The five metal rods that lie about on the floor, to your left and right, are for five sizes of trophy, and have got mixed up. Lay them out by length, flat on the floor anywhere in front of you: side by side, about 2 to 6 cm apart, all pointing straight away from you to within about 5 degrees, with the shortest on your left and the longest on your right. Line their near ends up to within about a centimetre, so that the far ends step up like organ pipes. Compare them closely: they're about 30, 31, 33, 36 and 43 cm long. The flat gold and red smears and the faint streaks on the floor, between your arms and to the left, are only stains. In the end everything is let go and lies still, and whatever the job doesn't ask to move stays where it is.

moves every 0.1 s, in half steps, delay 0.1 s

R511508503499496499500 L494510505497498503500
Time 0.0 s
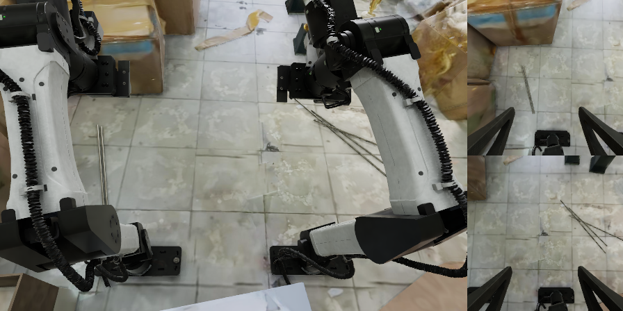C559 R542611354497587550600503502094 L438610353499588547600500502094

R522514507496492498500 L488518511494498503500
R552532515492480497492 L472540523486494502488
R574544521489468497492 L457558536482492501488
R599564531485452495488 L438582551476486500480
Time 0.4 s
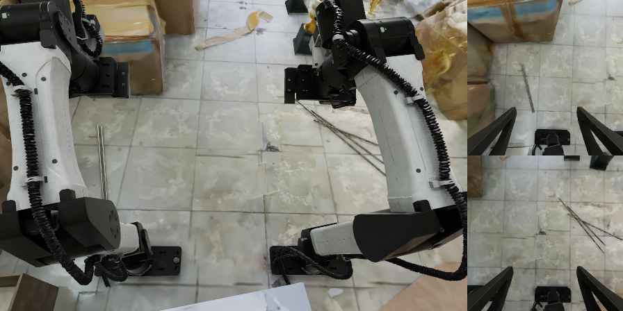C559 R550615356497589546600502503087 L437615356499591541600499503083

R607574537480436496492 L425596561472484502486
R613586543479426495488 L419602566472484502480
R613588543479418495491 L418604567470486500486
R613582540483416494488 L417598566472484502480
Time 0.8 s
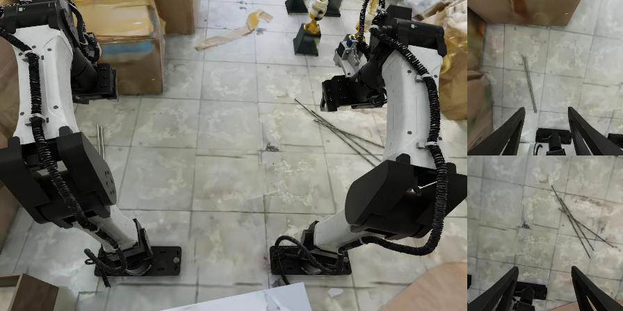C559 R572630361490595529597502524071 L426634365499598521599498512056

R617572542488416492492 L416590569474484502486
R621564540489418491488 L419584566477486502482
R625566535488420490491 L424586559477486499488
R626572528485422487487 L436584545479486501487
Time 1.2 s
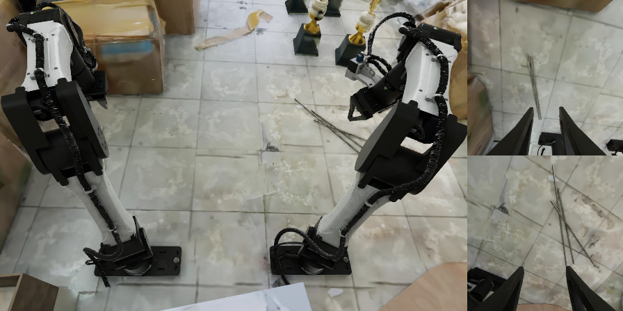C559 R594643371487597518583501555056 L414652376501600505598499518032

R628576518479424484492 L446582533480486499493
R623578509478430482489 L462566518486490499494
R616580505477434483493 L470554514490490501500
R595576494477444486492 L477534508496492501500
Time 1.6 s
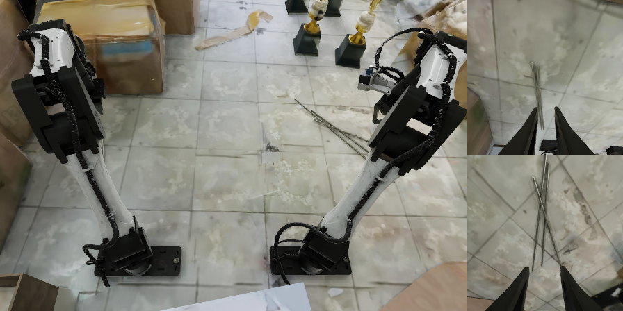C559 R617659380494599509559496580040 L409666380502600496597499522023

R580572489478452488500 L481522506498494504500
R550560481480464494500 L484512501
R536550483485472495500 L486510497
R525536485490482498500 L490510493496496501500
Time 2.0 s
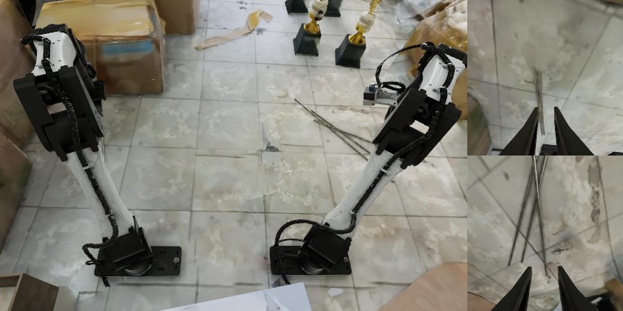C559 R624667380497600502546500589037 L408667382501600498597500523023

R516528488492488500500 L492510488494496500500
R509520486493494501500 L492508488494496500500
R506518483491496502500 L493510487493496498500
R505518482491498502500 L493510487493496498500
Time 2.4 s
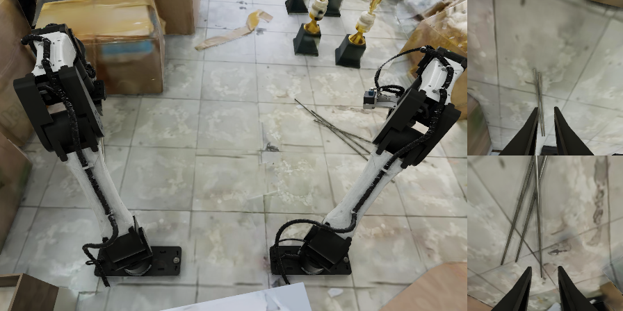C559 R626668381498600503542498591037 L408667382501600498597500523023

R504518480490498504500 L493510487493496498500
R502518479490498504500 L493510487494496500500
R501518477490498504500 L493508487494496500500
R501518477488498505500 L495508488493496498500
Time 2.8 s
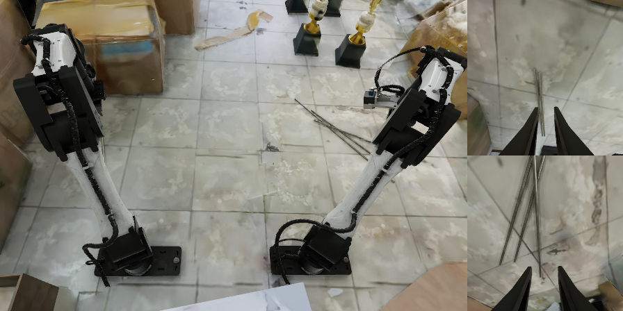C559 R626668381499600504542497591037 L407668382501600498597500523023

R501518477488500505500 L496508490494496500500
R500518476488500505500 L496508490494496500500
R500518476488500505500 L495508491494496500500
R500518476488500505500 L496508490494496500500
R500518476488500505500 L496508490494496500500
R500518476488500505500 L496508490494498500500
R499518479488498505500 L496508490494498500500
R497514481490498504500 L496508490494498500500
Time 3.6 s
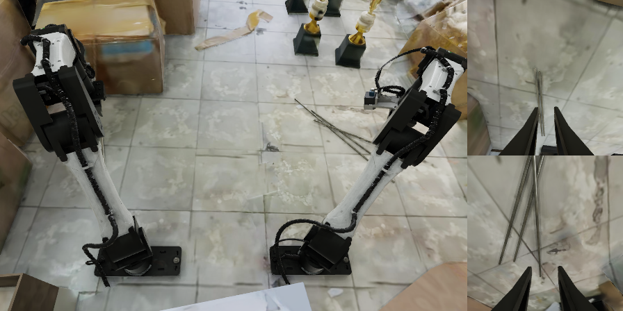C559 R627670380499600502542498591037 L407668382501600498597500524023

R494508484493498504500 L496508490494498500500
R492500488494498503500 L496508490494498500500
R492498488496500504500 L496506490
R492498488496500504500 L498506491
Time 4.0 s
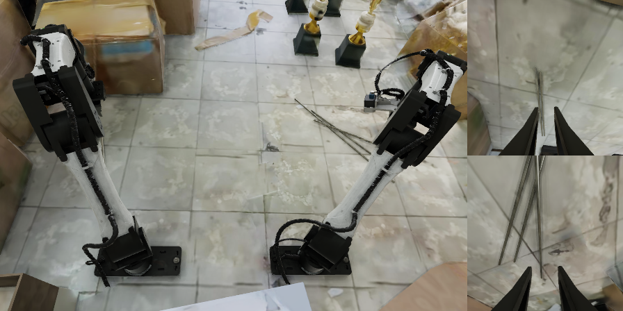C559 R627671380499600501542500591037 L407668382500600497597500524023

R491498490496500504500 L499506493
R491498490496500504500 L502504493
R491498490496500504500 L502502493
R491498490496500504500 L503502494
R491498490496500504500 L502502493
R491498490 L502502493
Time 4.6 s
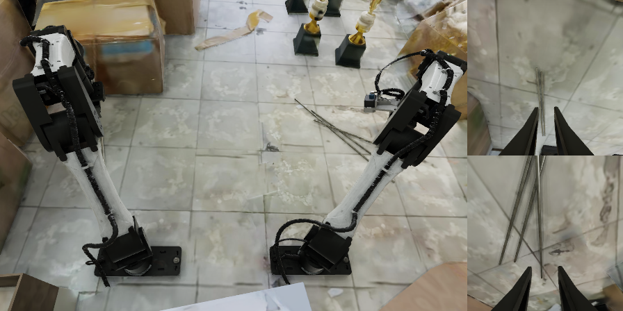C559 R627671379498600500542500591037 L406668382500600497597501524023

R493498493 L503502494
R496498496 L503502494
R497498497 L502502493
L502502493
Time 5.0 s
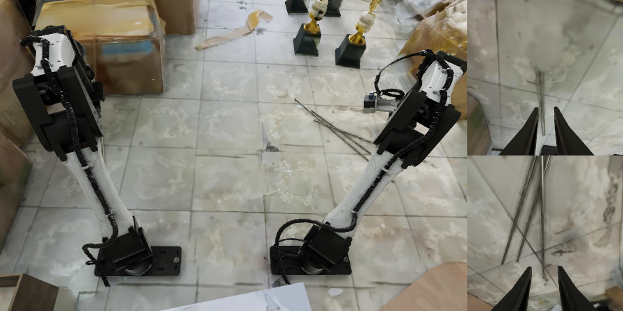C559 R627671379497600499542502591037 L406668382500600497597501524023

L503502494
R499508499 L502510493
R497516497 L502518493
R497536497 L502536493
R501550501 L500548497
R508552512507498493500 L497556503
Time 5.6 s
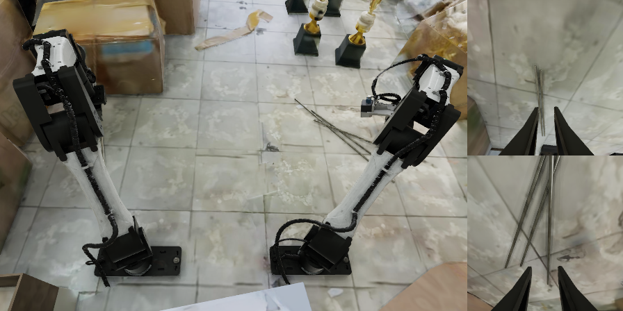C559 R624677375493600494542508591037 L407673380501600494597500524023

R515550519510498491500 L494558508
R519540523513498491500 L494552511
R519534526515498489500 L492546512
R516528523513500491500 L494534511
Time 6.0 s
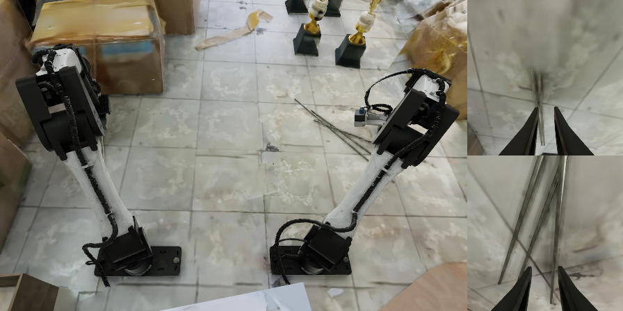C559 R624686375494600494541508591037 L407681379502600493597500524023

R515524519509500492500 L494526511
R516514520509500492500 L494520508
R515512519509500492500 L495518507
R511512515506500495500 L497512506
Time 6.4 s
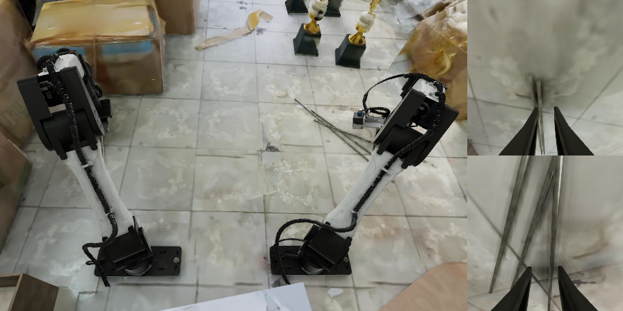C559 R625688376495600496542505591037 L407684380501600495597500524023

R508512512504500496500 L497508503
R508508512504500496500 L497506503
R508508512504500496500 L499506501
R508508512504500496500 L499506501
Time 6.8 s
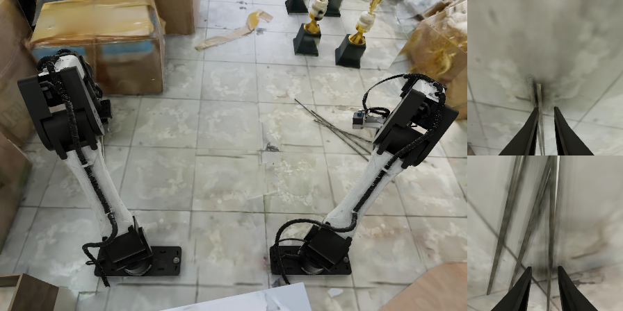C559 R625688377496600497542505591037 L407685380501600495597500524023

R505508509 L500506500
R503508506 L500504500
R500506503 L500504500
R500504503 L500504500
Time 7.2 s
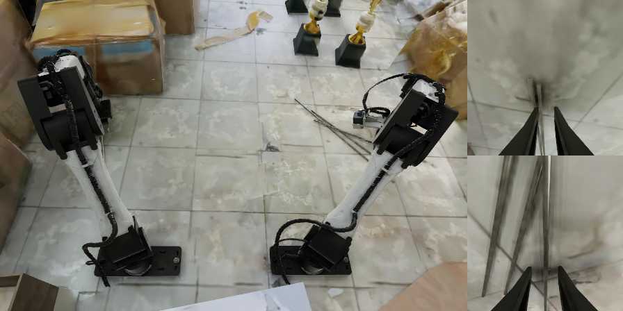C559 R626689377497600498542503591037 L407685380501600496597500524023

R501506501 L500504500
R500506503 L500504500
R500504503 L499504501
R500506503 L500504500
R501504501
R500504503 L500504500
R500506503
R501506501
R501504501
R500504503501500499462 L500504500
R500506503501500499462 L499504501
R499506499500500500485 L499506501
R497504497499500501495 L497506500
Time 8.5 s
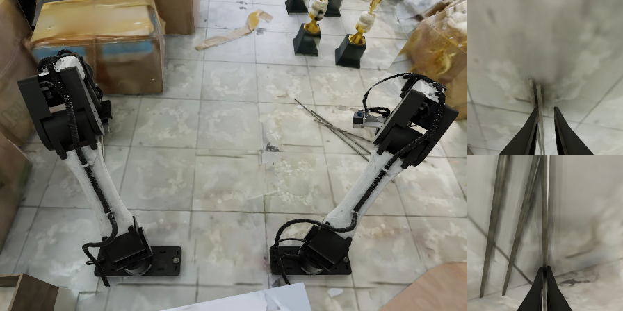C559 R626689378497600499542502591005 L407686380501600495597500524023

R496504498499500501495 L497506500
R497504497499500501495 L499508499
R497492497 L497510500
R497478497 L499510501
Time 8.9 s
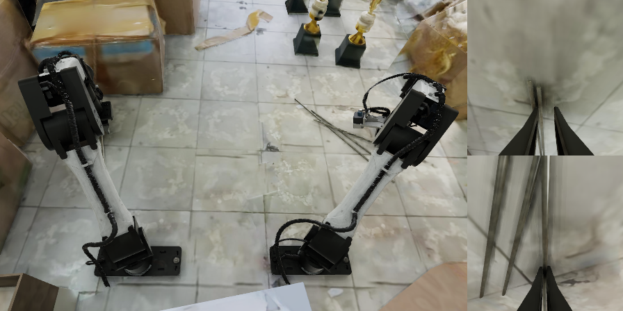C559 R626689378497600499542502591005 L407687380501600495597500525023

R497454497 L499510501
R496430498 L499508501
R486422497500504500495 L499506501
R469428490499508501495 L500508500
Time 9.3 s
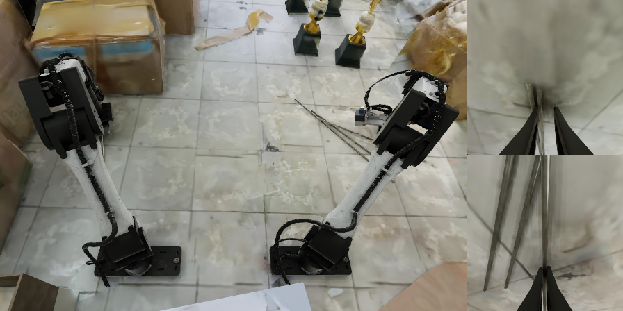C559 R627684379498600500542501591005 L406688380500600495597501525023

R432436479497516503495 L500508500
R403426475500526500495 L500506500
R367422473504538499495 L500504500
R351422485510546493495
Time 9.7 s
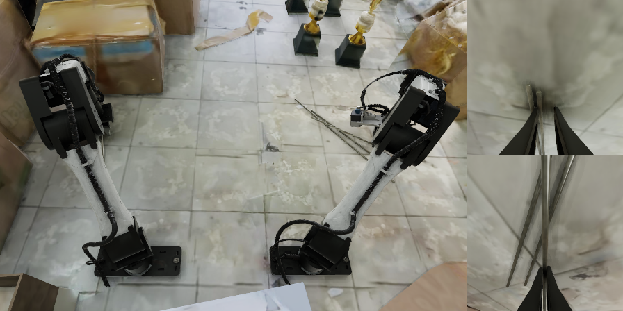C559 R615682372494600492550510586005 L406689380501600495597501525023

R348436491513554491495
R350452494513560491495 L500504500
R352462492514564492495 L501504499
R352466490514566492495 L501504499
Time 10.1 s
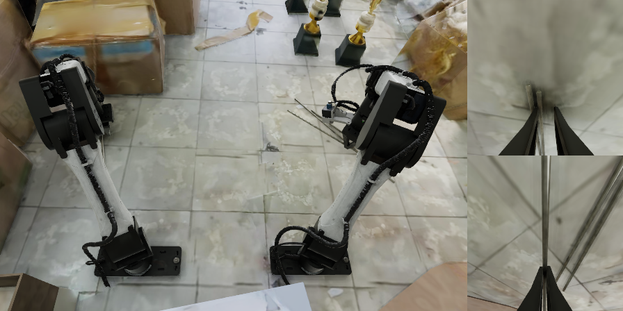C559 R589678367495600492567509574005 L406689380501600495597501525023

R352464490516568494495 L501504499
R350464491517568492495 L501504499
R349466490517570495495 L501504499
R346470487516570496495 L501504499
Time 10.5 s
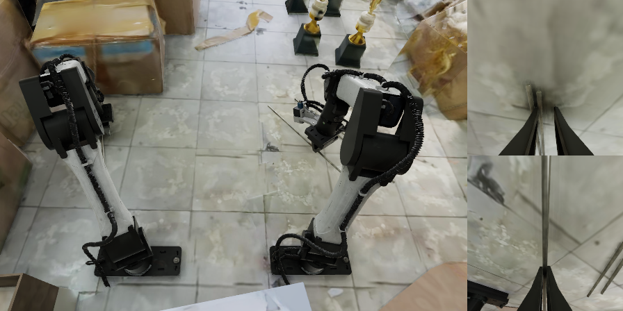C559 R560677362498600494585505553005 L406689380501600495597501525023

R348470485516572499495 L501504499
R346472484516574499495 L501504499
R355472484514572501495 L501504499
R361472484515570502495 L501504499
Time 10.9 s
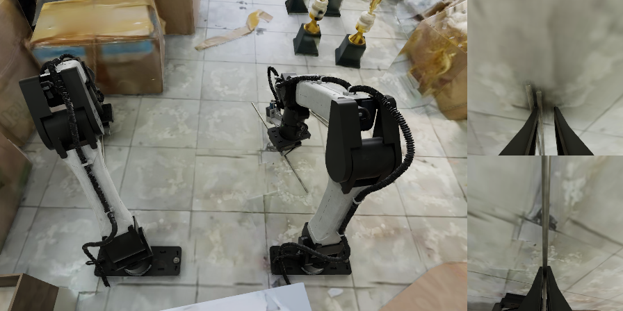C559 R539677358500600495594501533005 L406689380501600495597501525023

R383480488514562503495 L501504499
R400488494514554506495 L501504499
R426506505512544508495 L501504499
R444522510510534507495 L501504499
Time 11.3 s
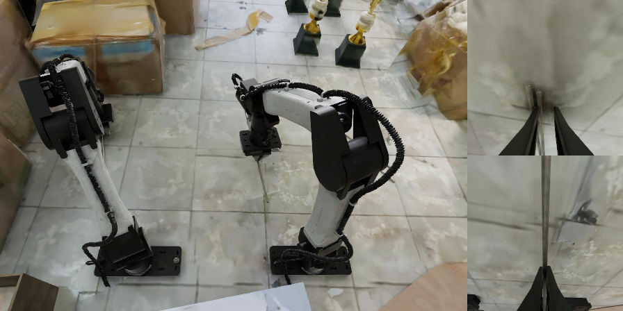C559 R523678353501600498599499512005 L406689380501600495597501525023

R463534513508524506495 L501504499
R476540509507516507495 L501504499
R481534506507510507495 L501504499
R481526506507506507495 L501504499
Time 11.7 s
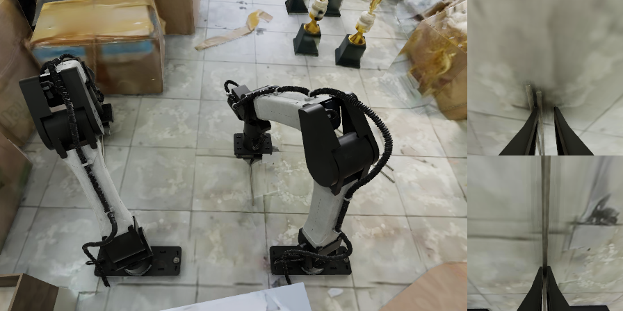C559 R522685354501600498600499502005 L406689380501600495597501525023

R480516510508504506495 L501504499
R480510510507502507495 L501504499
R483504508505502506495 L501504499
R483498505505502506495 L501504499
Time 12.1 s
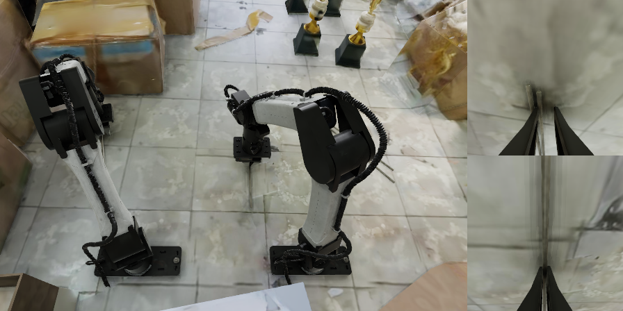C559 R521688355500600500600500502005 L406689380501600495597501525023

R483496502504502504495 L501504499
R484494501504502504495 L501504499
R486494499504502504495 L501504499
R487494501504502504495 L501504499
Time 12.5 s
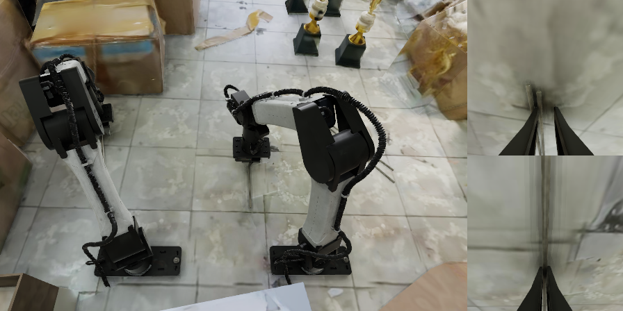C559 R521688355500600500600500501005 L406689380501600495597501525023

R487494501504502504495 L501504499
R486494502504502504495 L501504499
R486494502504502504495 L501504499
R487494501 L501504499
R487494501 L501504499
R487494501 L501504499
R487494501 L501504499
R487494501 L501504499
R487492501 L501504499
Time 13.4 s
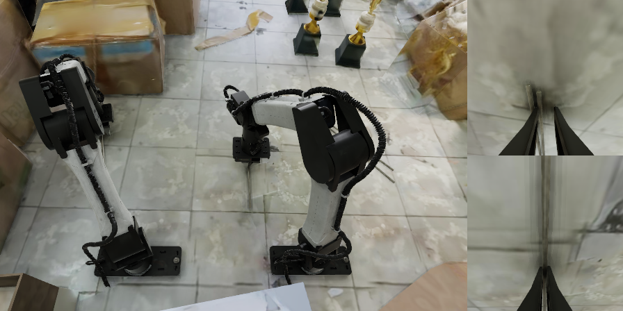C559 R520688355500600501600500501005 L406689380501600495597501525023

R490492501 L501504499
R494492503 L501504499
R496492504 L501504499
R496492504 L501504499
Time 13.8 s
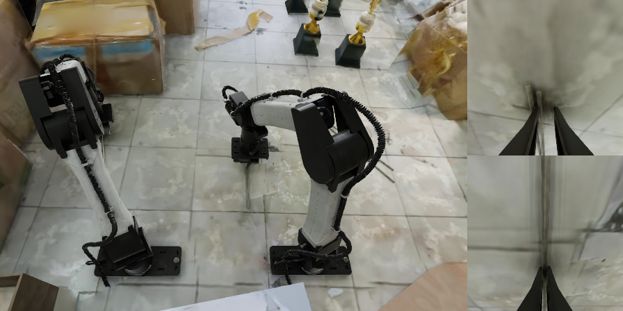C559 R520688355499600501600501501005 L406689380501600495597501525023

R497492503 L501504499
R497492503 L501504499
R497492503 L501504499
R497492503 L501504499
R497492503 L501504499
R497492503 L501504499
R497492503503500503518 L501504499499500499477
R497492503503500503518 L501504499499500499477
R497492503501500501513 L501504499500500497493
R499492501 L501504499500500497495
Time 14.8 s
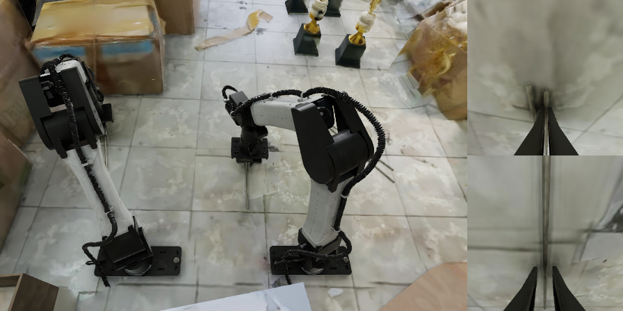C559 R519688355499600501600501501022 L406689380500600495597501525005

R499492501 L501504499500500497495
R499492501 L501504499499500499495
R499492501 L501504499
R499492501 L501504499
R499480501 L501504499
R499466501 L501504499
R499444501 L501490499
R500424500 L501478499
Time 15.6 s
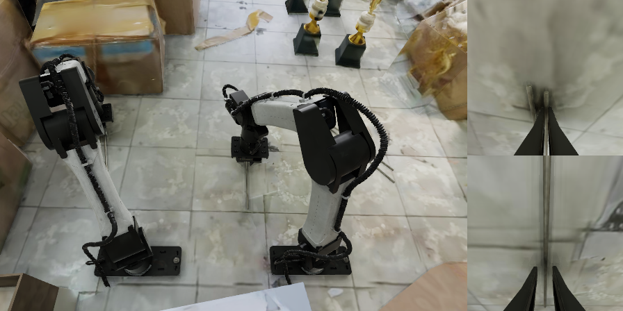C559 R519686355498600502600502500022 L406689380500600495597501525005

R514416503500496500500 L501452499
R530416500497494497500 L501428499
R564426501494486497500 L514420501
R592434508493478495500 L527420500501502499495
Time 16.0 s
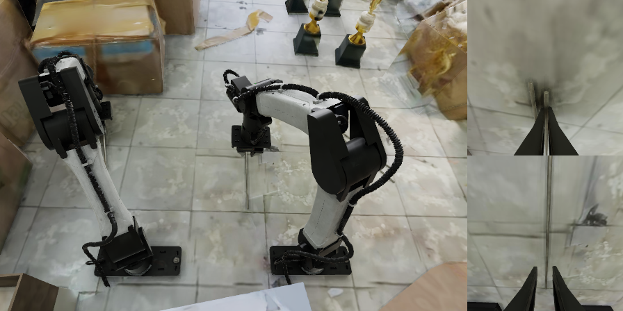C559 R520673357496600505600504502022 L406685381500600495597501525005

R630446517493468495500 L562426497500506500495
R648456522493458495500 L591420501503508500495
R656470525494450497500 L631418510506512500495
R655482526494446497500 L658422507506514500495
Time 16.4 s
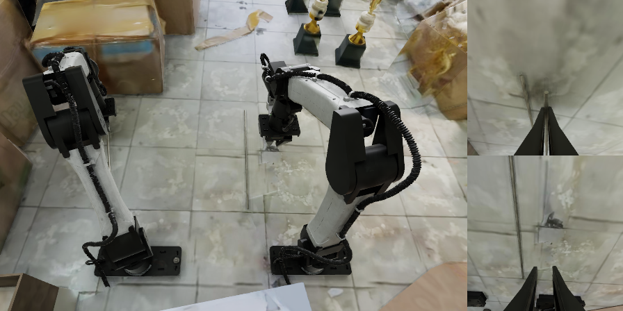C559 R546667363497600503599502512022 L419681382501600494598501520005

R650488527496442498500 L667436501504514502495
R647494530496440498500 L663450497503512500495
R649504532493438498500 L657456497503510500495
R650512530490438498500 L654456499504508499495
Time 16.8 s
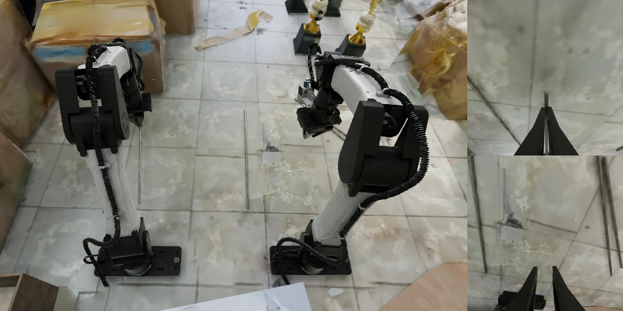C559 R568664368498600506596500529022 L442680384500600493599501511005

R650514527489440500500 L654454499506508500495
R652512526489440500500 L656454501504508499495
R643512523489444500500 L648454505504508499495
R632514517487446501500 L641458509504506499495
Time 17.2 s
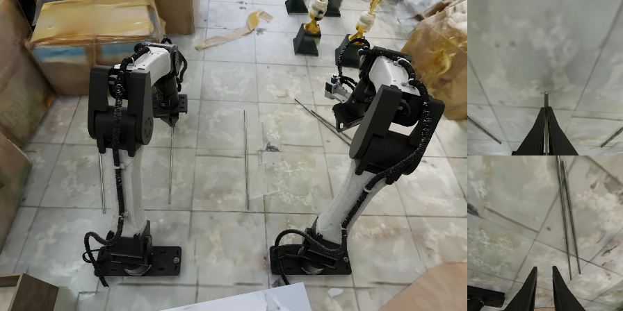C559 R596663376499600506586498551022 L470676386499600496600501502005

R606522509487452501500 L616482502500504500495
R588530501486458502500 L594500493497502500495
R558540492484466504500 L563516488
R540546490486474505500 L546522493497500500495
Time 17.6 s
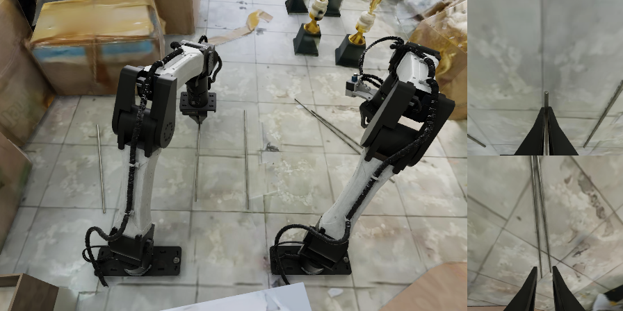C559 R609665380500600506577497563022 L484679386498600495600502498005

R522544485486482505500 L530524500
R513540485487488504500 L521528505
R510532488490492504500 L515524505
R510530488490494504500 L514522501
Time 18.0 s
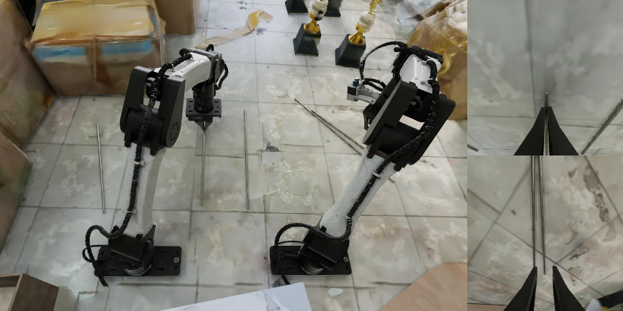C559 R610667380499600504574498568022 L485685386498600494600502500005

R510530488490494504500 L514516501
R510530488490496504500 L514510501
R510530488490496504500 L514502501
R510530488490498504500 L514496501
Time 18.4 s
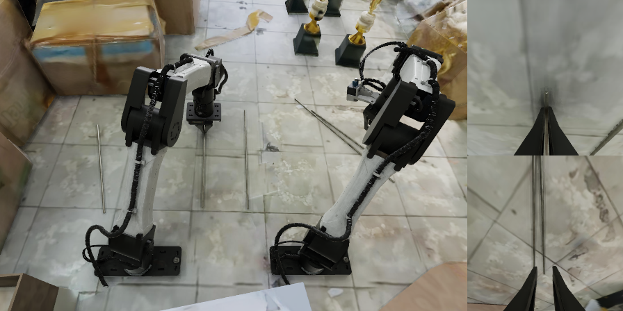C559 R610667380499600504573498568022 L485688386498600494600502500005

R510530488490498504500 L513494499
R510530488490498504500 L513494499
R510530488490498504500 L513494496
R510530488490498504500 L513492496
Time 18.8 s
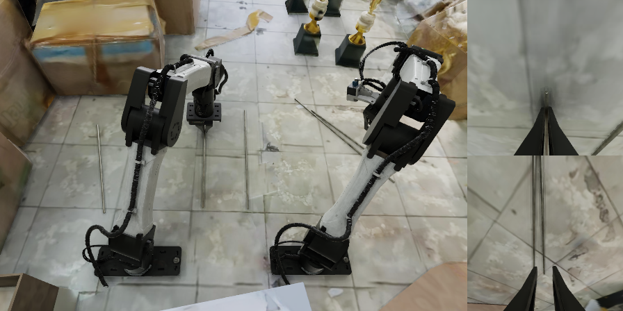C559 R611669379498600502573500568022 L485688386498600495600502500005

R509526489491498502500 L513492496
R506512492 L513492496
R503500497 L513492496
R501496499 L513492496
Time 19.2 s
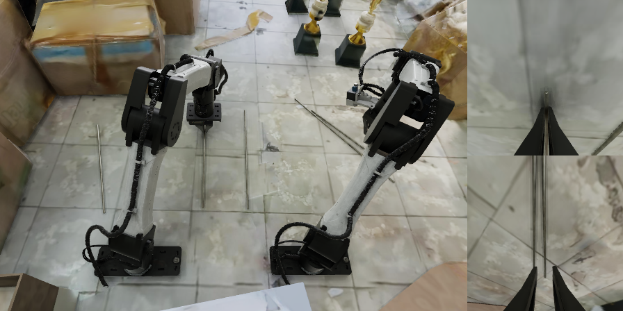C559 R611672378497600500573502569022 L485688386498600495600502500005

R501496499 L511492498
R501496499 L510492496
R501496499 L506492497
R500496497 L503492500
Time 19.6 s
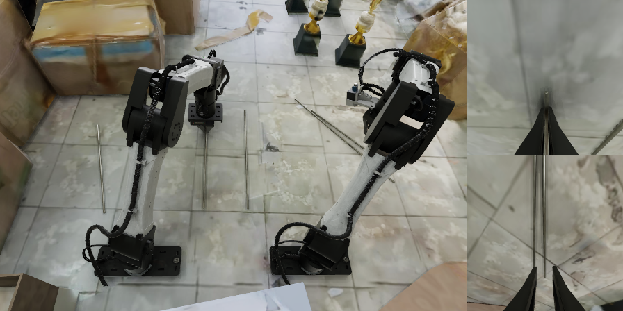C559 R611671379497600500572502569022 L486688386498600495600502499005

L503492500
L503492500
L503492500
L503492500
L503492500
L503492500
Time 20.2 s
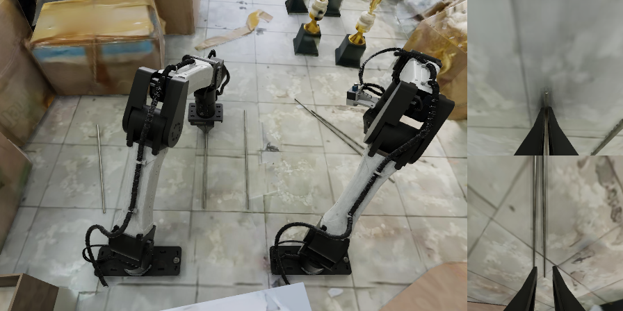C559 R611671378497600500572502569022 L486688386498600495600502499005

L503492500
L503492500
L500492500
L500492500
L500492500
L500492500
R500504500 L500492500501500499519
R500510500 L499492501501500499519
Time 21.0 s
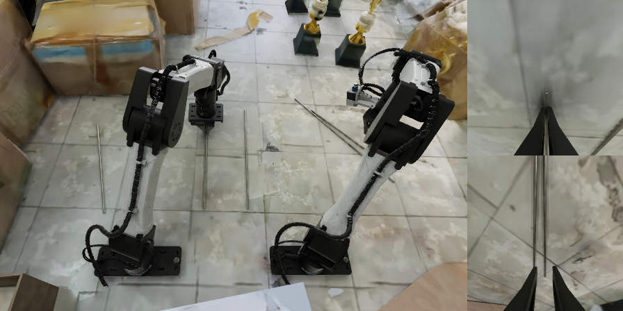C559 R611671378497600500572503569022 L487688386498600495600502499009

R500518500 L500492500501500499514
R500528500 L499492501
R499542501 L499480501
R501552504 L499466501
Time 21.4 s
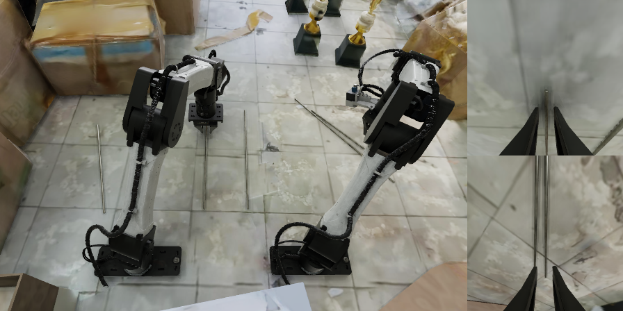C559 R611673377496600498572504569022 L487688386498600495600502499022

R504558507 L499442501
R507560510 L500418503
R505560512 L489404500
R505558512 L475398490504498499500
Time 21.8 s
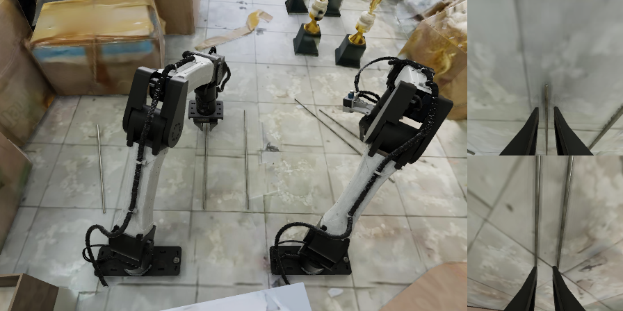C559 R611679377496600498572504569022 L487683386498600494600502499022

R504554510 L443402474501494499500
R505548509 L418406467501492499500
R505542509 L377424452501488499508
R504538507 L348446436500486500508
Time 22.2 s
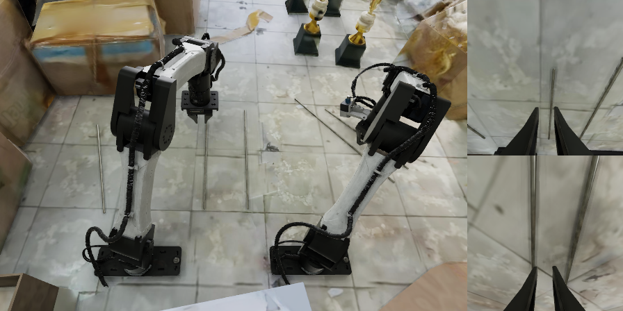C559 R611684377496600499572504569022 L478671382499600496600501504026

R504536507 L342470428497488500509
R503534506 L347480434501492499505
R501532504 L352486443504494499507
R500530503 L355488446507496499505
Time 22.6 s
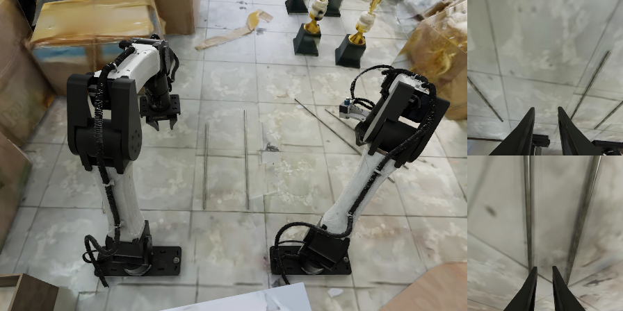C559 R611686378497600499572503569022 L452668369499600490599502515036

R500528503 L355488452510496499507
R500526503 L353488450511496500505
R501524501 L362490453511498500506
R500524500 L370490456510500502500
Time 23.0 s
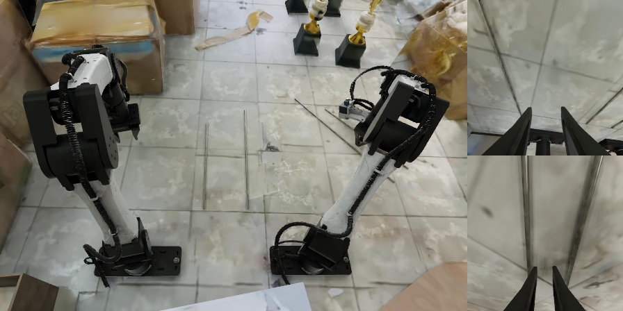C559 R611686378497600500572503569022 L427667359501600491597501525044

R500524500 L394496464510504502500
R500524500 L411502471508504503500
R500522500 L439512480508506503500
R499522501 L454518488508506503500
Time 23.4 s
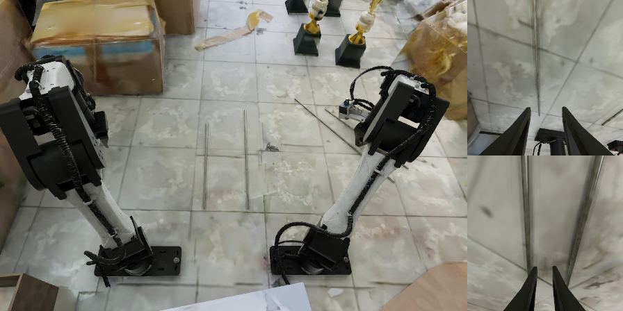C559 R611687378497600500572503569022 L412668353502600493596500529046

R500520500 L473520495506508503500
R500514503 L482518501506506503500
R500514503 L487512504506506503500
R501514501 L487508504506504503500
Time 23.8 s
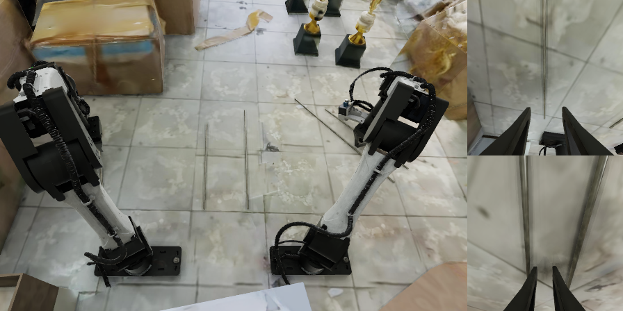C559 R611688378497600499572503569022 L411670352502600494596500527046

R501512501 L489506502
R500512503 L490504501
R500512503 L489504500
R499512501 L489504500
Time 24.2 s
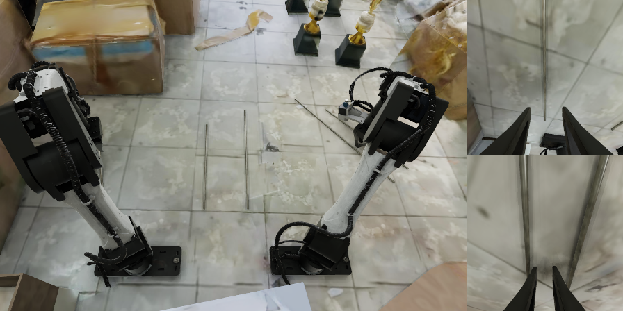C559 R611688378497600500572503569022 L410671353501600494596500526046

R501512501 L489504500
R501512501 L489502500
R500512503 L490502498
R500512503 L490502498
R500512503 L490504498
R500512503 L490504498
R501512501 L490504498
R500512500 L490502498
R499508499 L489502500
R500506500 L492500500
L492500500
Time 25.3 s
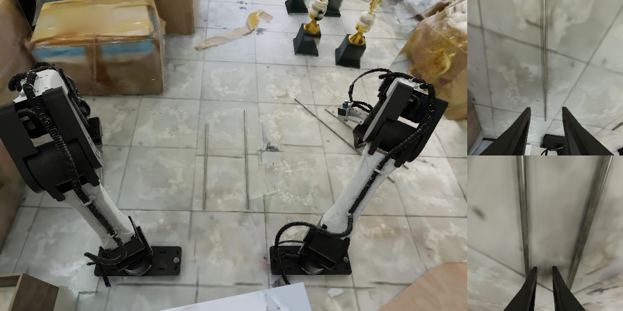C559 R611689378497600500572503569022 L410671353501600494597500526046

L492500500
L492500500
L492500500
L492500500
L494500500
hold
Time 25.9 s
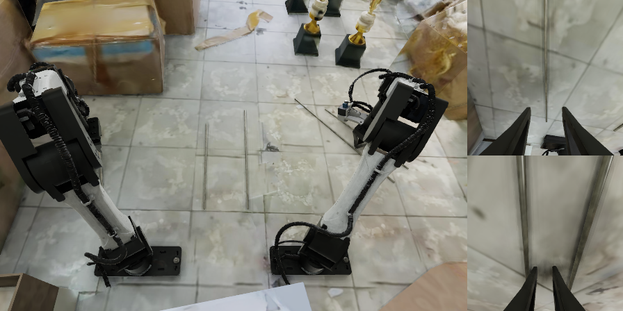C559 R611689378497600500572503569022 L409671352501600495597501526046

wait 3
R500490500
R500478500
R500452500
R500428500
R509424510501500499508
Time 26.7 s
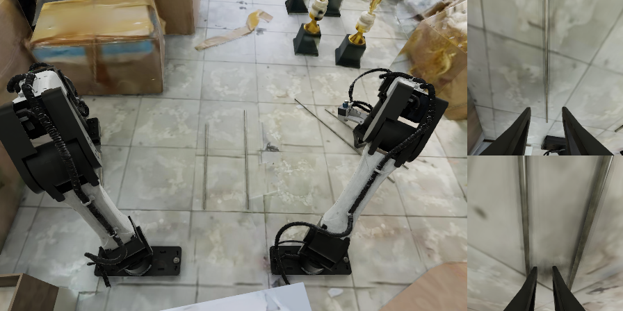C559 R611687378496600499572503569022 L409672353501600495597501526046

R515428516501500499508
R527452527500500500519
R536478530497500503515
R529510520491500505513
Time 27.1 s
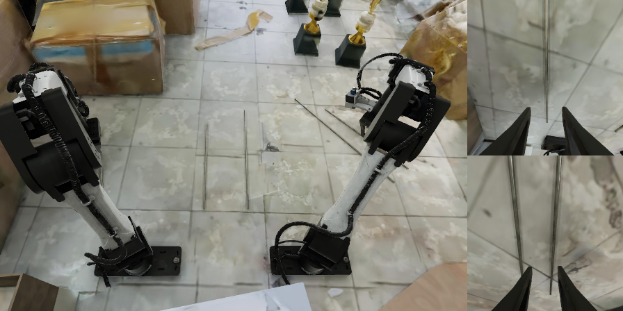C559 R617678385500600504572497569044 L409671353500600495597501526046

R515520505490500507506
R500520492491500505500
R496514493496500504500
R496514496
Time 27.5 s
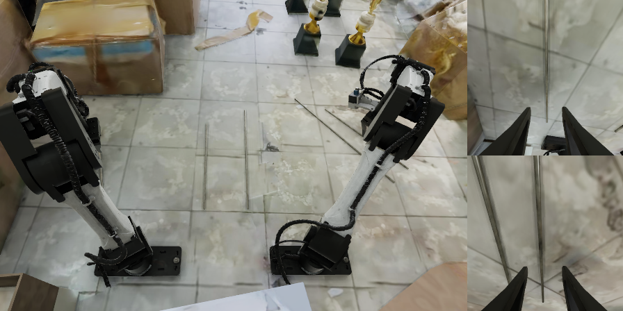C559 R619683386498600501573501568049 L409671353500600496597501526046

R496524496
R496530496
R499532499
R500528503
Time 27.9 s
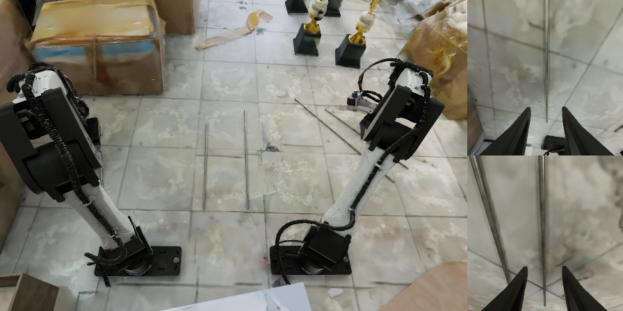C559 R619686385497600499573503568049 L409671353500600496597501526046

R501524504
R501516504
R501510504
R500508503
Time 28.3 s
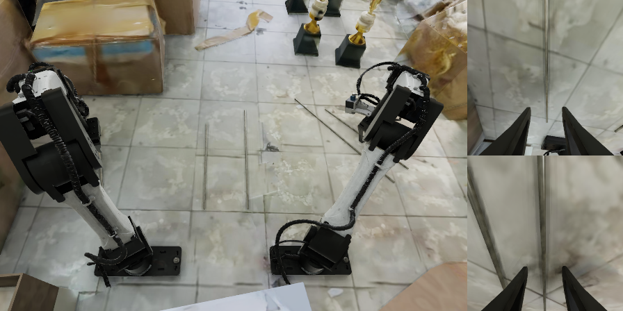C559 R619688386497600500573502568049 L409671353500600496597501526046

R501508501
R500506500
R500506500
R500506500
R500506500
R500506500
R500506500
R500506500
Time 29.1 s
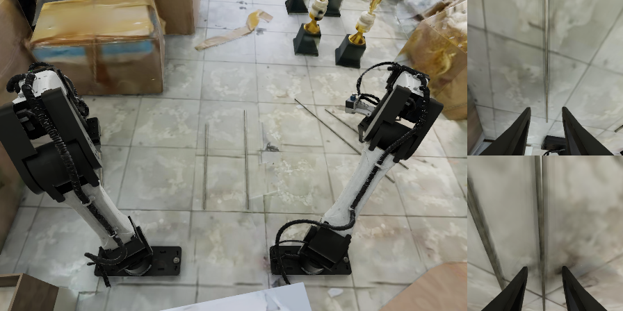C559 R619689386497600500573502568049 L409671353500600496597501526046

R500504500
hold
hold
R500504500500500500460 L500504500
R500504500500500500460 L500510500
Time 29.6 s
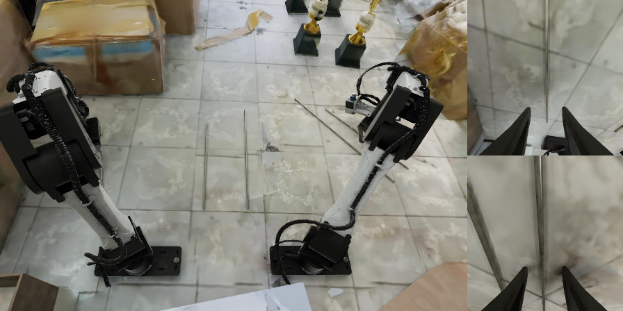C559 R619689386497600500573502568030 L409671353500600496597501526046

R497504497497500500470 L499518501
R497504497497500500490 L497526503500498500500
R497502497499500501495 L496536504
R496502498499500501495 L496546504
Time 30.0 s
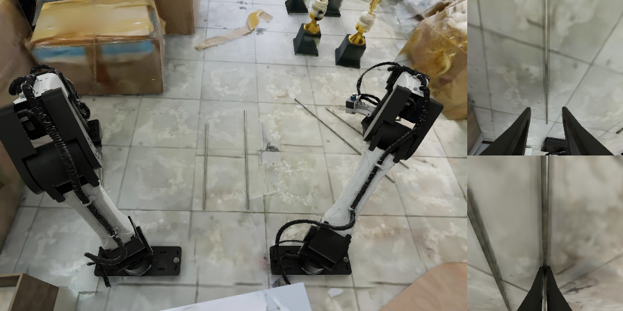C559 R619689386497600500573502568005 L410674352500600496597501526046

R496490498499500501495 L496552504
R496478498 L494556505
R496452498 L495558507
R496428498 L497558506
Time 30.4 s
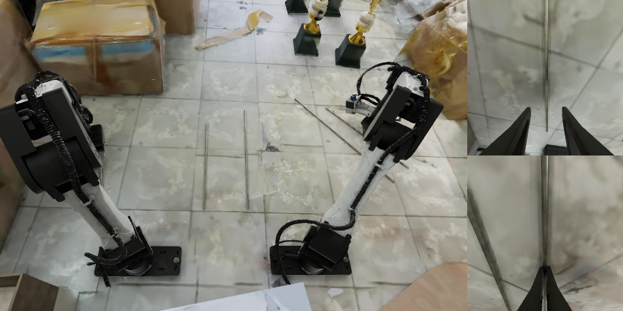C559 R619688386497600500573502568005 L409679352500600497597501526046

R483422496 L496554504
R468432489499504501495 L496548504
R430442474497512503495 L496544504
R402434470499518501495 L499540501
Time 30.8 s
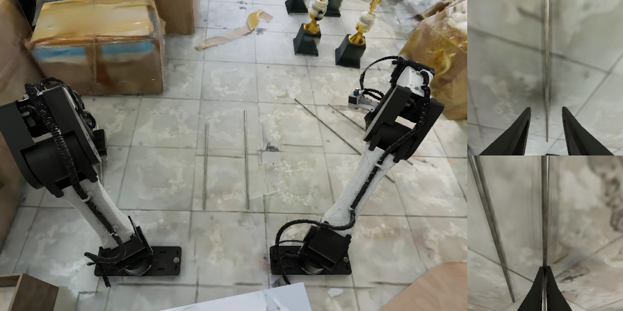C559 R618685384496600498574505567005 L409684353499600497597501526046

R367424473503526497495 L500536500494496497500
R346418489512530492495 L499534499494496497500
R339430491516536491495 L500532497494498497500
R341446489516542491495 L500530497494498497500
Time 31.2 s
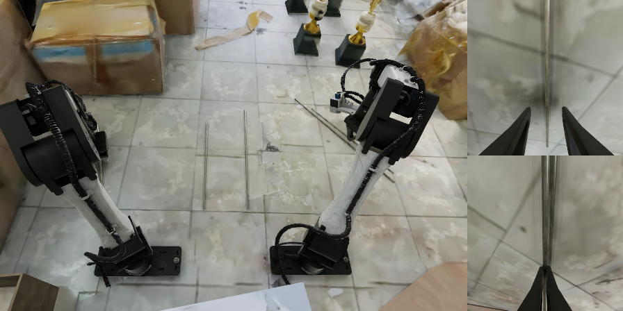C559 R594680376494600492579509561005 L409686353499600497597501526046

R348456488516546491495 L502528496494498497500
R348462488516550494495 L502526496494498497500
R345462488516550494495 L502526496494498497500
R342462485517552495495 L502524496493498495500
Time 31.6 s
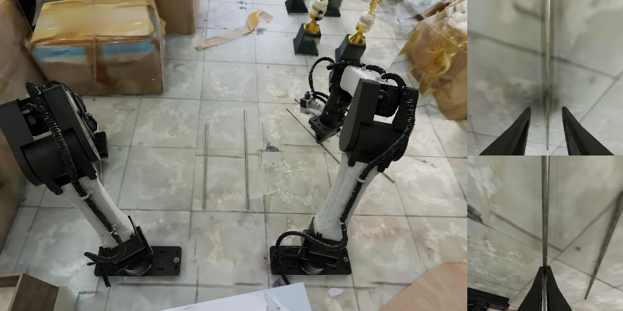C559 R568679371497600493588506548005 L409687353499600498597501526046

R342462482517552498495 L502524496493498495500
R341464478517552498495 L502524496493498495500
R341464478516554499495 L502522496494498497500
R338466478514554501495 L500520497494498497500
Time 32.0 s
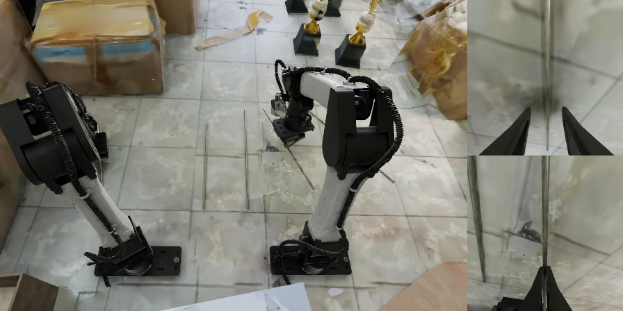C559 R542678366499600495594502533005 L409687353499600497597501526046

R348466477514552503495 L500520497494498497500
R355466478514552503495 L502520496494498497500
R377474488513548505495 L500520497494498497500
R393484496513542505495 L500520497494498497500
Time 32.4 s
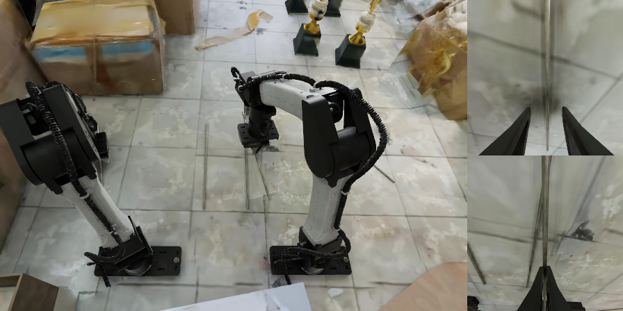C559 R520677360500600497599500517005 L409687353499600497597501526046

R422506501510534505495 L500520497494498497500
R443524503507526505495 L500520497494498497500
R463530510508520506495 L500520497494498497500
R474534510508514506495 L500516497
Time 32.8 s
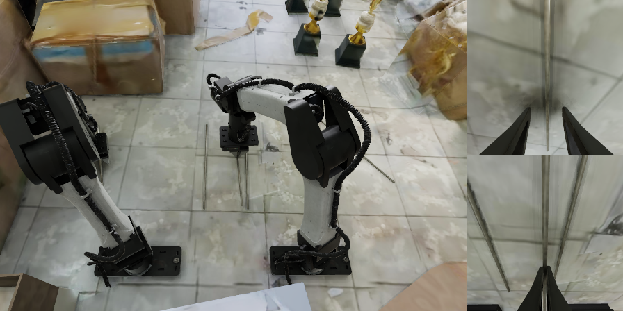C559 R511682359500600499600500505005 L409688353500600496597501526046

R483530505505510506495 L500508500
R486526505504506504495 L499504501
R484516506505504506495 L499504501
R483510505505504506495 L499504501
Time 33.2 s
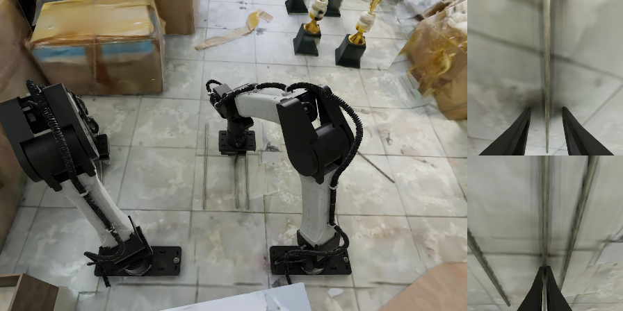C559 R511687359500600500600500503005 L409689352501600495597501526046

R486502502504504504495 L499504501
R486498502504504504495 L499504501
R486496499503504503495 L499504501
R487494498 L499504501
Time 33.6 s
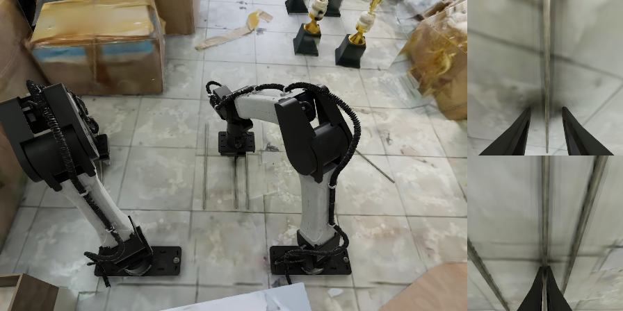C559 R510688360499600501600501502005 L409689352501600495597501526046

R489494497 L499504501
R490494498 L499504501
R489494497 L499504501
R489494497 L499504501
R489494497 L499504501
R490494498 L499504501
R490494498 L499504501
R490494498 L499504501
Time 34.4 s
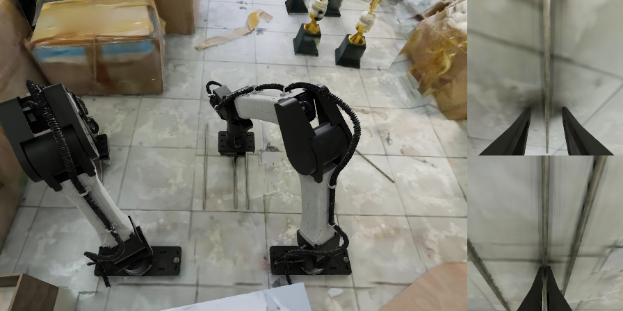C559 R510688360499600501600501501005 L409689352501600495597501526046

R490494498 L499504501
R490494498 L499504501
R490494498 L499504501
R492494500 L499504501
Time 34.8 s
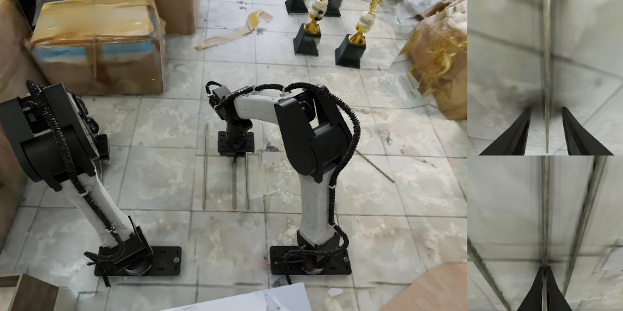C559 R510688359499600501600501501005 L409689352501600495597501526046

R494494500 L499504501
R496494501 L499504501
R499494501 L499504501
R499494501 L499504501
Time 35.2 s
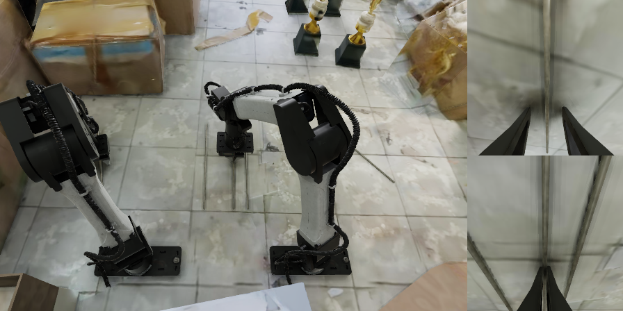C559 R509688359499600501600501501005 L409689352501600495597501526046

R499494501 L499504501
R499494501 L499504501
R499494501 L499504501
R499494501
R499494501 L499504501
R499494501501500501518 L499504501500498500460
R500494503501500501518 L499504501500498500460
R500494503501500501514 L501504501500498500474
R500494503 L503504500499498499495
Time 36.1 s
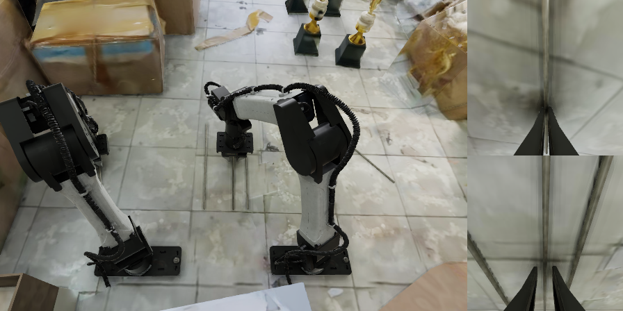C559 R509688359499600501600501501022 L409689353500600496597501526005

R500494503 L503504500499498499495
R500494503 L503504500499498499495
R500494503 L503504500
R500494503 L503504500
R500482503 L503504500
R500470503 L501502501
R499446501 L501490501
R500426500 L500476500
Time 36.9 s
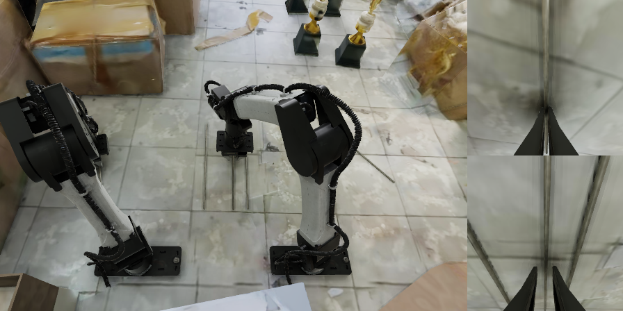C559 R509686359498600502600502501022 L409689353500600496596501526005

R513430502499496499500 L501452499
R528444504499494499500 L501428499
R561464504494486497500 L516422499
R589472514493482495500 L530422500503504500495
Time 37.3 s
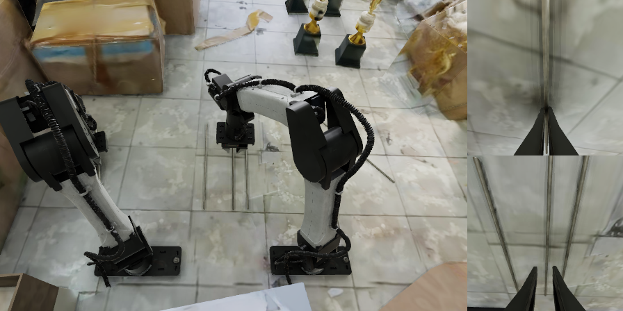C559 R510677361496600504600504503022 L408685353501600494596501527005

R624478525493474495507 L568428497503508500495
R643482526495464494507 L598430503503510500495
R652490523493456495508 L638440506503514500495
R653498519493452495505 L662454495501514499495
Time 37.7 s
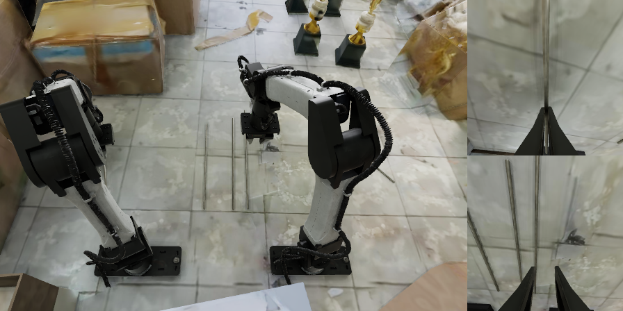C559 R531674369496600505599503510030 L420678356499600496597501522005

R649502517492448494506 L672468489499512499495
R648504519492448497500 L670476487499510499495
R645504524492446497506 L666478491500506500495
R644504533492446497500 L663480491501506499495
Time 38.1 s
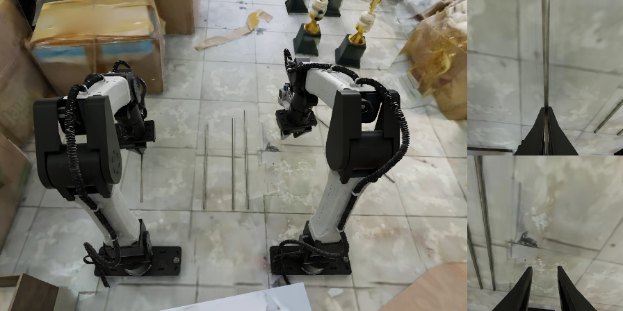C559 R556673373497600505596502527038 L449677357499600495600502510005

R644510536492446497506 L662478493501504499495
R642516530487446498500 L659478498501504499495
R636518524487450498505 L653480506501504499495
R626518522486452499500 L643484507500502500495
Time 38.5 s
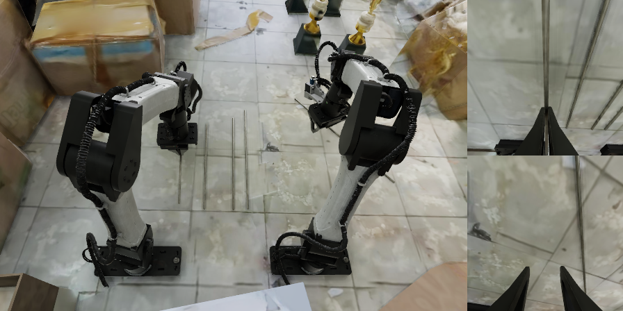C559 R580672382498600507590499544045 L477676358499600496600501501005

R604524513487456501500 L616492502497500500495
R585530506486462502500 L595500500497500500495
R555544495484470504500 L561514495
R537554493484476504500 L541526495499500501495
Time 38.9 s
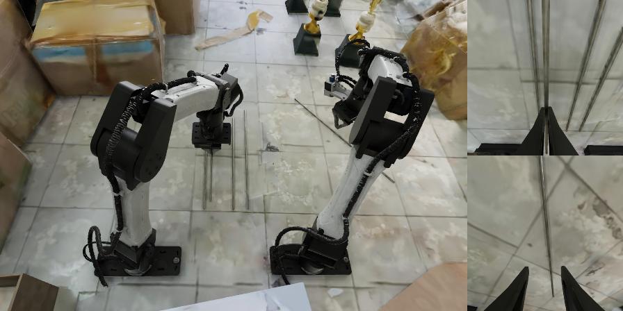C559 R596673386499600507582497558046 L494679359498600495600502499005

R519562488486484502500 L526530498
R513566491487488501500 L520534504
R510568493490494501500 L511530503506502497495
R509576492490496501500 L507528499
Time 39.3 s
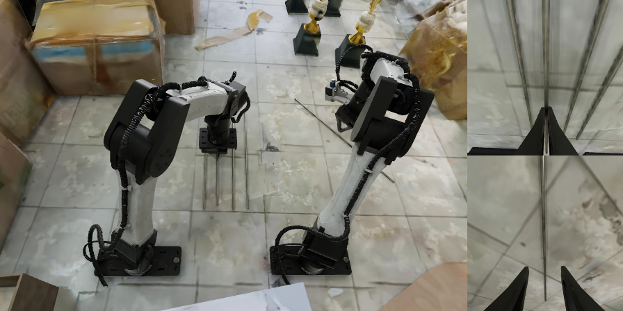C559 R597677386498600504578499562046 L496685358498600494600502500005

R509578489490496501500 L507520499
R509572492490496501500 L508514500
R510562493493498501500 L508508500
R510556493493498501500 L507504499
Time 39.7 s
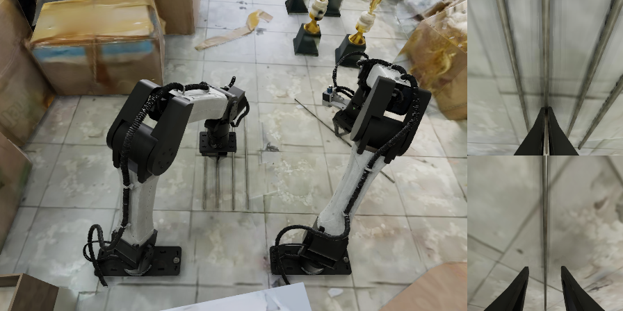C559 R597683386498600504578499563046 L496688359498600495600502501005

R509550489492498500500 L506500497
R509544489490498501500 L504498496
R508542488490498501500 L505498493
R508542488490498501500 L505498493
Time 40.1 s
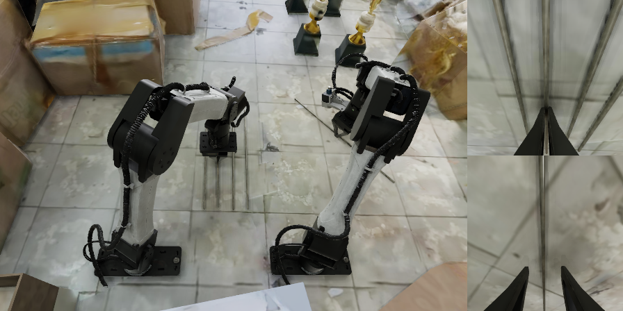C559 R597684387498600504578499563046 L496688359498600495600502501005

R508540488490498501500 L505498493
R506540486490498501500 L505498493
R506540486489498502500 L505498493
R506540486489498502500 L503498494
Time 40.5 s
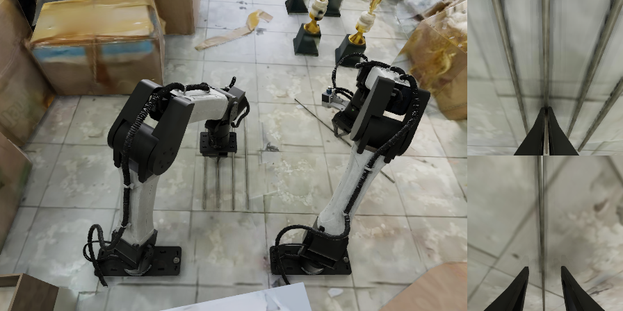C559 R597684387498600505578498563046 L497688359498600495600502500005

R508540485489498502500 L501496499
R508538485489498502500 L500494500
R506538486490498501500 L501494501
R506538486490498501500 L501494501
R506538486489498502500 L500494503
R508538485489498502500 L500494503
R508538485489498502500 L500494503
R508538485489498502500 L500494503
R508538485489498502500 L501494501
R506538486489498502500 L501494501
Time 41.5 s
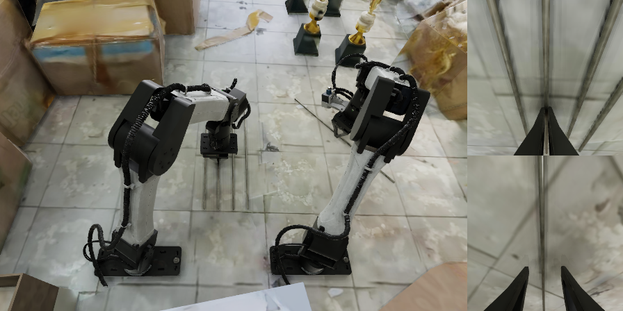C559 R597686386498600504578499563046 L497688358498600495600502500005

R506530486490500501500 L501494501
R505514493 L501494501
R504506496 L501494501
R503504497 L501494501
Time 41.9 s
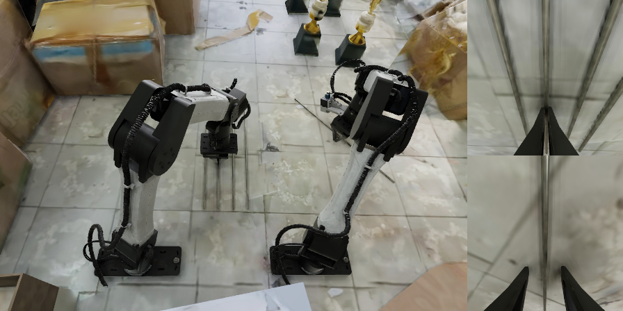C559 R597689385497600501577502563046 L497688358498600495600502499005

R503506497 L501494501
R503504497 L501494501
R503506497 L500496500
R503504497497500500460 L501496501501500499518
R503504497497500500460 L501496501501500499518
R503504497497500500475 L501496501501500499514
R503506497497500500495 L500496500
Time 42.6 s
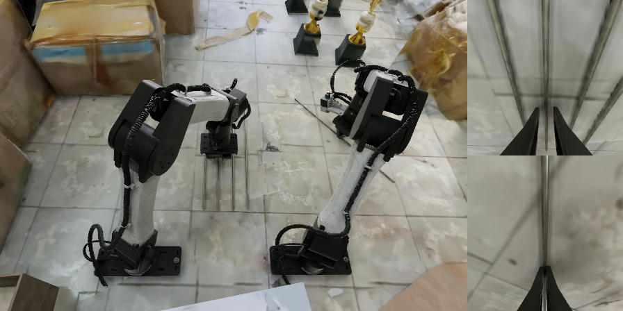C559 R597689385497600501577502563005 L497688358498600495600502499022

R502506496497500500495 L501494501
R502504496497500500495 L499496501
R503504497 L499496501
R503504497 L499496501
R503504497 L499496501
R503504497 L500482500
R503504497 L500468503
R503492497 L499446501
R502478496 L499426499
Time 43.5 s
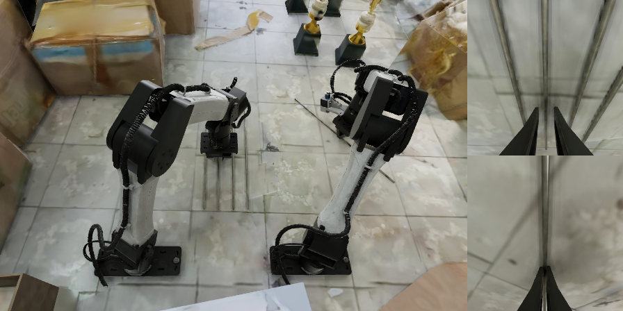C559 R597689385497600501577502564005 L497686358499600496600501499022

R502454496 L487422501504500502506
R502430496 L472428499507500502506
R487426495500504500495 L435414494514500503519
R474432489500508500495 L407396493524500505516
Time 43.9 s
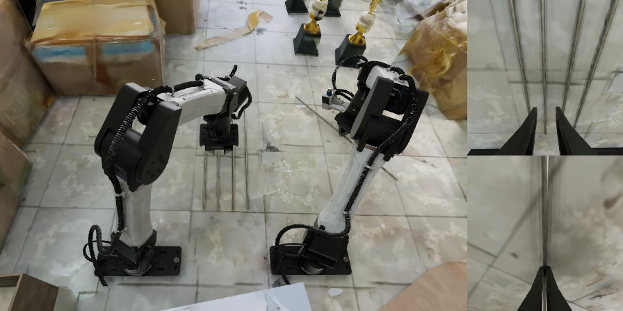C559 R598684387497600500577502564005 L497674359502600502600498498035

R437440479500516500495 L387394495527498508520
R409432478501526499495 L388400497526498511513
R367432476504536499495 L415434497518502513510
R341438475506544497495 L437466493508502514500
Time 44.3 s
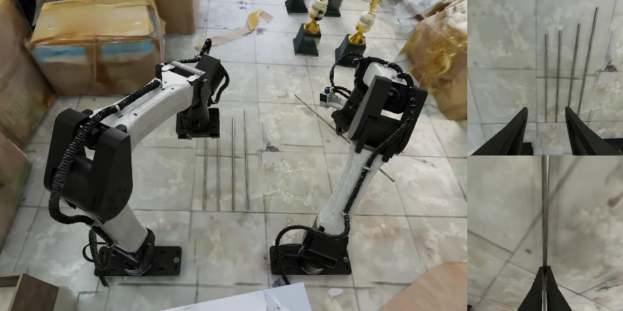C559 R589680383497600497582504557005 L483655359504598521600496500057

R333452472506552497495 L458494493498502513500
R337462473507558499495 L471504495497500511500
R344468478510562499495 L478506496497500508500
R347470481513564499495 L479506498497498508500
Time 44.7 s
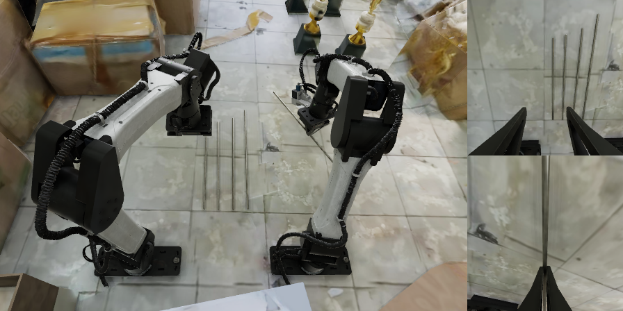C559 R562678378498600494591505541005 L480654358502598521600499498058

R353470485514564498495 L480504499498498507500
R358470487516562499495 L480504499498498507500
R382478489514556501495 L480502499498496507500
R403488492513550502495 L480502499498496507500
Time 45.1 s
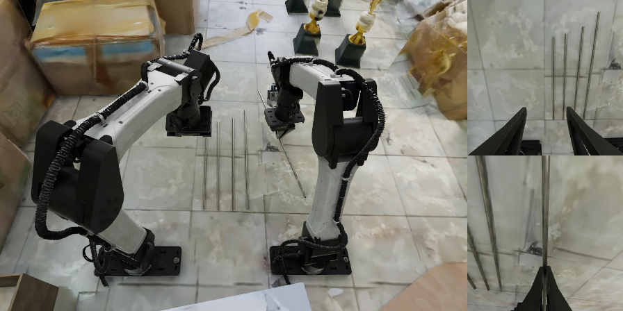C559 R538678375499600496598501519005 L480654358502598520600499497058

R432504494513540502495 L480502499498496507500
R453520497511532503495 L482502501498496507500
R472534499510522505495 L482502501498496507500
R481538503508514503495 L482502501498496507500
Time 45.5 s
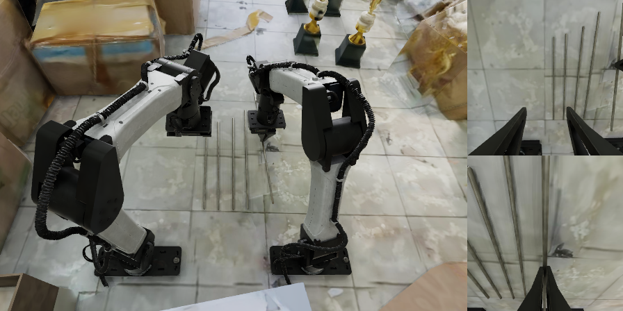C559 R531681373500600498600500505005 L480654358501598520600499497058

R486534508508508503495 L482502501498496507500
R487534507507506505495 L482502501500496506500
R487526504507504505495 L484502501
R487520501506504503495 L490502501
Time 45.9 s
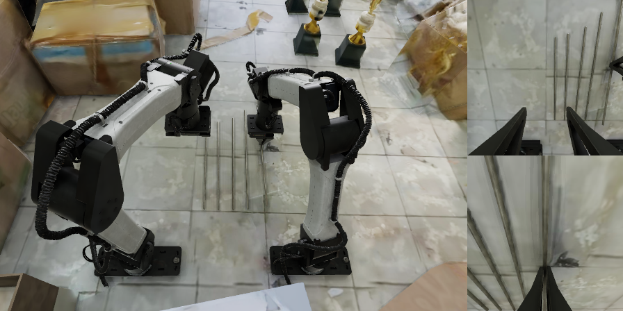C559 R531686373499600499600501503005 L479654359500598521600500498058

R486512502506504503495 L492502500
R489508502506504503495 L493502498
R489504500 L493502498
R489504497 L493502498
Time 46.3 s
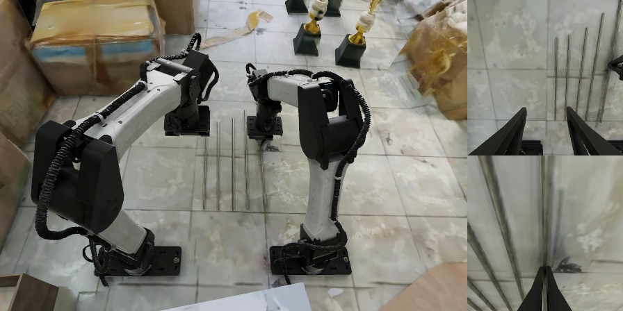C559 R531687374499600501600501502005 L478654359500598521600501498058

R489502497 L493502498
R490502495 L493502498
R490502495 L494500500
R490502495
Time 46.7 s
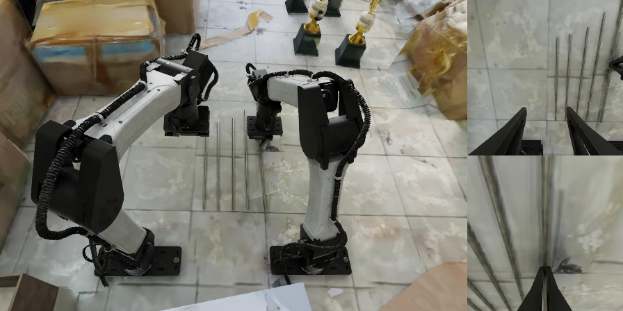C559 R531687374499600501600501502005 L478654358499598521600501499058

R490502495
R490502495
R489500497
R489498497
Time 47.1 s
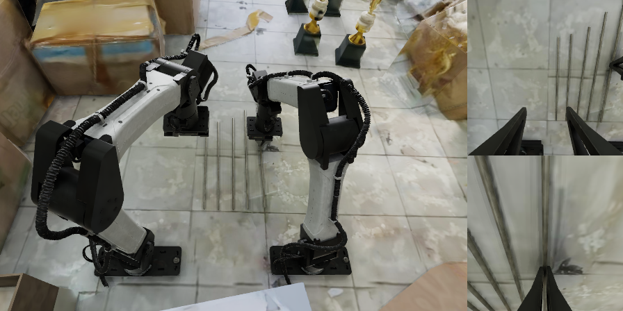C559 R531688374499600501600501501005 L478654358499598520600501499058

R489498497
R489498497
R489498497
R489498497
R492498497
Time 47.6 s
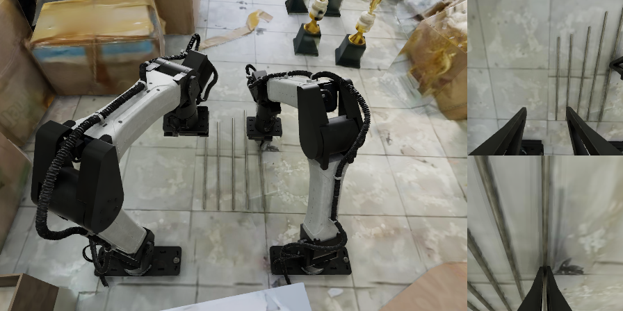C559 R530688374499600501600501500005 L478655358499598520600502499058

R494496497
R497496497
R497494497
R497494497
R497494497
R497494497
R497494497
R497494497
R497494497500498500518
R499494496500498500518
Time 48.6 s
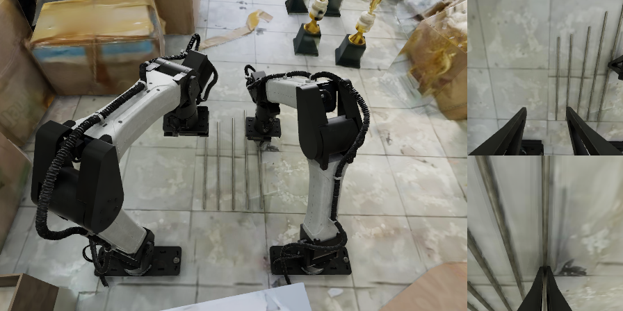C559 R530689374499600502600501500008 L478654358499598520600502499058

R499494499500498500514
R501492501
R503492503
R503492503
R503492503
R503492503
R503478503
R503466503
R503442503
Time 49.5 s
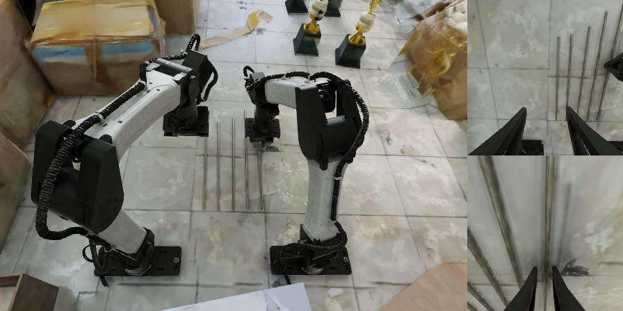C559 R530689373499600501600501500022 L478654358499598520600502499058

R503418506
R498416504507500502505
R499428493510500502505
R496434469511500500513
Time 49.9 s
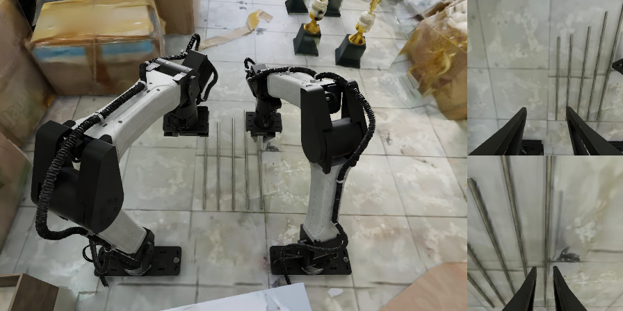C559 R529679373498600504600502500026 L478654358499598520600502499058

R491432451516500499511
R487418427520500498522
R488404422528504498517
R490396422533506497525
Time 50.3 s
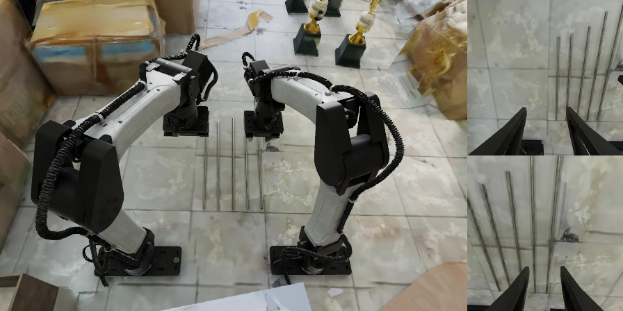C559 R525667363495599514600505505053 L478654358499598520600502499058

R495396423534510496517
R500408429531512493522
R504418431529514493514
R511434444524516491515
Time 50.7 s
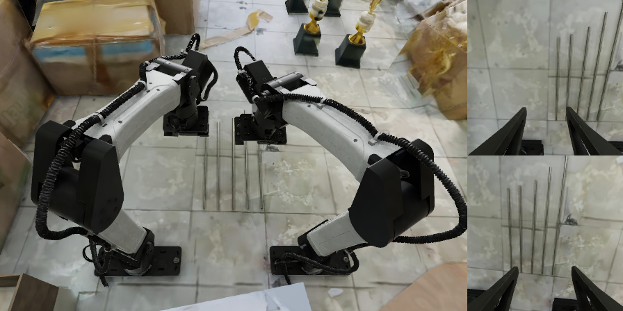C559 R520650350492594532599506508082 L478654358499598520600502499058

R515446454522516491508
R518464472516516491507
R519474485512516492500
R520484498507514493500
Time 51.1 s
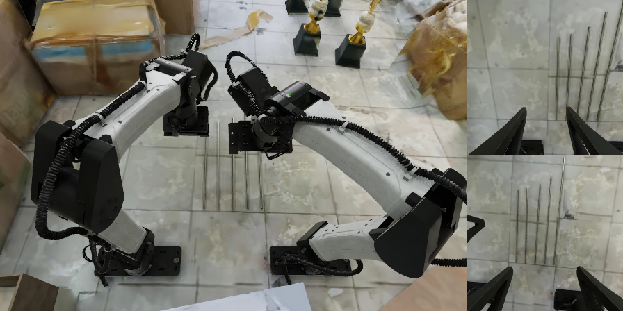C559 R520643342494592538600504507093 L478654358499598520600502499058

R517486506509512495500
R514486509507510496500
R509486510509508498500
R509486510509508498500
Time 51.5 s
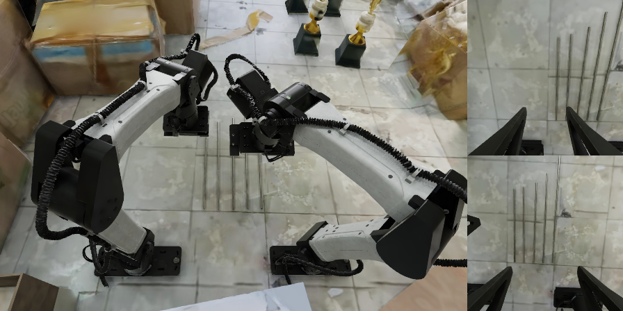C559 R521643341496592538600502505093 L478654358499598520600502499058

R509486510509508498500
R509486510509508498500
R508486512509506498500
R509486510509506498500
R507486510509506498500
R508486512509506498500
R508486512509506498500
R508486512509506498500
R509486510509506498500
R509486510509506498500
R509486510509506498500
R508486512509506498500
R508486512509506498500
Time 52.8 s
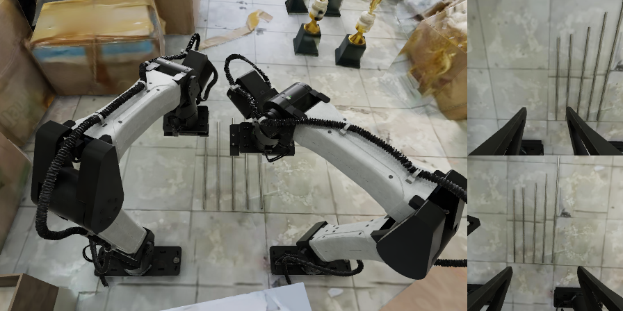C559 R521643342497592539600502504093 L478654358499598520600502499058

R507488510507506499500
R505488509506506500500
R504488507506506500500
R504488507506506500500
R504488507506506500500
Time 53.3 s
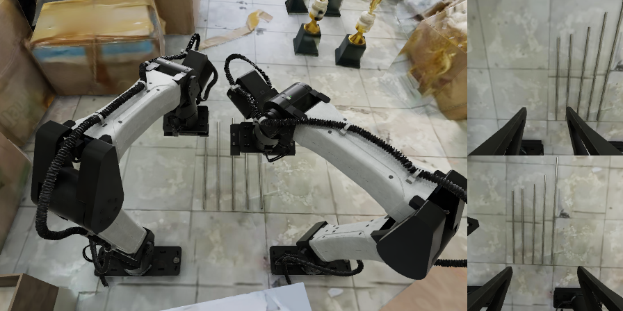C559 R521643342497592539600502504093 L478654358499598520600502499058

R504488507506504500500
R504488507506504500500
R504488507506504500500
R504488507506504500500
R504490507506504500500
R504490507506504500500
R504490507504504499500
R502492509
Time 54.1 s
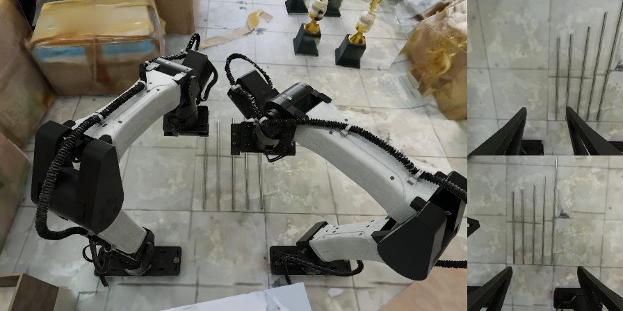C559 R522642342497592540600502503093 L478654358499598520600502499058

R502492509
R502492509
R501492507
R501492507
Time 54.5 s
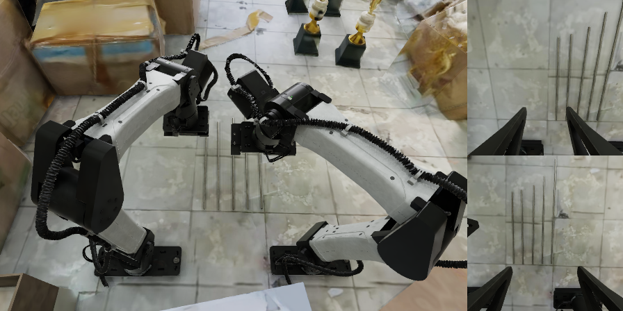C559 R522642342497592540600501503093 L478654358499598520600502499058

done
